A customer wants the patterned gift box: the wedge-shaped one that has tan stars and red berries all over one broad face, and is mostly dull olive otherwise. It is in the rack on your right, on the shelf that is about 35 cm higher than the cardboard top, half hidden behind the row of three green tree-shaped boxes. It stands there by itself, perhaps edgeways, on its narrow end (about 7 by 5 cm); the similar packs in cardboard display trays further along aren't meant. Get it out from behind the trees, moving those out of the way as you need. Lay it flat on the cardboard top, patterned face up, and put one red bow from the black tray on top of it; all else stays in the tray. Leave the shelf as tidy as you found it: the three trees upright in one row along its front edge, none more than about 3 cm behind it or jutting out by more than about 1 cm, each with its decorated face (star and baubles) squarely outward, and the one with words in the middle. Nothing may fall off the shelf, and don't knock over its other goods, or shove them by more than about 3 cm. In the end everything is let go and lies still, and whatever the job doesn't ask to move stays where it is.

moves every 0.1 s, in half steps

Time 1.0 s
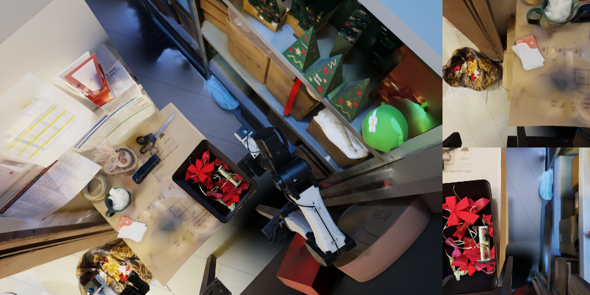C582 R520735284467589533571500570095 L425735185468589533569498572095

R511490527510512495500
R520482554519526493500
R528470576529536490495
R532456590535542493495
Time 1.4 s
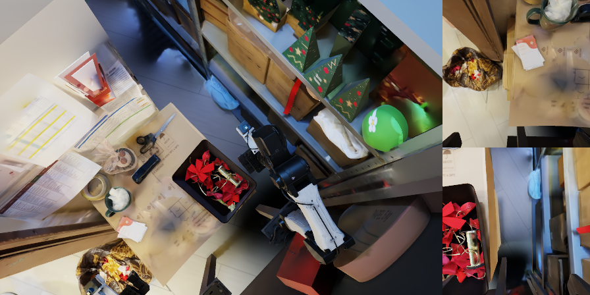C582 R523734289475588540577493564092 L425735185468589533569498572095

R538444592539546494495
R540440592541550495500
R543438586542550496495
R544434584542552496500
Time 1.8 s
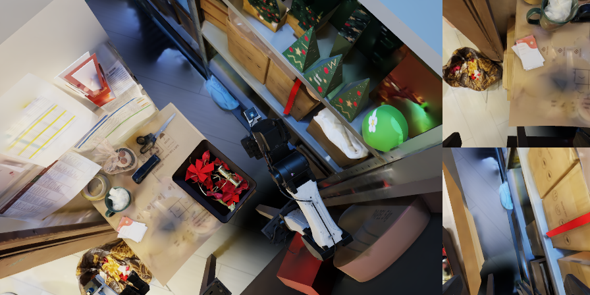C582 R528728301489581558587480544086 L425735185468589533569498572095

R548430580543552499495
R549426578544552501500
R551424569546552502500
R552420565546552502500
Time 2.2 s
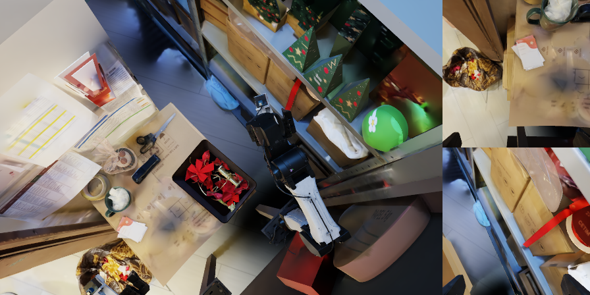C582 R534721311505570572594472520082 L425735185468589533569498572095

R553418558546552505495
R554416554547552506495
R555416546547552506495
R556414542547552506500
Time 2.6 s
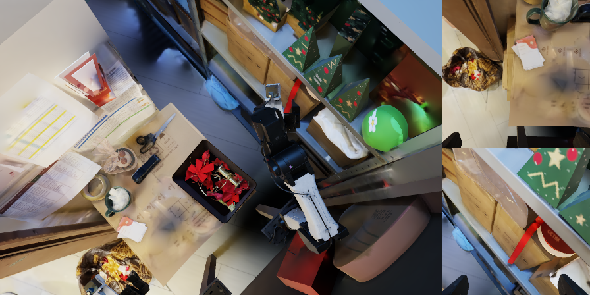C582 R540712317522556580595471494076 L425735185468589533569498572095

R557414535549552507495
R559416529548552509500
R559416521548552509500
R557416516549550510500
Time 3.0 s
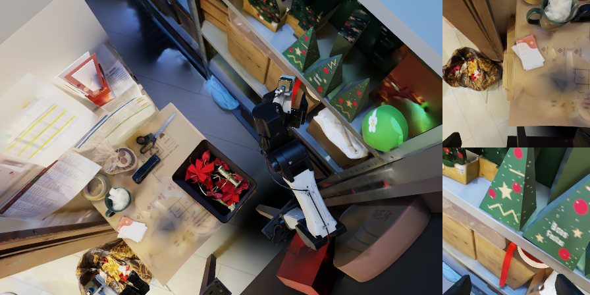C582 R547703322539541583592476469072 L425735185468589533569498572095

R542434509539538507500
R540440505536536507495
R537442503535534508495
R536444501535534508500
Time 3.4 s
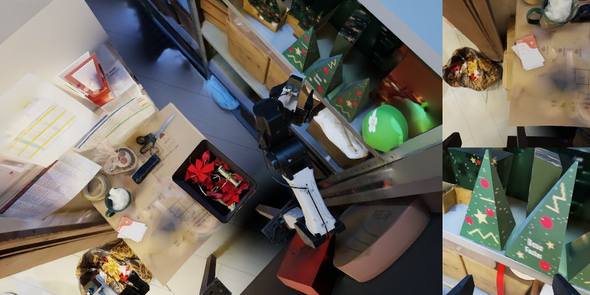C582 R552697323550531581587483453067 L425735185468589533569498572095

R530454499528526508500
R528460498526524506500
R525462498523522507500
R524464497523522507500
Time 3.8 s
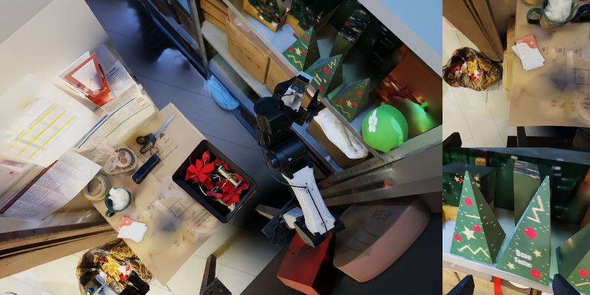C582 R555693323557525579582488444067 L425735185468589533569498572095

R521464497522522505500
R522466495522520505500
R522466495522520505500
R519470496519516505500
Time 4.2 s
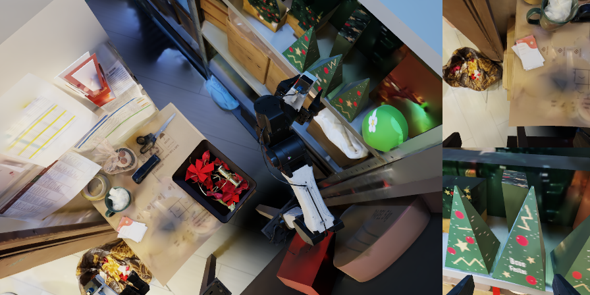C582 R557691322562521576578493438067 L425735185468589533569498572095

R515476497515514504500
R513480498513510503500
R510482498510508503500
R510486498509508502500
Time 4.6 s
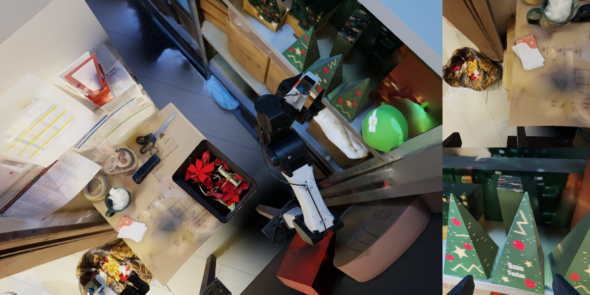C582 R557689322563519575577495436067 L425735185468589533569498572095

R508488496507506501500
R507488498506506502500
R503490500506504502500
R503494500
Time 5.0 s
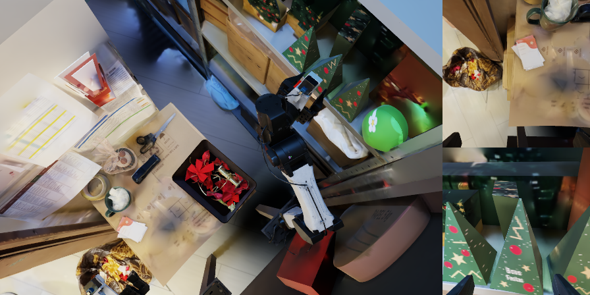C582 R558687322565517574575498434067 L425735185468589533569498572095

hold
hold
hold
hold
R497504500
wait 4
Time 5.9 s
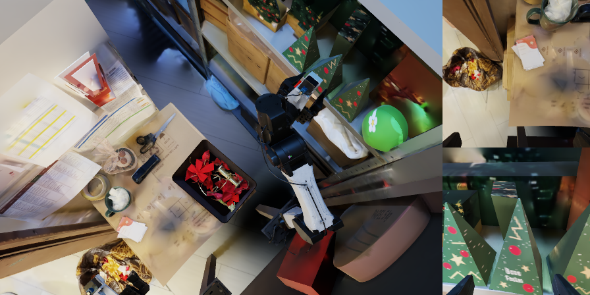C582 R558688322565517574575498434067 L425735185468589533569498572095

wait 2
R512500520503500503500
R525500542506500505500
R536506557505502504500
R534512565502500501500
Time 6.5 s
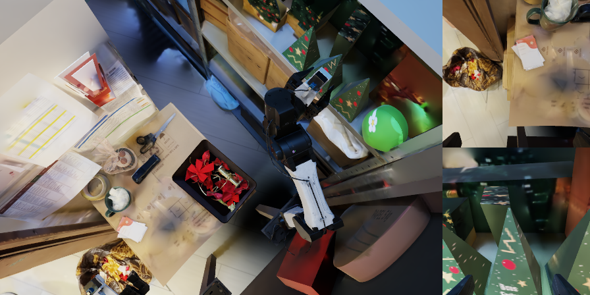C582 R564688326569516571572502430067 L425735185468589533569498572095

R530520567498498499500
R531522563496496499500
R531516553496496499500
R529512546496496499500
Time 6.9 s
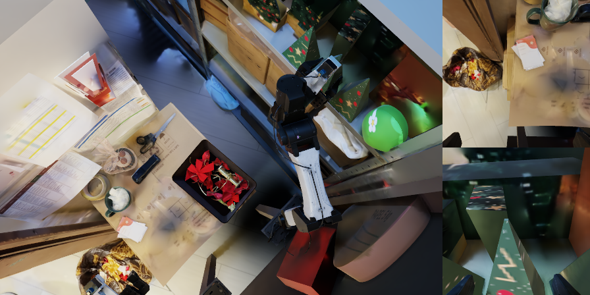C582 R572691333571517568569501428067 L425735185468589533569498572095

R523510538497494497500
R518508531498496499500
R512506523498496499495
R507506519497496500495
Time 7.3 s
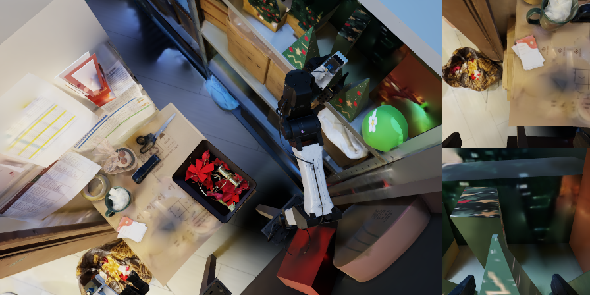C582 R576692336573517567568501426064 L425735185468589533569498572095

R502506520496496499490
R499506517496494499490
R496502515497494500490
R494498510498494499490
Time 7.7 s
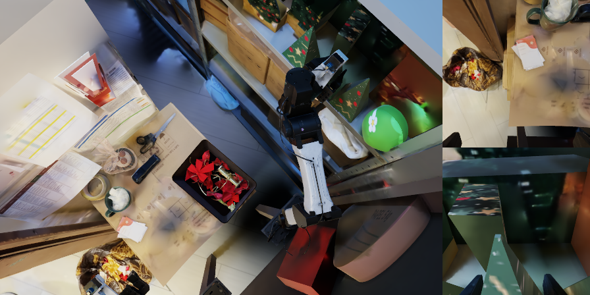C582 R576693337572518567568500427050 L425735185468589533569498572095

R496496507498496499490
R496498507498496499490
R498494506497496497490
R499490504497498497490
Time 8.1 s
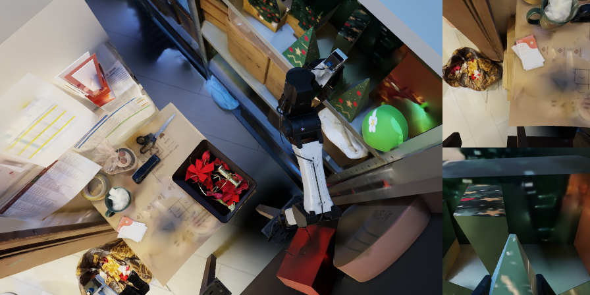C582 R576693338571518568569499428037 L425735185468589533569498572095

R500476503498498499490
R501462498502500501490
R501464496503500503495
R502476494503500503495
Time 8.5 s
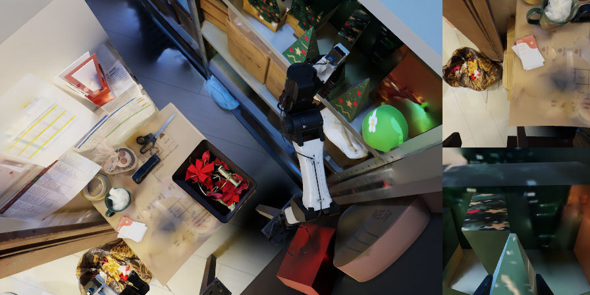C582 R576689339571518568569498428035 L425735185468589533569498572095

R502492494502500501495
R500498497502500501505
R501496498
R501494498
R501496498
R498496499
R498496499
R498494499
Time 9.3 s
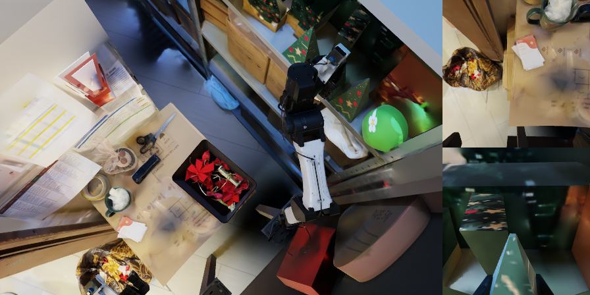C582 R576689338571518567569498428035 L425735185468589533569498572095

R498496499
R498496499
R498496499
R500490482506508500500
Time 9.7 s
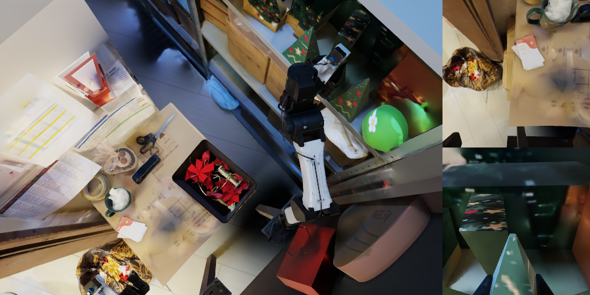C582 R576689338572518567569498427035 L425735185468589533569498572095

R500484463508516499500
R484480445511516499500
R466478429510514498500
R447476424507504495500
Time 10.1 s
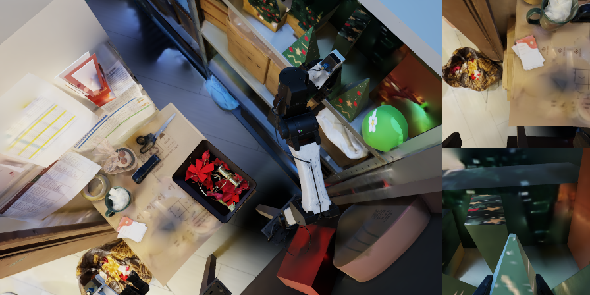C582 R571687334573516566567502426035 L425735185468589533569498572095

R443474425502498494500
R440482428501488493500
R438488434501482493500
R436498436501474493500
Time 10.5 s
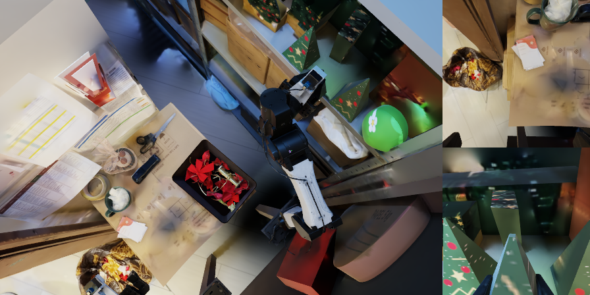C582 R559686325566514574575502434035 L425735185468589533569498572095

R437496439504468495500
R436504451504462495500
R432512466503456497500
R427524493501450496500
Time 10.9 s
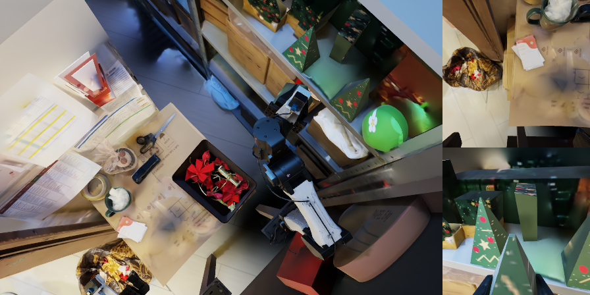C582 R549688316550512586586502450035 L425735185468589533569498572095

R422534515500448497500
R419542531500446497500
R414542534500442497500
R413538532501440498500
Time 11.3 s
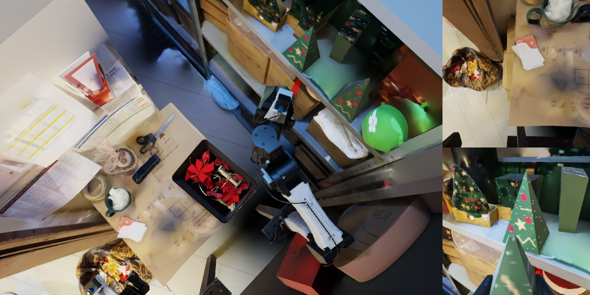C582 R537697321527515595596500473035 L425735185468589533569498572095

R414532527504440501500
R415526523507440501500
R418526520507440501500
R418526517507438501500
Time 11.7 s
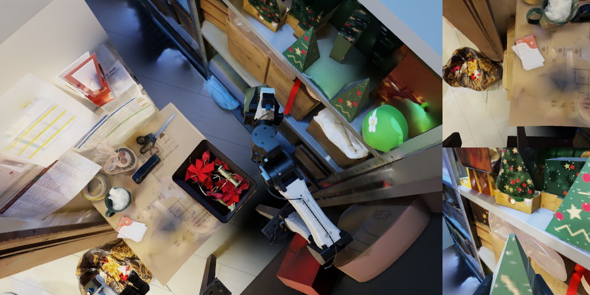C582 R526707325500518598600500500035 L425735185468589533569498572095

R416524513508438499500
R414522509510436501500
R412520505510436501500
R411520503510436501500
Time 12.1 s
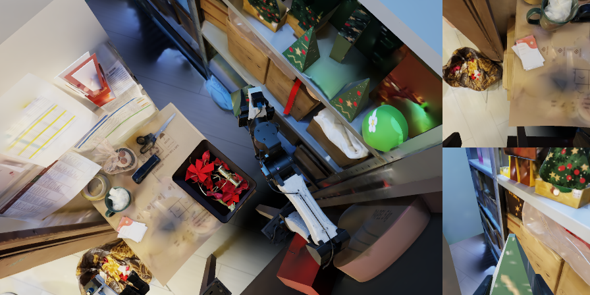C582 R516714327473519595596500527035 L425735185468589533569498572095

R409526502510436501500
R407536502510436498500
R409542499508436496500
R410538495510436498500
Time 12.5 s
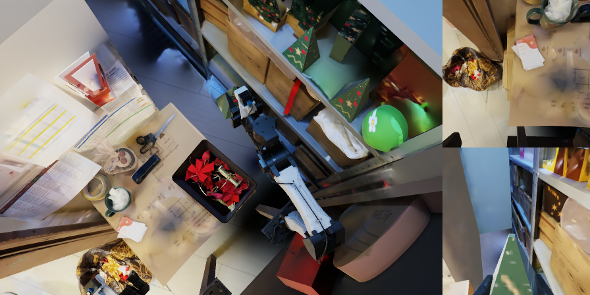C582 R504722328448520583585501553035 L425735185468589533569498572095

R412534489511434499500
R414534485513434500500
R413536482513434500500
R416538476513436500500
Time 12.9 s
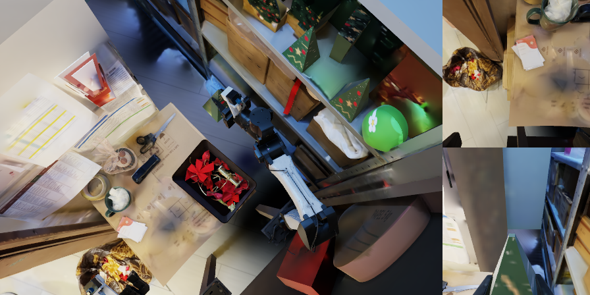C582 R492731328426520565566501575035 L425735185468589533569498572095

R417540472513436500500
R419538469512436502500
R421536467512436502500
R420532464513436503500
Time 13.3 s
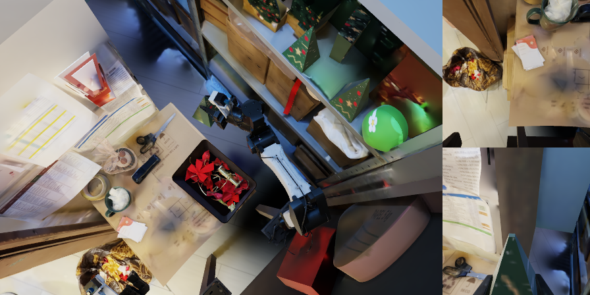C582 R481742325412521541543503590035 L425735185468589533569498572095

R422524463516436506500
R424520460518436507500
R421524454515434507500
R419530447515432507500
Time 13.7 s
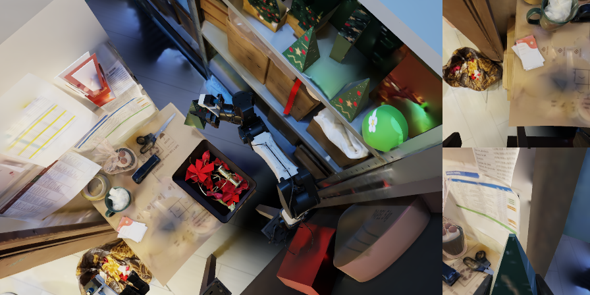C582 R470749322403519516517502599035 L425735185468589533569498572095

R421536444512434507500
R427540441510434506500
R431542439509436505500
R437548439506438505500
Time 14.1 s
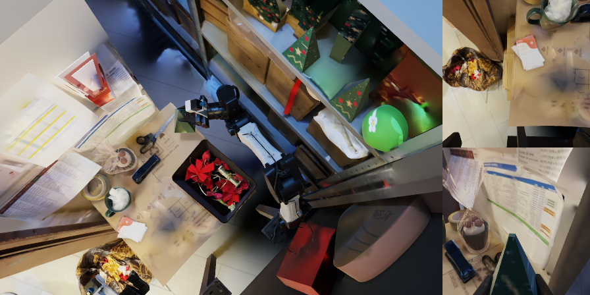C582 R459756317402517489489498599035 L425735185468589533569498572095

R442558438503442505500
R451574446496454502500
R459584455491464498500
R476582464490474497500
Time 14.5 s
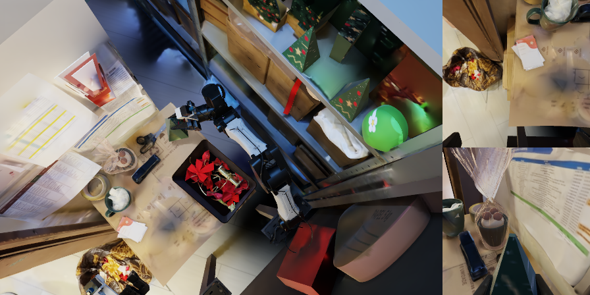C582 R451767312406517471470499596035 L425735185468589533569498572095

R485572471491482498500
R492550475493486499500
R494542476494488500500
R495540475496488502500
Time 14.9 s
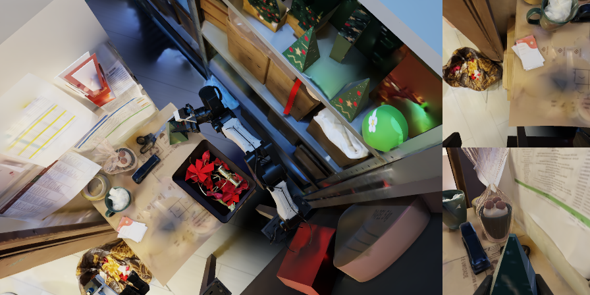C582 R449774311407518468468502595035 L425735185468589533569498572095

R496544473494488500500
R496542473494490500500
R498540472493490499500
R498538475493490499500
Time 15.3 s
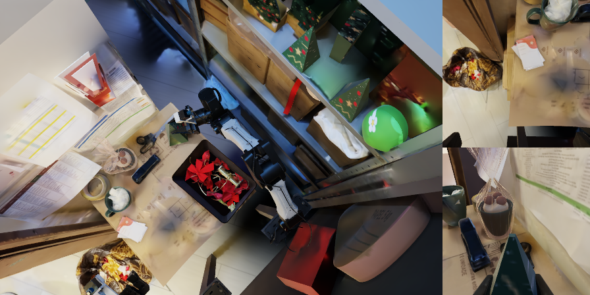C582 R449778310407518468468502595035 L425735185468589533569498572095

R498538475493490499500
R499538476493490499500
R499536476493490499500
R498534475491490498500
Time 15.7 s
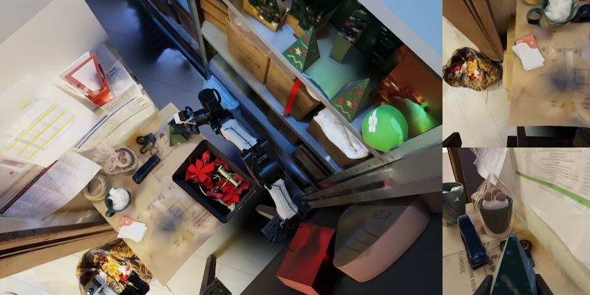C582 R449780310407518468467502595035 L425735185468589533569498572095

R499530473493490499529
R501528474493490499529
R501526474491490498517
R502530476490492497500
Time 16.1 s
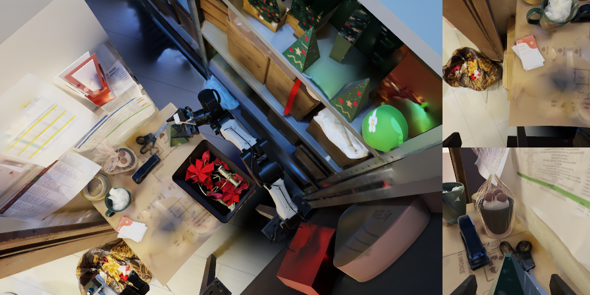C582 R448780310407517467467501594063 L425735185468589533569498572095

R502532476490492497500
R502532476491492495500
R501530480491494495500
R502522486493496496500
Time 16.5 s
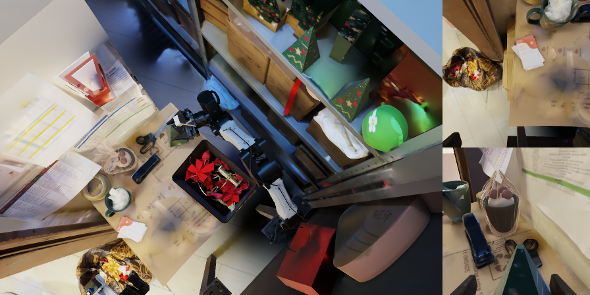C582 R448783308408517464464504593063 L425735185468589533569498572095

R502514491494498498500
R503506497
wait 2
R506494500502498501500
R508488499505496504500
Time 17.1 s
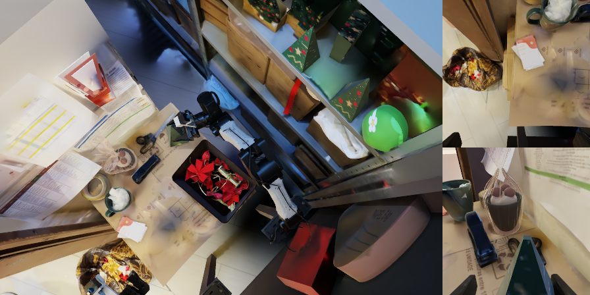C582 R448783307409517463463504593063 L425735185468589533569498572095

R515472510500500500510
R520458522495504496510
R534432544495516493506
R542406565500528494500
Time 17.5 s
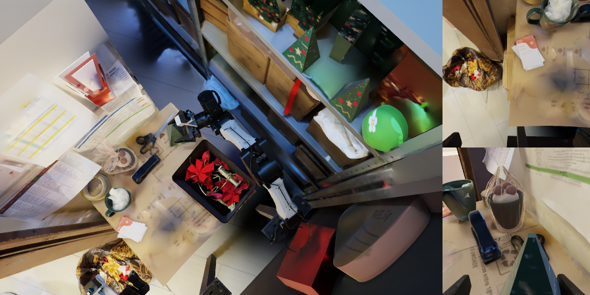C582 R451783308409518463464510593073 L425735185468589533569498572095

R563382577507542495500
R578370581513554498500
R584380574512558495500
R583394570512562495500
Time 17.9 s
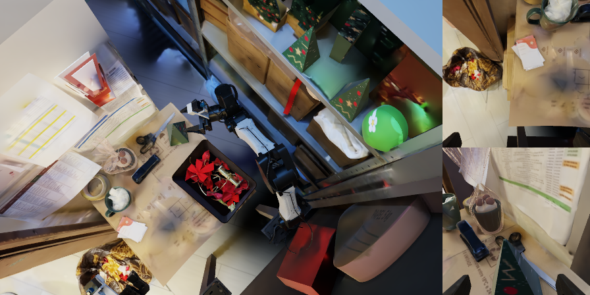C582 R463770317404522483485511598073 L425735185468589533569498572095

R581404568512562495500
R581410566512564495500
R585406567515564494500
R589404565515566494500
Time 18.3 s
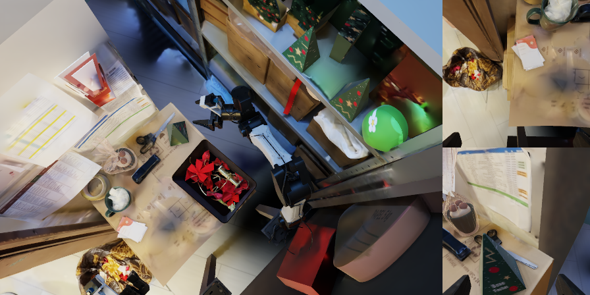C582 R475762323404527509512510599073 L425735185468589533569498572095

R593402560517566496500
R596404557514568496500
R600408553512568495500
R602410550511568496500
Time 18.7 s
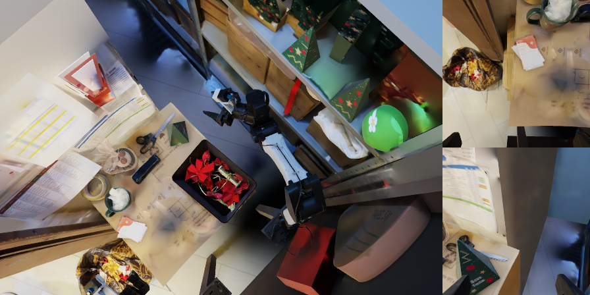C582 R487752329411529536539505592073 L425735185468589533569498572095

R606410545511568496500
R610412540511568496500
R612412534510568498500
R613412530511570499500
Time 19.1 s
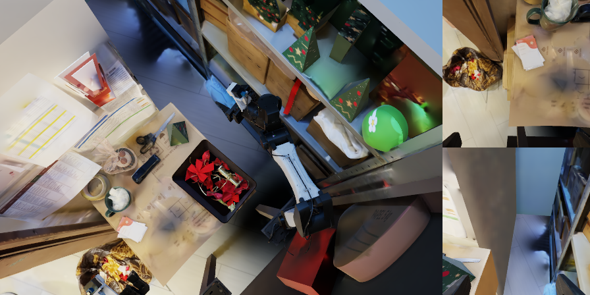C582 R500742333426530559563502578073 L425735185468589533569498572095

R616412524511570499500
R617412520511570499500
R621412515511570499500
R623408512514570499500
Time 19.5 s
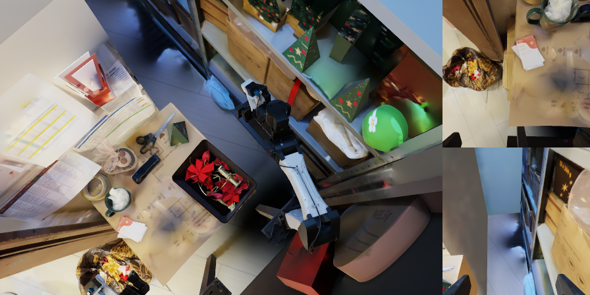C582 R513735335445531577581499558073 L425735185468589533569498572095

R624402505514570499500
R625392501518572500500
R626382496521572500500
R627378492523572501500
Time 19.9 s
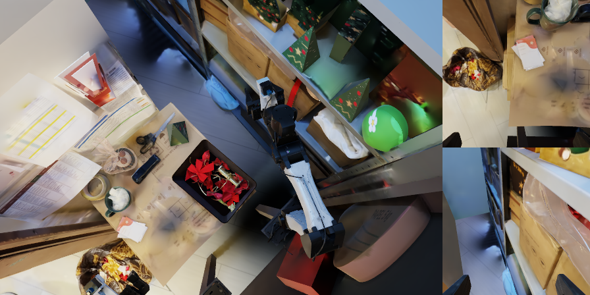C582 R527728335470532590594495534073 L425735185468589533569498572095

R628378485523570501500
R627380479523570498500
R628382472523570498500
R601400473521554500500
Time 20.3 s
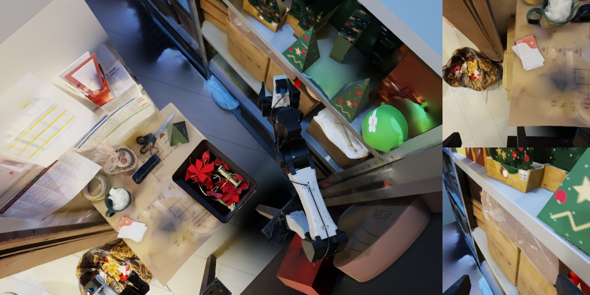C582 R540719335495528596599491508073 L425735185468589533569498572095

R602400469521554500500
R605398463521558500500
R614384458525564498500
R596396461524552499500
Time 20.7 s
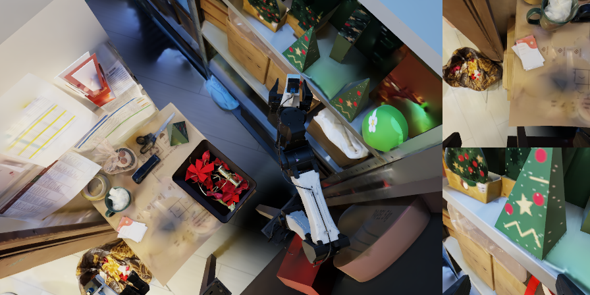C582 R550711333515525596598487487073 L425735185468589533569498572095

R590400458523548501500
R589400457521546502500
R594384475522546505500
R596376497520544507500
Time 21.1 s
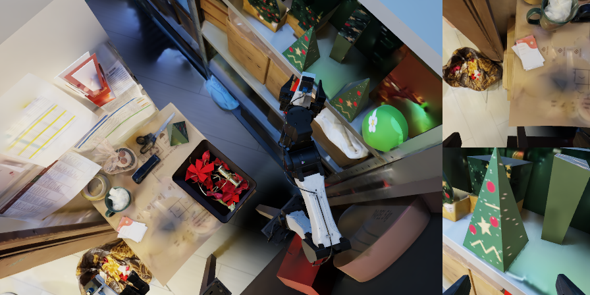C582 R559701331531520593595488471073 L425735185468589533569498572095

R601384533513544503495
R600398553504540501495
R575430532501532498495
R550456500503522500500
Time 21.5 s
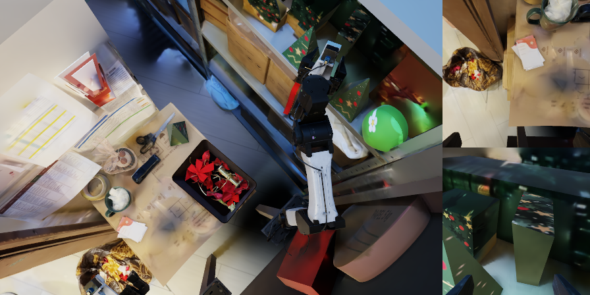C582 R570690343544520588590488458067 L425735185468589533569498572095

R531472469503516500500
R526460467510514501500
R526452469514514502500
R526448469516512503500
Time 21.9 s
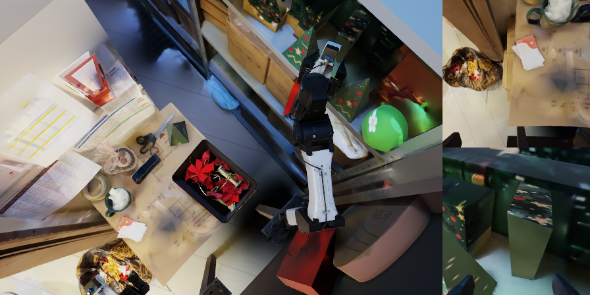C582 R571691342546523586589486457067 L425735185468589533569498572095

R523452472516510503500
R517462477512508502500
R509474484509504502500
R505484491506502500500
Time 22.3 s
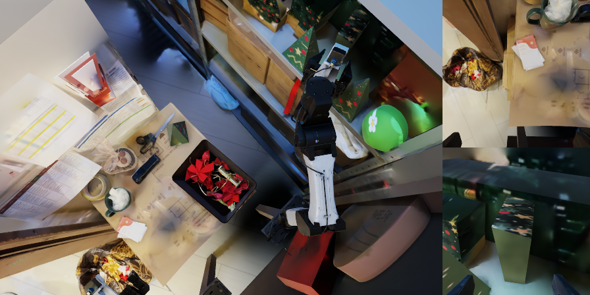C582 R573686339549518585587489453067 L425735185468589533569498572095

R501496498
hold
R498506506
R498508506
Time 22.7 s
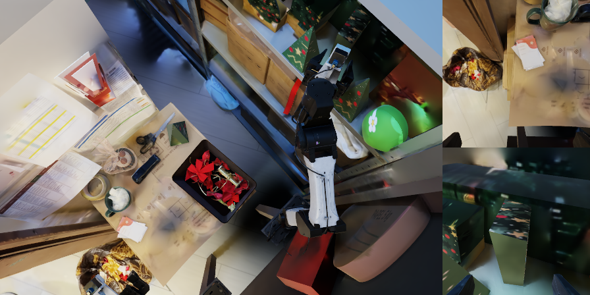C582 R573685338549517586587490452067 L425735185468589533569498572095

R498510506
R498510506
R499508504
R500504503
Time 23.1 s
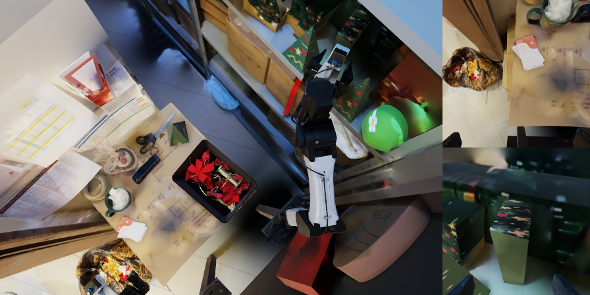C582 R573685339549517586587490452067 L425735185468589533569498572095

R499504502
R499504502
R499502502
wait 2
R503498524502496501500
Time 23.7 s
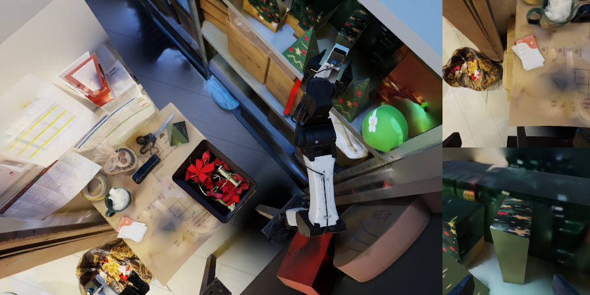C582 R573686339549518585587489453067 L425735185468589533569498572095

R508498546502492501500
R519500561500494500500
R523506569
R522512563
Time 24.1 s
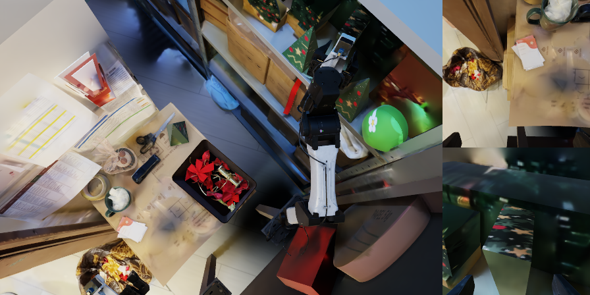C582 R578686347548518586587489453067 L425735185468589533569498572095

R523512556500498500500
R512504539
R510500532
R510498529503500500500
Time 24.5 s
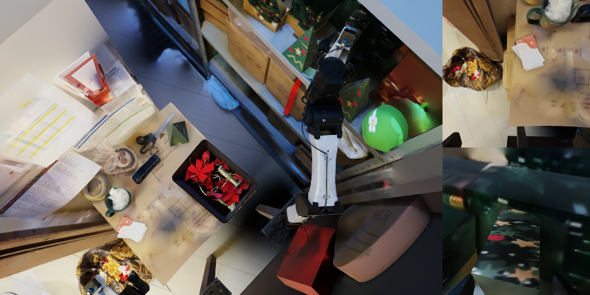C582 R581688352548519585587488453067 L425735185468589533569498572095

R512496526
R510500522
R504502517500500500494
R501500514502500501494
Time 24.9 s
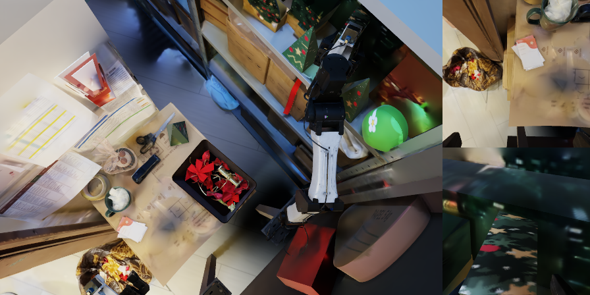C582 R583688354549518585587489452063 L425735185468589533569498572095

R500500513502500501488
R500502513500500500488
R501504511500502500488
R502504510500502500488
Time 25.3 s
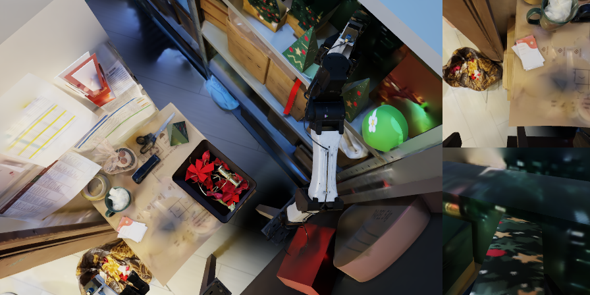C582 R583688354549517586587489452046 L425735185468589533569498572095

R500496503499502502488
R500488497499502502488
R498480490499502502488
R496472483500500500488
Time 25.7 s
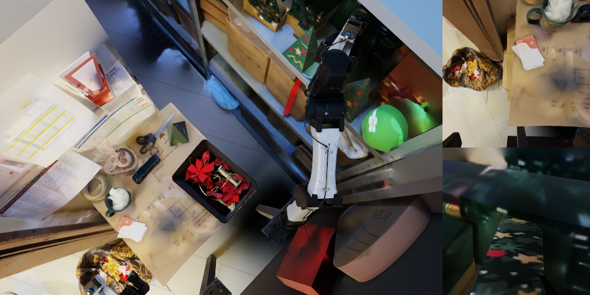C582 R583687355549519585587488453041 L425735185468589533569498572095

R496474483502500501494
R499480486503502500494
R498492490502502501494
R498496496502502501504
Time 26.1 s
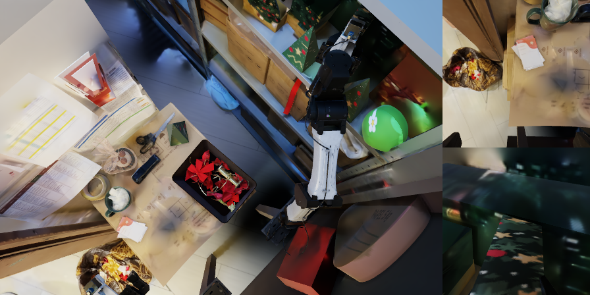C582 R583685354549519585587488453041 L425735185468589533569498572095

R500494494
R501494496
R501492496
R501492496
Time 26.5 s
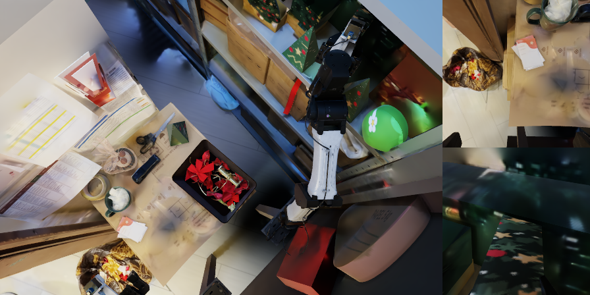C582 R583685354549519585587488452041 L425735185468589533569498572095

R501492496
R498492496
R498494496
R497494497
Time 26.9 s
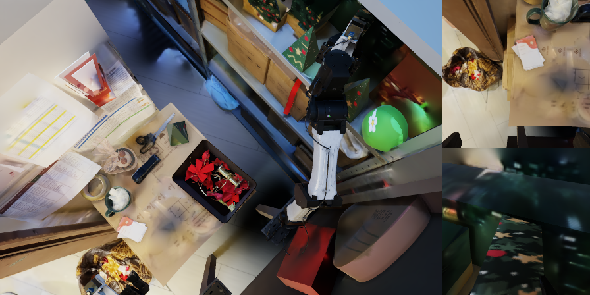C582 R583685354550519585587489451041 L425735185468589533569498572095

R497494497
R497494497
R499484486505504497500
R499474473508508496500
R486468449510508495500
R472462424510506495500
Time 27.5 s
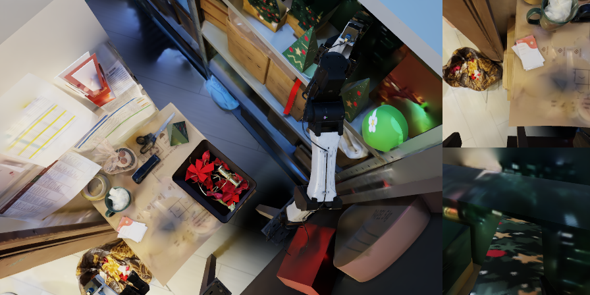C582 R581685351552517584585488449041 L425735185468589533569498572095

R467458415510504495500
R465458411511502496500
R467470415507504498500
R465488423504502498500
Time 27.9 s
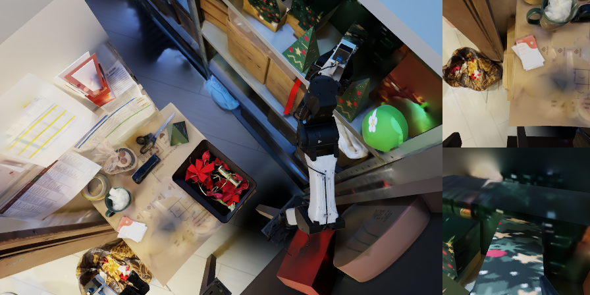C582 R574678337551512585586490450041 L425735185468589533569498572095

R463498427
R464506425
R465504426
R464504422498502499500
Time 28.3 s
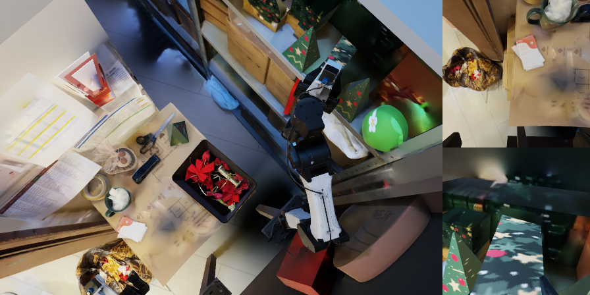C582 R565677326549510586587491451041 L425735185468589533569498572095

R464510422495500496500
R465516423492500494500
R456526437486496488500
R446536449483492483500
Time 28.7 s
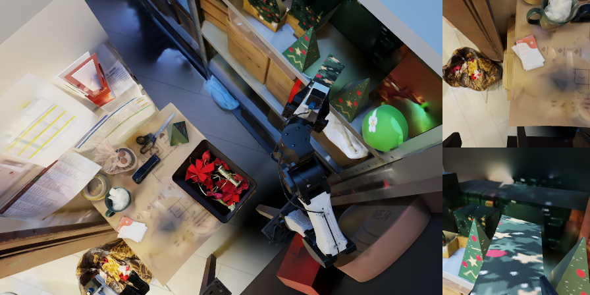C582 R556676314545508589589491456041 L425735185468589533569498572095

R447544466480492480500
R443554478477490475500
R441556487475488471500
R444556489476488469500
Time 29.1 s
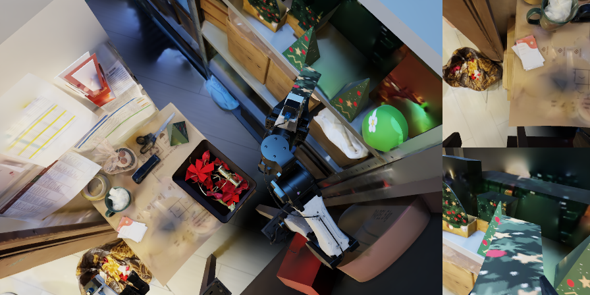C582 R544681310538511592592482465041 L425735185468589533569498572095

R441556489476486467500
R437558491476484464500
R441556492477484465500
R437560494477484462500
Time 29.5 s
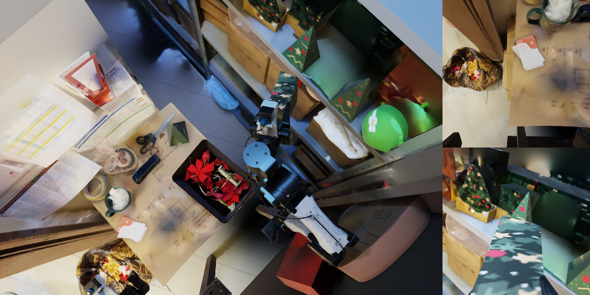C582 R534686308529514595592470476041 L425735185468589533569498572095

R433564493477482459500
R424570491476480457500
R422572490476478457500
R425572487478478455500
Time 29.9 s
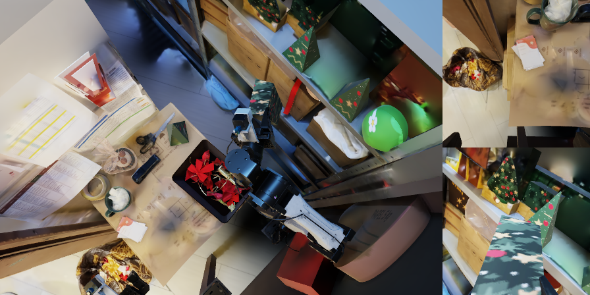C582 R521693306519518597590457490041 L425735185468589533569498572095

R426570485481478455500
R426570482483476455500
R425568481483476455500
R424566478486474457500
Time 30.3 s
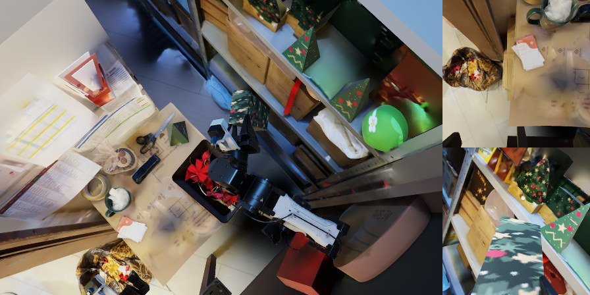C582 R509701302509521597582442505041 L425735185468589533569498572095

R423564477488472458500
R424566475491470458500
R421564473492470459500
R420564471494468461500
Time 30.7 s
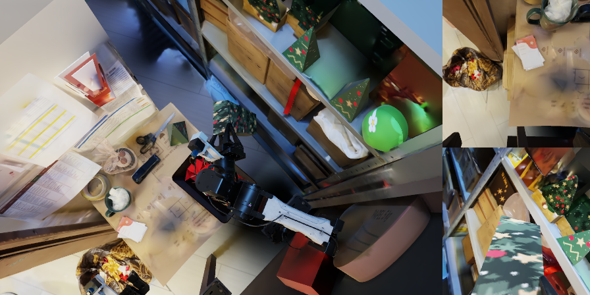C582 R498708297498524597570431518040 L425735185468589533569498572095

R419562469494468461500
R422564465495466462500
R423562461498466462500
R423564458498466462500
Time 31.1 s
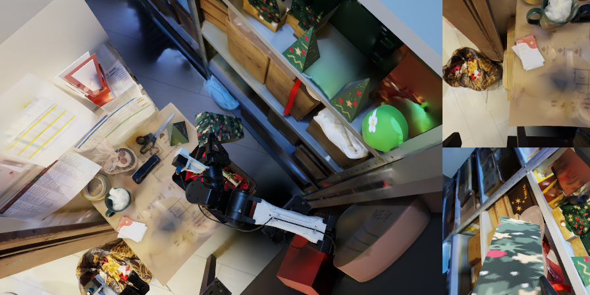C582 R486716290486526596555422529040 L425735185468589533569498572095

R423562458500466463500
R425560455501464464500
R428562452504464464500
R429560448507464467500
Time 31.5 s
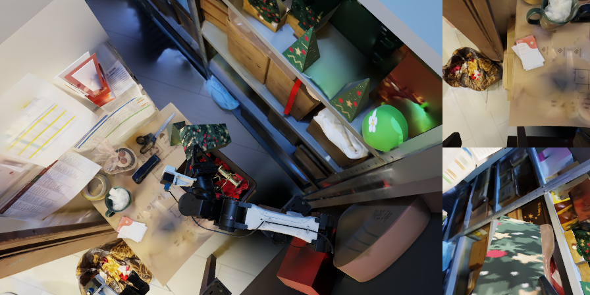C582 R476722282473527592539415536040 L425735185468589533569498572095

R427558447507464470500
R429558445509464471500
R430556444510464472500
R434556439510464472500
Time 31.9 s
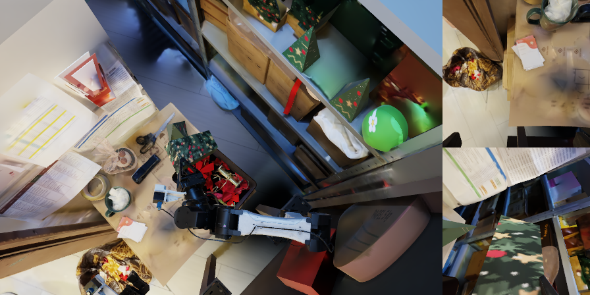C582 R466729273460527588523410538040 L425735185468589533569498572095

R436558436512464473500
R441556440512466473500
R444558437513466475500
R445558435514466478500
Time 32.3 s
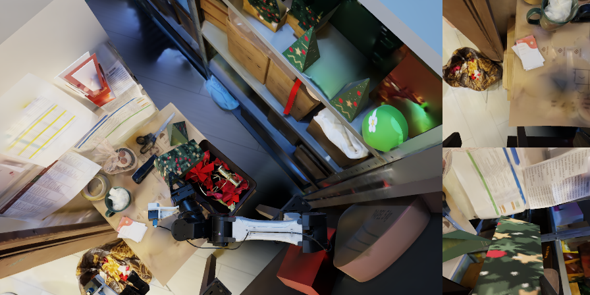C582 R457736263448526581508407536040 L425735185468589533569498572095

R449560433514468478500
R450560432515468479500
R451558430517468480500
R454558430515468482500
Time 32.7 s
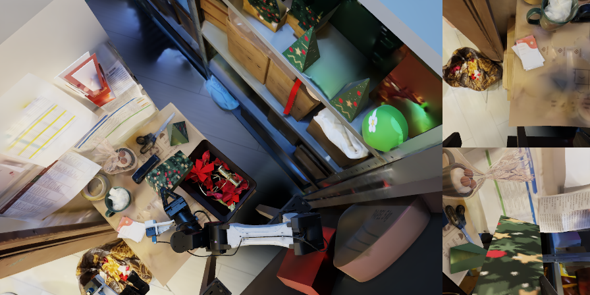C582 R451743252438526574496405530040 L425735185468589533569498572095

R457556427517468483500
R458556425516466484500
R461556425517468486500
R462556424516468487500
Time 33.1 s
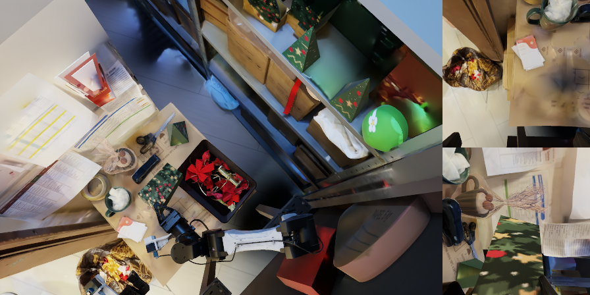C582 R445750240429524566488403522040 L425735185468589533569498572095

R464556422516468490500
R467554428515470492500
R471562431514474496500
R476568433511476499500
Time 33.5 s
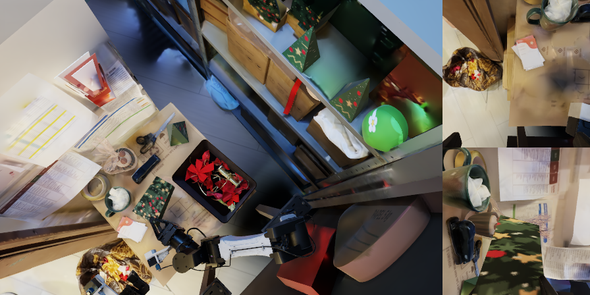C582 R441757229421522557484402515040 L425735185468589533569498572095

R481566442508480499500
R489574454506484500500
R496578468503490500500
R501588474503492500500
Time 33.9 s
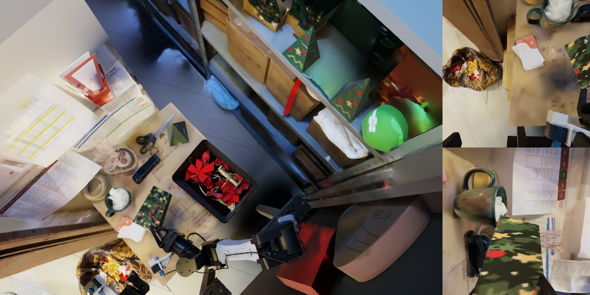C582 R439768222417521552483402512040 L425735185468589533569498572095

R505598478503492497500
R507594482504494495500
R509584486504494495500
R506562490
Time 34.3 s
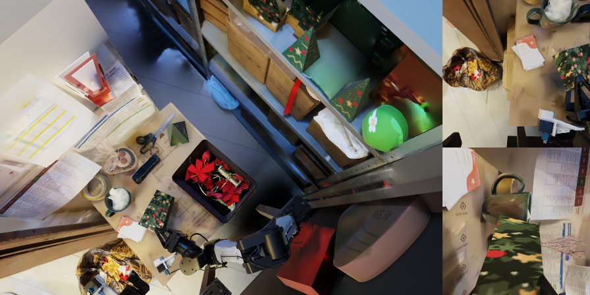C582 R440782219416522550481402511040 L425735185468589533569498572095

R506554492505496494500
R507548495505496491500
R510550495507496488500
R513550498507496485500
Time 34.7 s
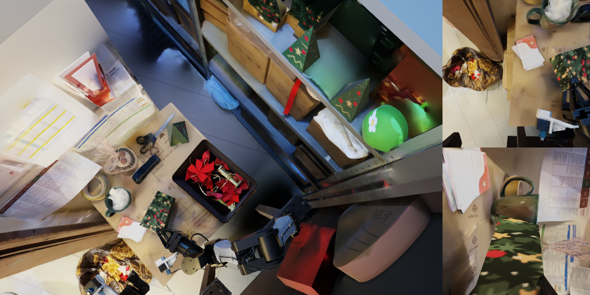C582 R440786218416522550480402510040 L425735185468589533569498572095

R513550498507496485500
R511548499507498485500
R511544499507498485500
R511544499506498487500
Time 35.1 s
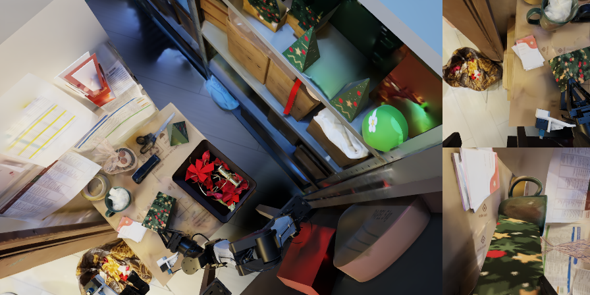C582 R441789218416524549478403509040 L425735185468589533569498572095

R511544499506498487500
R513548500506498487500
R512542502507498488500
R512534502506498490500
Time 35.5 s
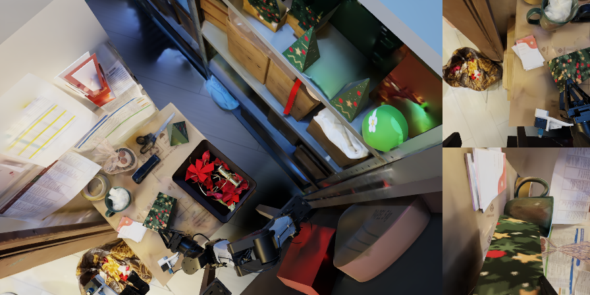C582 R441791217417525549476403509040 L425735185468589533569498572095

R509528502505498491500
R509526502505498491500
R509528502505498491500
R509528502505498491500
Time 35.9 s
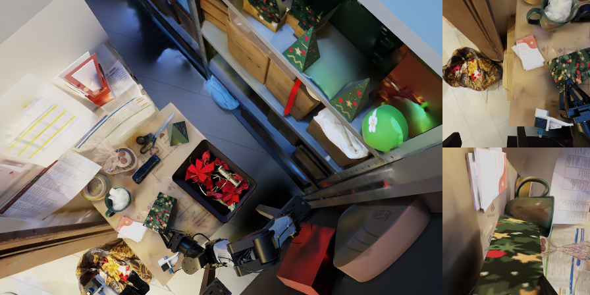C582 R442792218417525549476403508040 L425735185468589533569498572095

R509526502505498491500
R506518502504498493500
R503508500
hold
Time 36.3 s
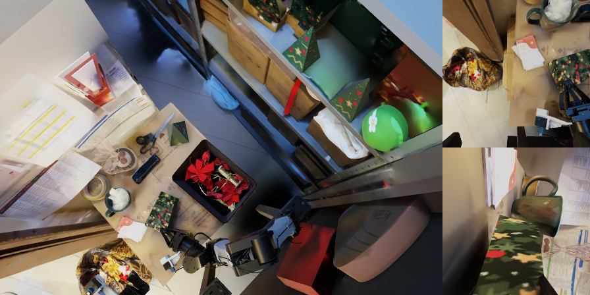C582 R443795218417527549473404507040 L425735185468589533569498572095

hold
R498508499499500502500
R497514497496500505500
R498520499
R498520499497500503500
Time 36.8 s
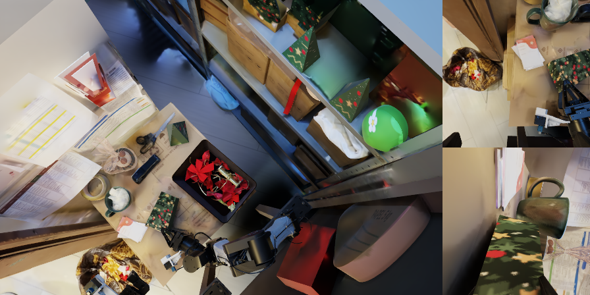C582 R443798218417527549472404506040 L425735185468589533569498572095

R498514499497500503500
R498508499499500502500
R498504499499500502514
R498498499500500500510
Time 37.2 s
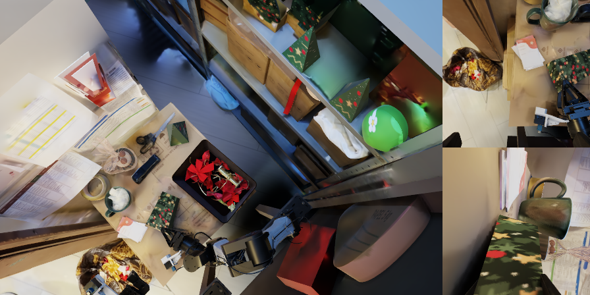C582 R443799218417527549473404506048 L425735185468589533569498572095

R499496502497502500511
R499494504496504502500
R506494502493506502500
R512492502489508504500
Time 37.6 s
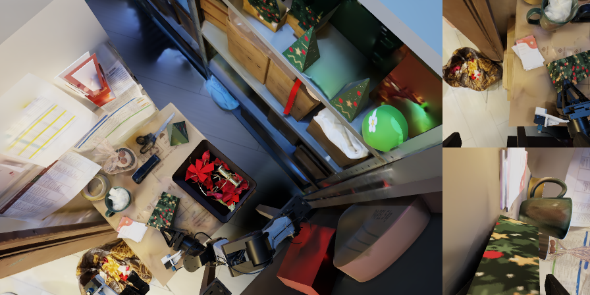C582 R443799218417527549473404507055 L425735185468589533569498572095

R526492493487508502500
R537488487486510501500
R548480477480508502500
R550478472475510502500
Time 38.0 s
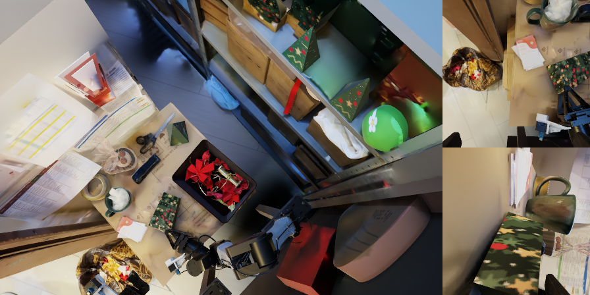C582 R448799214418531548472405513055 L425735185468589533569498572095

R546456468467504501500
R537440466464500499500
R524424494458502504506
R510426519452506507506
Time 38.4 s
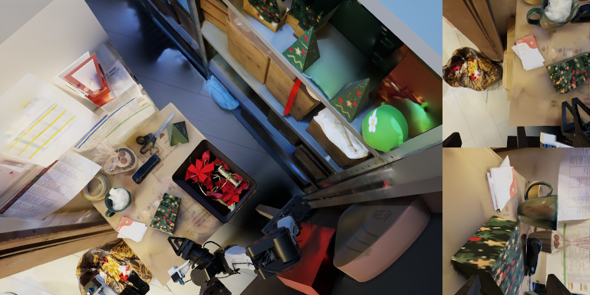C582 R452787209416535541476407529059 L425735185468589533569498572095

R501438545451508508505
R494444563448512511500
R490442562446510515500
R486436551443506515500
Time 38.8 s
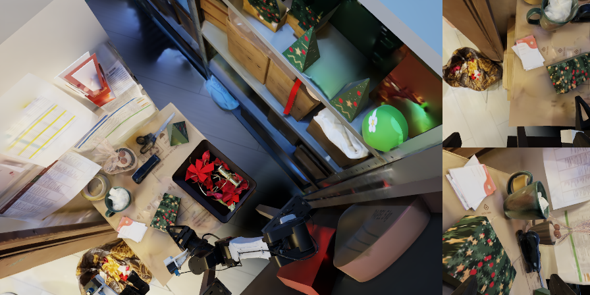C582 R451778219416538539485415551062 L425735185468589533569498572095

R487432549445500516500
R488428555446498517500
R495434559449494517500
R499442557452492514500
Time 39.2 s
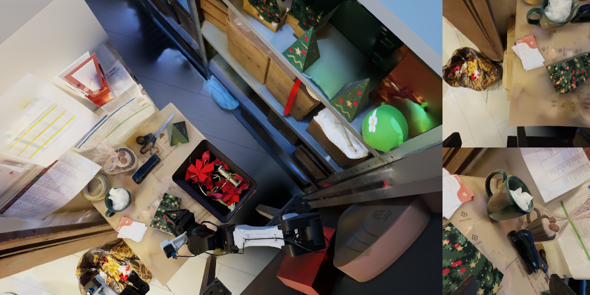C582 R450769231414539532494428570062 L425735185468589533569498572095

R505454556456488512500
R510462556457486511500
R516466558458484512500
R520470556458484512500
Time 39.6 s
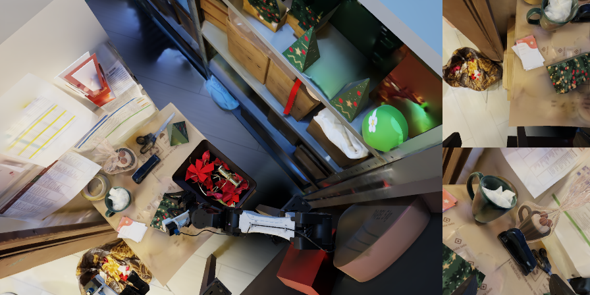C582 R451763245411538524497442581062 L425735185468589533569498572095

R522478555468492510500
R523488553478500505500
R525494555485506503500
R525492560489510501500
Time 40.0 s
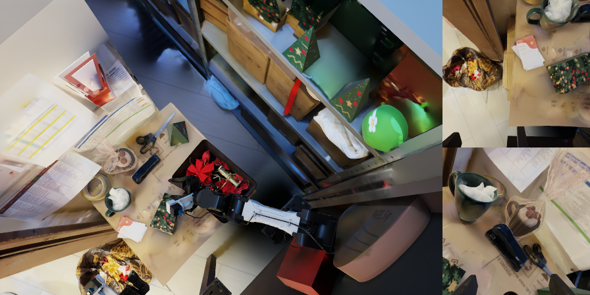C582 R454762256410537523502449586062 L425735185468589533569498572095

R523486556476500506500
R521480552465488510500
R518472541456476515500
R513464532452468517500
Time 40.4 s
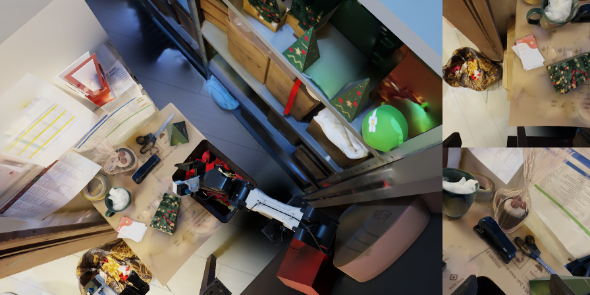C582 R458761269409536519504460592062 L425735185468589533569498572095

R509466533455468517500
R511472540459470515500
R517480548463470513500
R520482551467470511500
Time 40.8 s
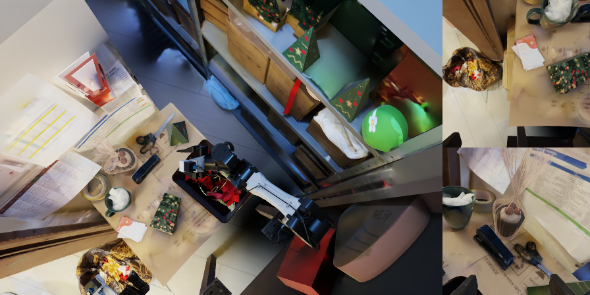C582 R460758280405530505498476597062 L425735185468589533569498572095

R517488554474480507500
R514496551479490503500
R513502553482498500500
R514508561483502499500
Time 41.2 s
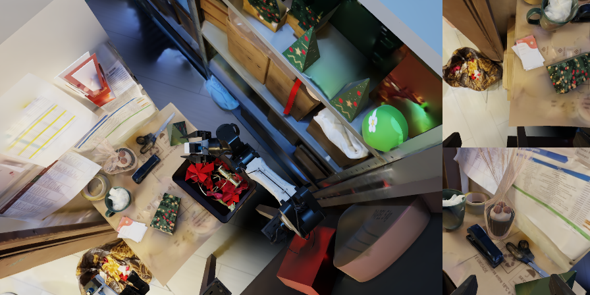C582 R463758291404528501496483598062 L425735185468589533569498572095

R517510561480488502500
R521510562479474506500
R525512555481458510500
R525512545486448514500
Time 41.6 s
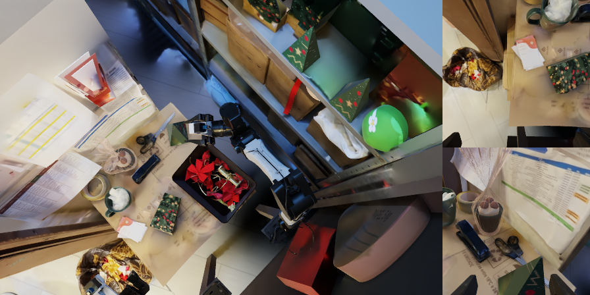C582 R465761305404525493489489599062 L425735185468589533569498572095

R525516539484450516500
R523518532480454514500
R521516515478464510500
R513520503479476503500
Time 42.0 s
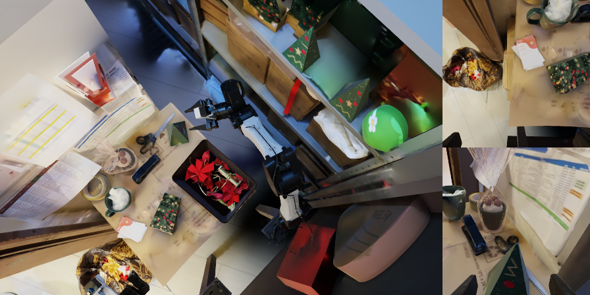C582 R467765315405519475473491596062 L425735185468589533569498572095

R511522493480486499500
R505524497480492496500
R504524501481496495500
R503522503483496496500
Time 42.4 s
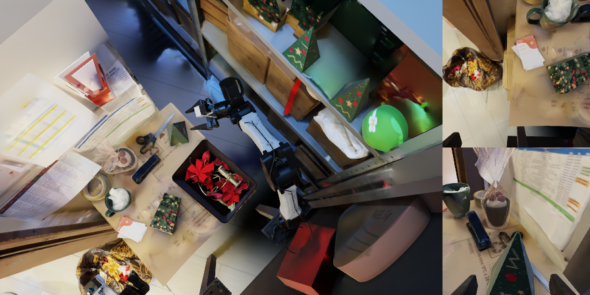C582 R467769316406520472471495595062 L425735185468589533569498572095

R503516503485498496500
R502514504485498496500
R502514504485498496500
R500516506485500496500
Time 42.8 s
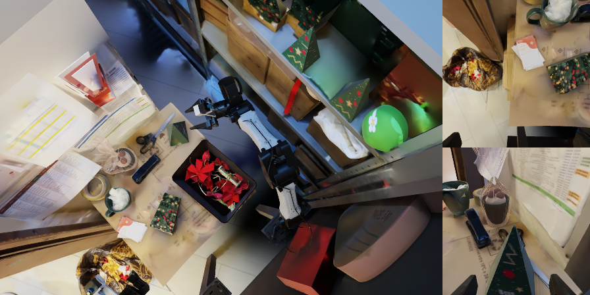C582 R466771317406520471470497595062 L425735185468589533569498572095

R503514503485500496500
R504510501487500497500
R504506501488500495500
R504504501488500495500
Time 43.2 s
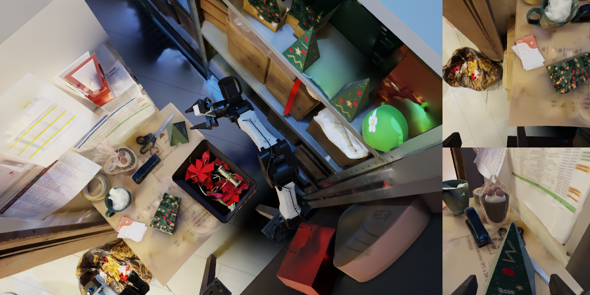C582 R466772317406521471470498595062 L425735185468589533569498572095

R504504501488500495500
R504504501490500497500
R504506498490500497500
R504504498493500499500
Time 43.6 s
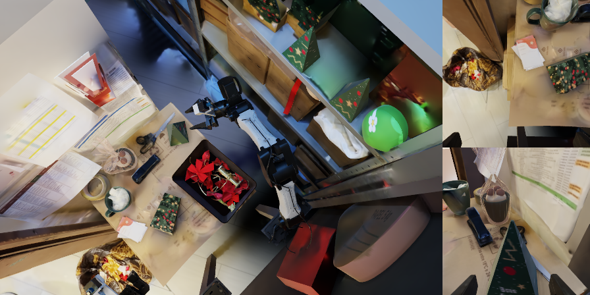C582 R466773317407521471470502595062 L425735185468589533569498572095

hold
R503498500
hold
hold
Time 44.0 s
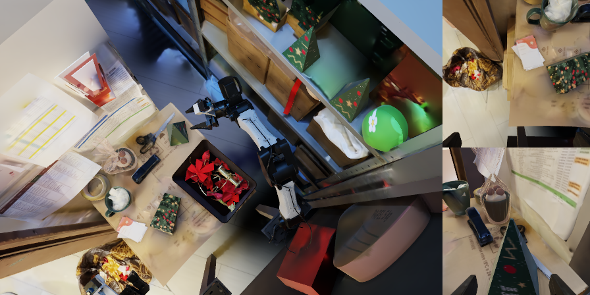C582 R467773317407521471471503596062 L425735185468589533569498572095

hold
hold
hold
hold
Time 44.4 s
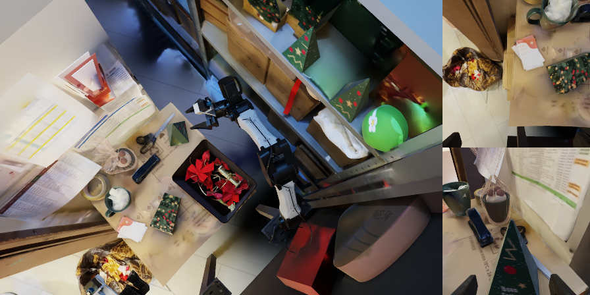C582 R467773317407521471471503596062 L425735185468589533569498572095

hold
hold
hold
hold
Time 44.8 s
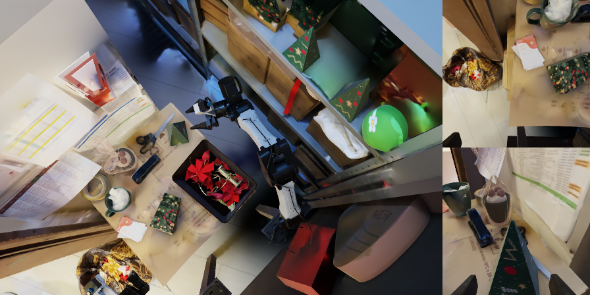C582 R467773317407520470470503595062 L425735185468589533569498572095

hold
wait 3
R472498508503502505505 L501502517498510506500
R445498516507504514505 L502506535497520510500
R431516504504504511500 L520518551495530506500
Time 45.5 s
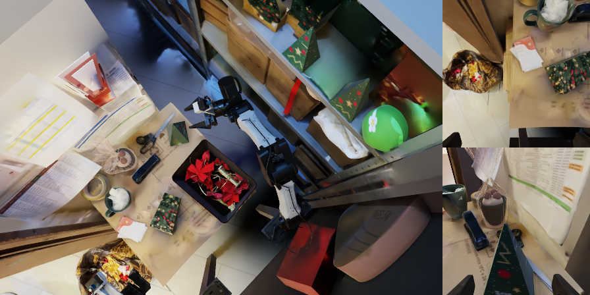C582 R464773318406517472472501596067 L426735188468588535573499569095

R425536489499502507500 L535532558493534499500
R441534487 L531530544493526496500
R447528489500502500500 L527528552493530502500
R451522493 L524530562492536506500
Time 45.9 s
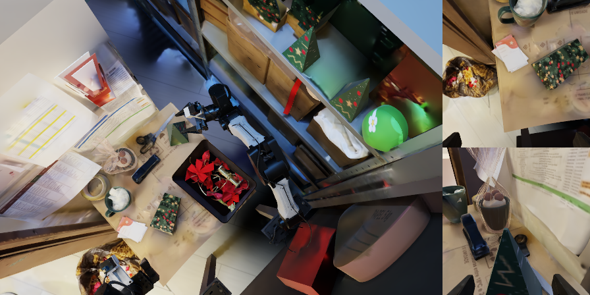C582 R456778315406515469469504595067 L432739196474589537583501556095

R452520491503502497500 L531534575492544506500
R452522486 L531536578492546506500
R461516491503502497500 L531538578492546506500
R469508500 L532538577492546506500
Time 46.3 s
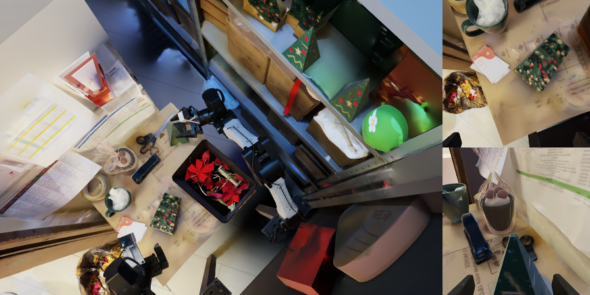C582 R451782311407515466467506594067 L438744208482591538594504534095

R478502508506504500494 L535538577490546505500
R482502509506504500494 L535538577490544505500
R482500509506504500488 L538536576490546505500
R482500509506504500488 L536532578493548505500
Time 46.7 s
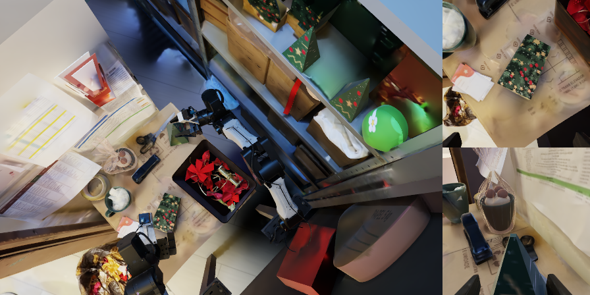C582 R451782311407515466467506594054 L445751220491593535599505511095

R482498509506504500488 L539526578495550506500
R482498509506504500488 L541522579496552505500
R486500507504504501488 L548524577496554505500
R492500504503502500488 L549526575496556502500
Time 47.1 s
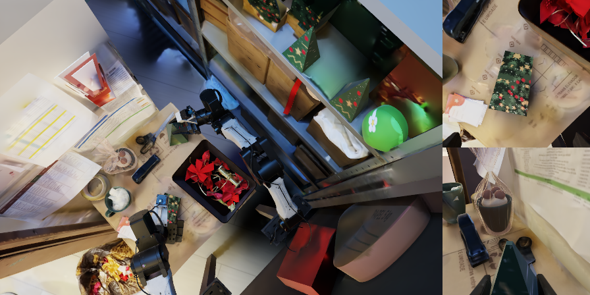C582 R449782311407516467468504595038 L452757231498595532599507485095

R497496503503502500488 L549528575494556500495
R500492503503500500488 L548528577494554500495
R503480503503500503488 L547528574494552500500
R506468502503500503494 L550532568492552501500
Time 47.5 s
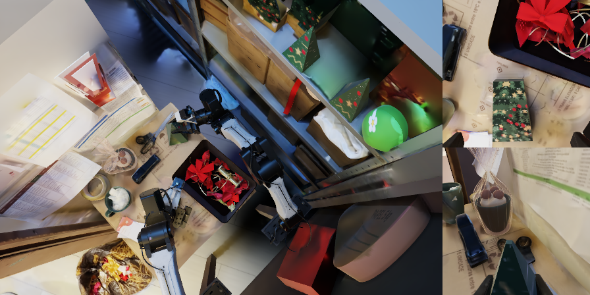C582 R449782312407516468468505595034 L458761244504595530591508460090

R509452502503500503494 L550532565490544499500
R512434505503500503494 L548534564488540498500
R513414506505500504504 L547534556487530497500
R513400506505498504500 L544532545488522495500
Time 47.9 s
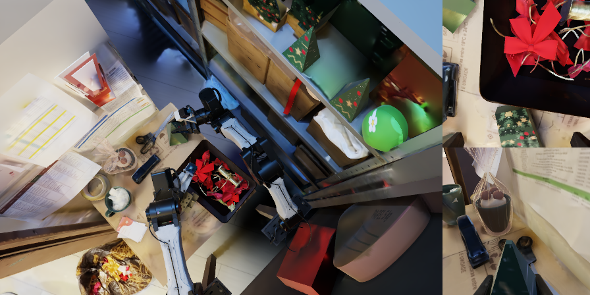C582 R449781312407517468468508595034 L464766256508596526583508445090

R510392506508498506500 L538530532488514495500
R510404503512498507500 L528520513491510495500
R513414500509498508500 L525518511493508496500
R514424502508498506500 L525516508493508496500
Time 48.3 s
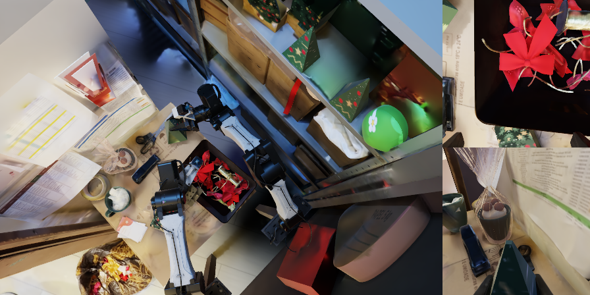C582 R448774312407518467468508594034 L467768261509597523581507441090

R513424503508498506500 L525518513494508495500
R513420503509498508500 L525520513493506496500
R516420503509498508500 L522520508493506496500
R516420503511500509500 L522518508493506496500
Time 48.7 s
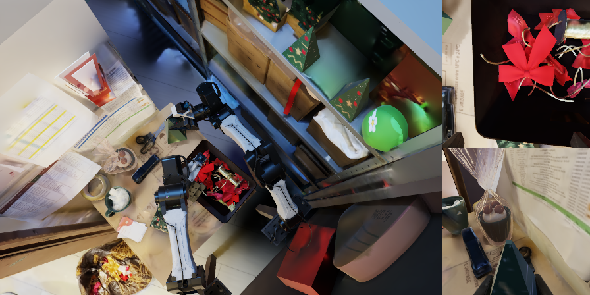C582 R448772313407518467468510594034 L469770264510597523579507439090

R516420503511500509500 L520518507493506496500
R516418503511500509500 L519518508494506495500
R513424503511500509500 L517518501493504496500
R513428503511500509500 L515514497493504496500
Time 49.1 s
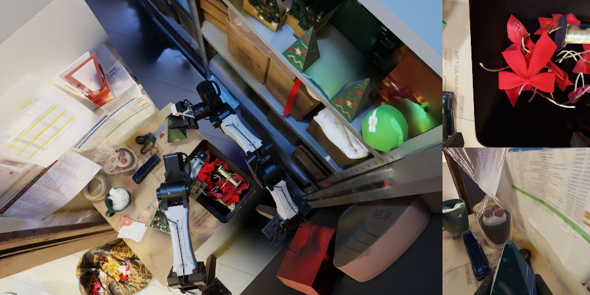C582 R448769313407518467469510594034 L470771266510597523578506438090

R514434502511498509500 L514512496494504495500
R514436502511498509500 L511510496495504496500
R514436502511498509500 L511512493495504496500
R516438500511498509500 L512512495495504496500
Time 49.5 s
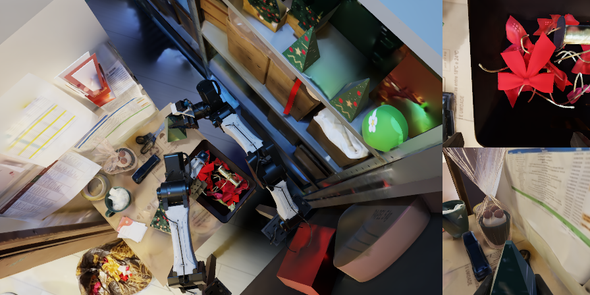C582 R449768314407518468469509595034 L470770266510597523578506438090

R513442500511498509500 L510512495494502498500
R508456496509498508500 L510512495494502498500
R502478494503496505500 L507510495
R499500492 L501504498
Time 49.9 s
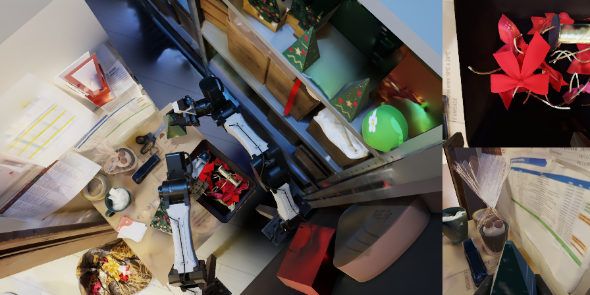C582 R450760314406516469469503595034 L472772265512597520578503437090

R498510496
R497512497 L499496502
R498512499 L499496502
R497512500 L499496502
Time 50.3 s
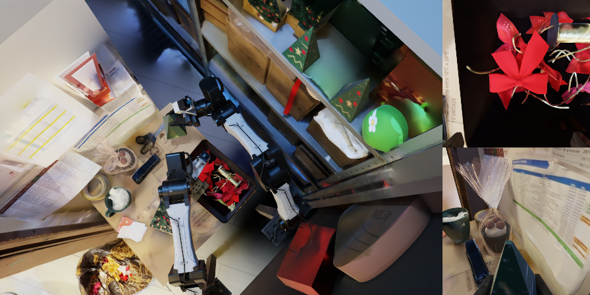C582 R450759314407516468468503595034 L472772265512597519578503437090

R499514502 L497496503
R499514502 L499496502
R499514502
R500516500
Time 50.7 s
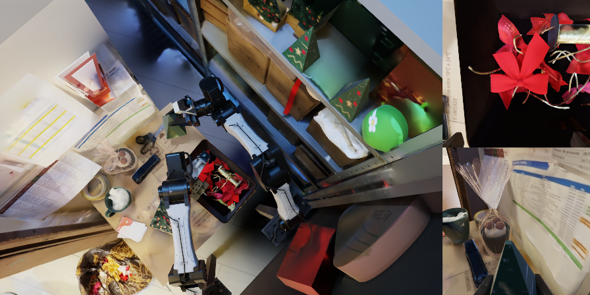C582 R450759314407516468468502595034 L472772265512597520578503437090

R500514500
R507504519498516496500 L504520519507500501500
R513492537498532496500 L509542539513500500500
R536472541500542497500 L515560541512500502500
R557434541504548498500 L519554540513500500500
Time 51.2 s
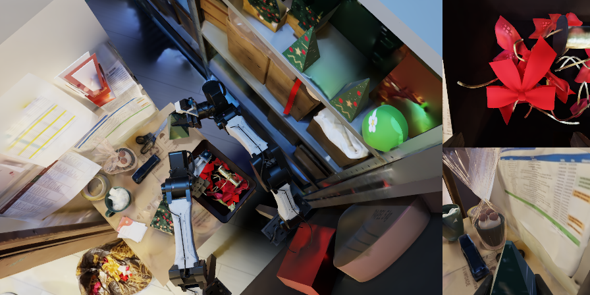C582 R453765316405519476478510597034 L473780267512597520577504436090

R573394538513552503500 L517544533512500502500
R575376535517554504500 L512542523507498501500
R574386533517556504500 L507538516
R573406535512558502500 L504538511503496500500
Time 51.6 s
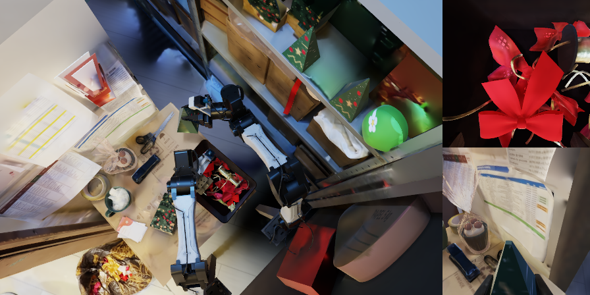C582 R465752319402519500501506600034 L475787270512597522576505435090

R574420539507560501500 L505536504500496500500
R579424540506562500500 L504532501497496500500
R581418537507564501500 L506526500
R585416533507566501500 L504524498
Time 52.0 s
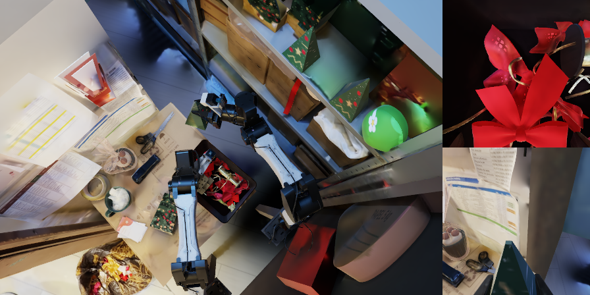C582 R475743322405520525527505596034 L476790270512597522576505435090

R588418529506566500500 L503522497496498499495
R590424529503568500500 L501520496494498500495
R595430527503568500500 L501516496497498500495
R596434523500570500500 L501512498497498500495
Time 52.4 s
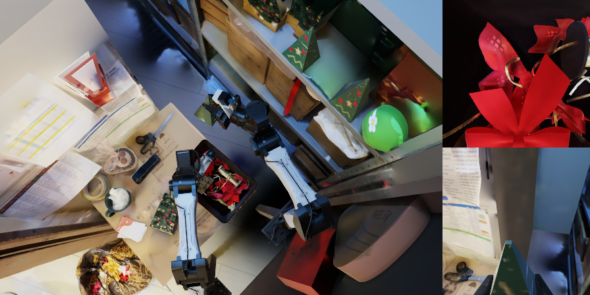C582 R486733325416520550552503586034 L476792270512597521576504435084

R600436519500570500500 L501508498497498500495
R602434515502570501500 L500508497497498500495
R603436511503570500500 L501508498497498500495
R606438508503572500500 L501504498499498502495
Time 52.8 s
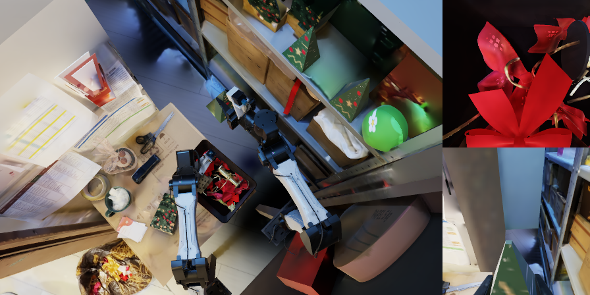C582 R499724326434520572574503567034 L476792270512597520576504435077

R605438505503572500500 L501500498499498502495
R603430498504570501500 L500496497499498502495
R604418491506570502500 L500486497500498500495
R607404488510570503500 L500478497500498500495
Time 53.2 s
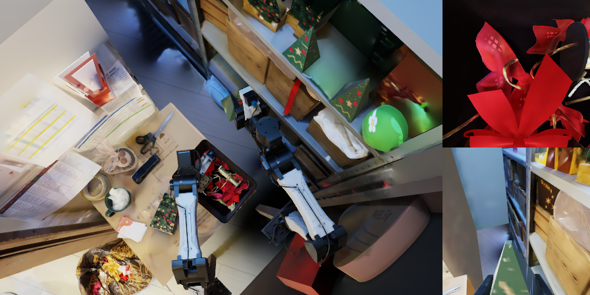C582 R510720327458523587590502543034 L476792270512597520577503436071

R608398481512572505500 L498462496500500500495
R612402476513572503500 L500448497502500501495
R613408472513572503500 L498436493502502501495
R616412467512572502500 L497432485500502500495
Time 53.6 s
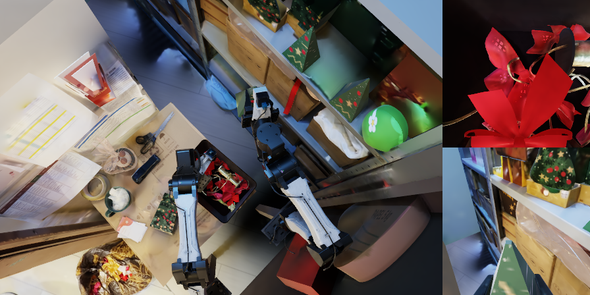C582 R522710325484521596599501516034 L476786270512597521577504436070

R616412462512572502500 L495424478497500500508
R617410457512572502500 L493416474
R617412452512572502500 L480410478504494501500
R615418450512572502500 L469416481509490502500
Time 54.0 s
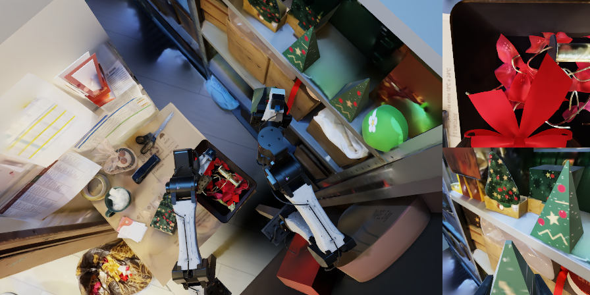C582 R534698321512517598599501488034 L476774269512597523577506436070

R611426449508570499500 L454446459506484502500
R607436451507570498500 L436450443506480502500
R599452466503564497500 L431458424503478503500
R593464479500556497500 L437458426503480503500
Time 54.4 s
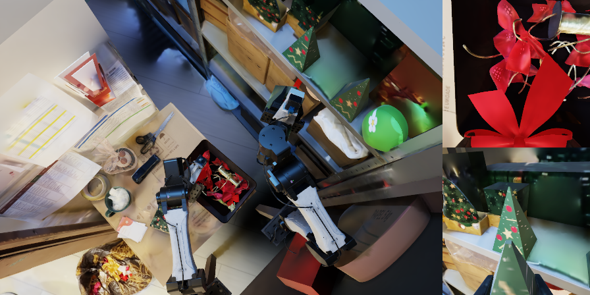C582 R545689318537514592593502463034 L469772259511598519582502443070

R584476490500548497500 L450468435503484503500
R583484513498542496500 L445474451509484505500
R579488530498538496500 L433476462516482506500
R576486546498530499500 L423478461519480508500
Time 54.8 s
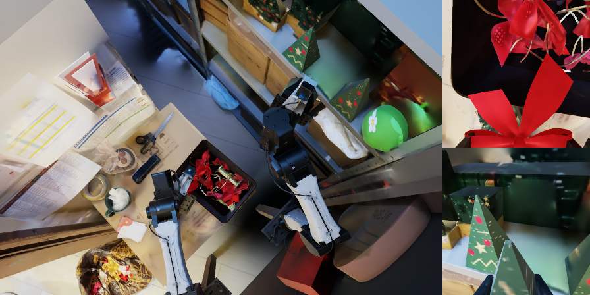C582 R555689324552516584585499447034 L461773249510598518587500451070

R572488551498524499500 L421476457519482508500
R572488548500518500500 L427484454519484508500
R572486545502514501500 L432492453516488509500
R568484531503514500500 L446502446510490506500
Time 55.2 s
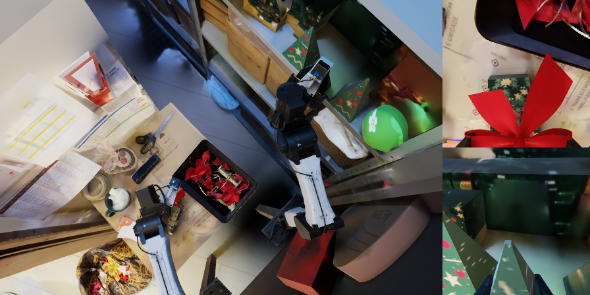C582 R566691334559519578580499440034 L451776240506598521592502461070

R559482521503514500500 L457502448506490505500
R548480509504514498500 L469502453503492503500
R540476502504514498500 L475496461503494503500
R534478494504512498500 L475492471506496505500
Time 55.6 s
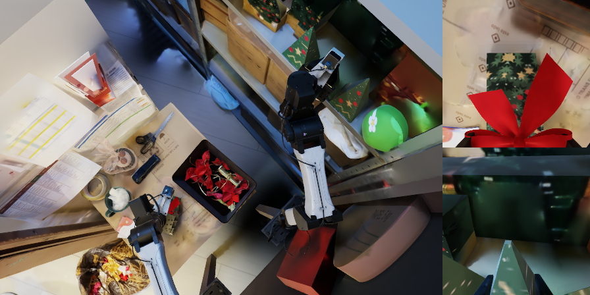C582 R573692339563520575577499436034 L447781233507598518594500466070

R526476491504510498500 L477490475508498506500
R523478488503508497500 L477488481508500506500
R520478488505508497500 L477486483510500506500
R519480490503508497500 L479486485510500506500
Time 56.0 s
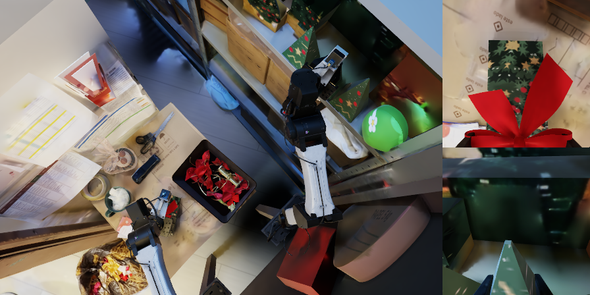C582 R574691339563520575577499436034 L445783230506598518595500468070

R519480490503510497500 L480486483509500505500
R519480490504510495500 L482484487509500505500
R519482487504510495500 L483486489509500505500
R517480486504508495500 L488484490509502505500
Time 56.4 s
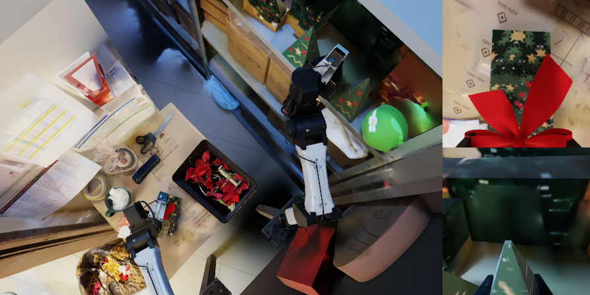C582 R575691340564521574576499435034 L443784228506598518595500469070

R517480486504508495500 L491480492509502505500
R517480486505508497500 L493474496509502505500
R514480486505508497500 L493474496509502505500
R514482486504508498500 L493476496509502505500
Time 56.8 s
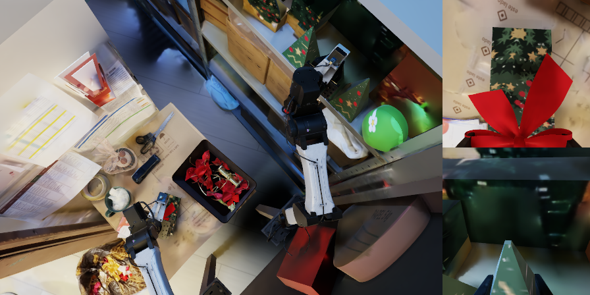C582 R575691340564520574576499435034 L443785227505598518595500469070

R512484486504508498500 L493476496509502505500
R509486486504506498500 L494478498507502504500
R506486490 L498488499
R505488491
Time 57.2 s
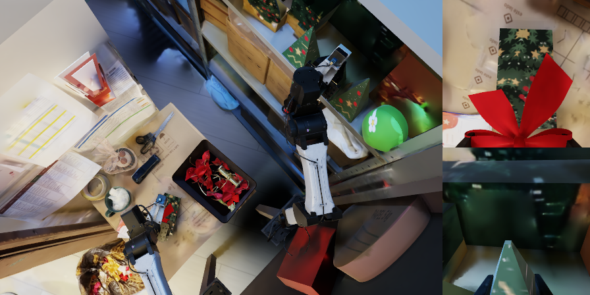C582 R576690339566519572574498433034 L442781227503598522595504468070

R502490491
R501492493
R501492493
R500494497
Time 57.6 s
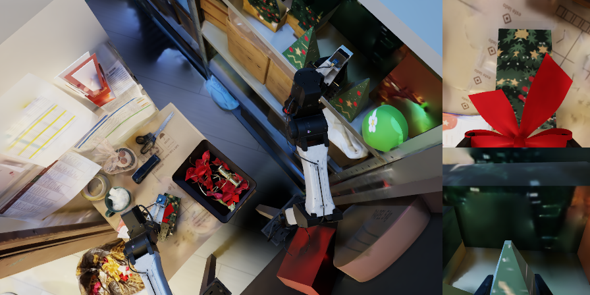C582 R577689338567518572574499432034 L442781227504598522595504468070

hold
hold
hold
hold
hold
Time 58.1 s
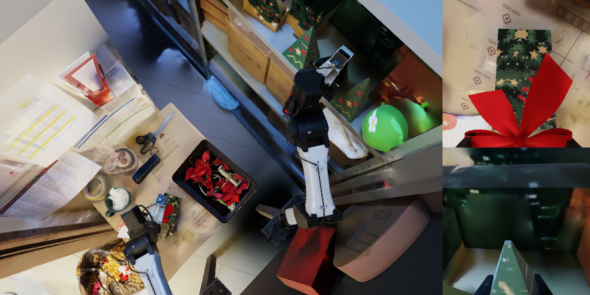C582 R577688338567518572574500432034 L442782227504598522595503468070

R499504502
R497506503
R499506504
R499506504
R498508506502500501500 L495518512505494504500
R498510506504500501500 L491536524512488507500
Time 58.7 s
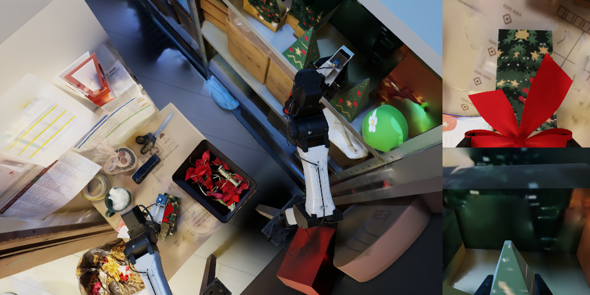C582 R577688338567517573574500432034 L442783227503597522595504469070

R498516506 L496548517510490506500
R496522505500500500500 L502546513506492505500
R498518499 L501534511506496505500
R500512494500500500500 L501530508503498505500
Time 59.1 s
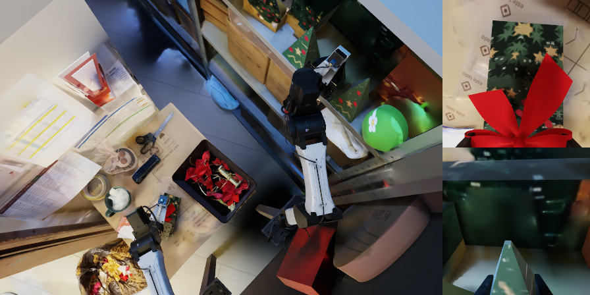C582 R577692339567518572574499432034 L442792227503597523596504472070

R501508493 L503528505500498503500
R500502494 L504524501499498502500
R500504494500500500533 L504520501
R500506494500500500533 L504518501496500502500
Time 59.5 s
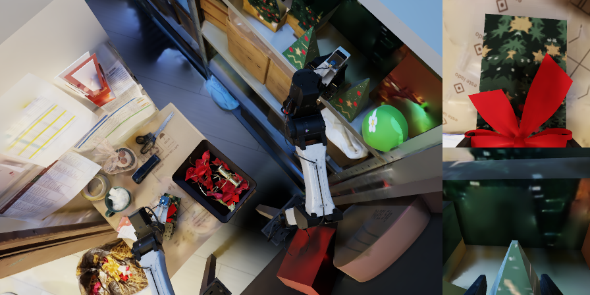C582 R577692339567517573574500432056 L443795226503597523596504473070

R501506493499502502520 L503512503496500502525
R502510494 L503510503496500502525
R501512490497506500500 L502510501496500502515
R499510486497506500500 L502510501
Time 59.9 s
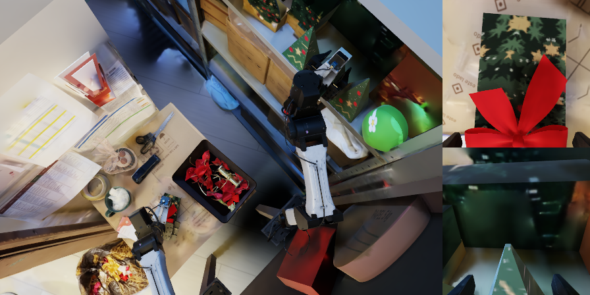C582 R577691338567516572573501431066 L443795226503597523596504472093

R494508476499508502500 L502506501
R487504468499508502500 L503502500
R472502458 L503490497
R465500452 L503480497496502502500
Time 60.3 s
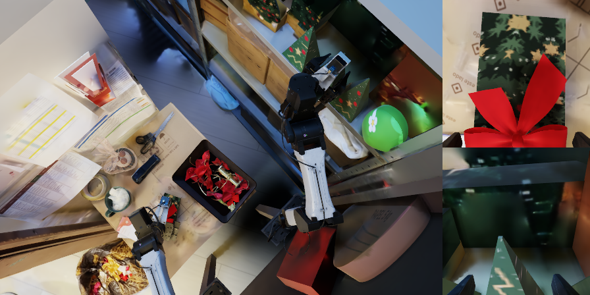C582 R575689335569515570571503430066 L443795225503597523596503472093

R456500447494498500500 L502464491
R450498445493494499500 L499444492500504503500
R450496442493490499500 L498428487
R456498444493490499500 L497422485502506504500
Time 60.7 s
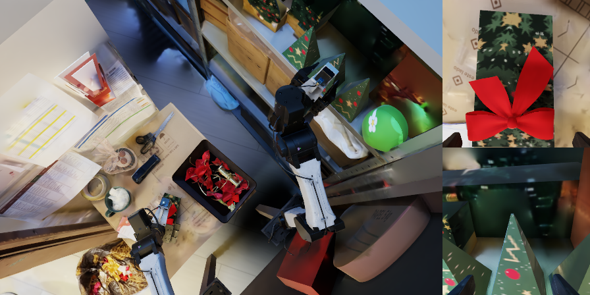C582 R566687327565516574575503434066 L444790224504597522596503471093

R468502454491494498500 L499432483
R474506465491494498500 L498444480
R479510475490496497500 L501454480497500500500
R481514479490494497500 L500458484
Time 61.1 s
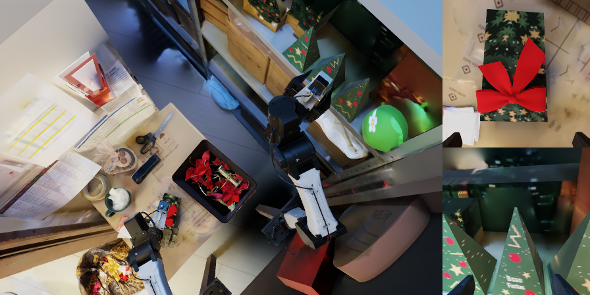C582 R562685323562516577577503437066 L444783221504598521596503471093

R483510480491496495500 L499458489
R487510481493496496500 L498462490
R487510481493496496500 L496464492
R487510484493496496500 L496464492502500501500
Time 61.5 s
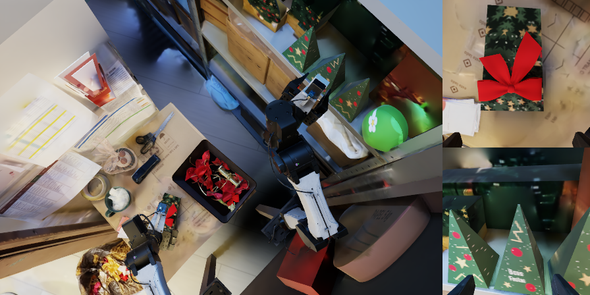C582 R560685320560516578579502439066 L444780220504598521596502472093

R486512486493496496500 L497462495
R489512488493496496500 L498466496503500503500
R493512489493498496500 L498472499
R496512492493500496500 L498476499
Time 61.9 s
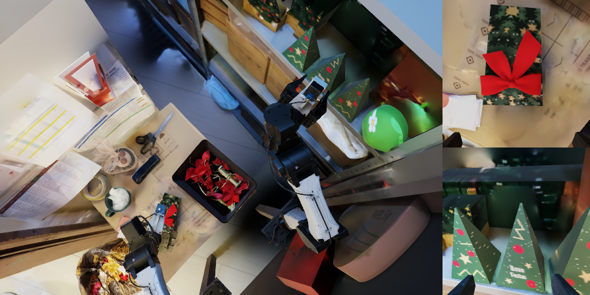C582 R558684319559516579580502440066 L444778219504598521596502472093

R495514493493500496500 L499480502
R497514495494500498500 L497480503
R495514496494500498500 L497480503
R497512497 L497482503
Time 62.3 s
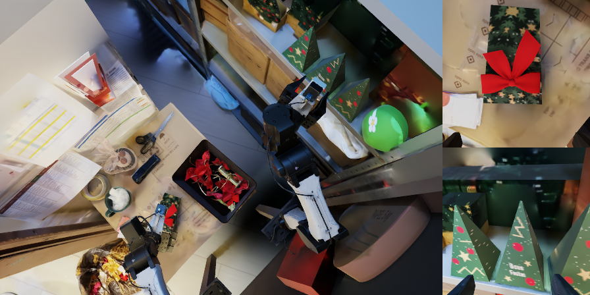C582 R558685319559517579580500440066 L444776219503598521596503472093

R498510499 L499488502
R498508499 L500496500
R500504500
hold
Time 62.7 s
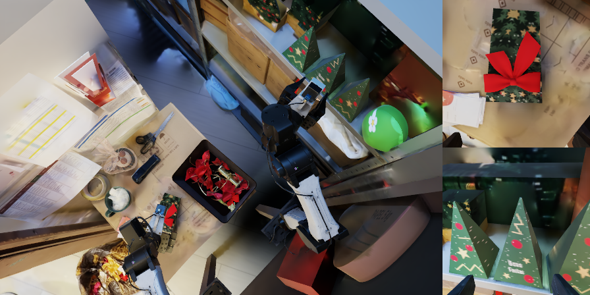C582 R558686318559518579580499440066 L444775219503598522596503472093

hold
hold
hold
hold
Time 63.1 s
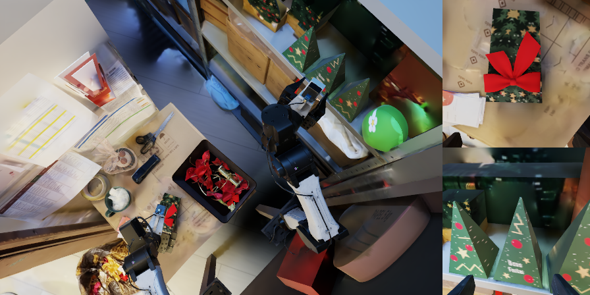C582 R558686318559518579580499440066 L444775219503598522596503472094

hold
hold
hold
hold
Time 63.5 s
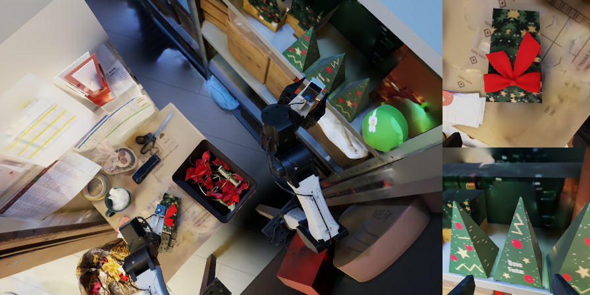C582 R558686318559518579580499440066 L444775219503598522596503472094

hold
hold
hold
hold
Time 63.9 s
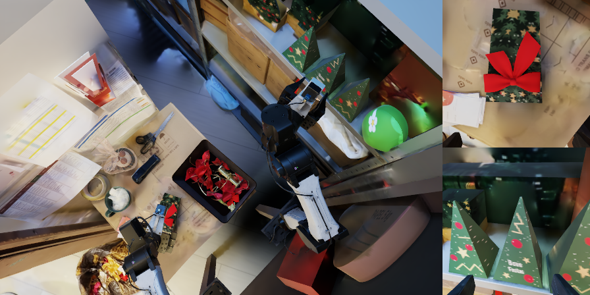C582 R558686318559518579580499440066 L444775219503598522596503472094

done
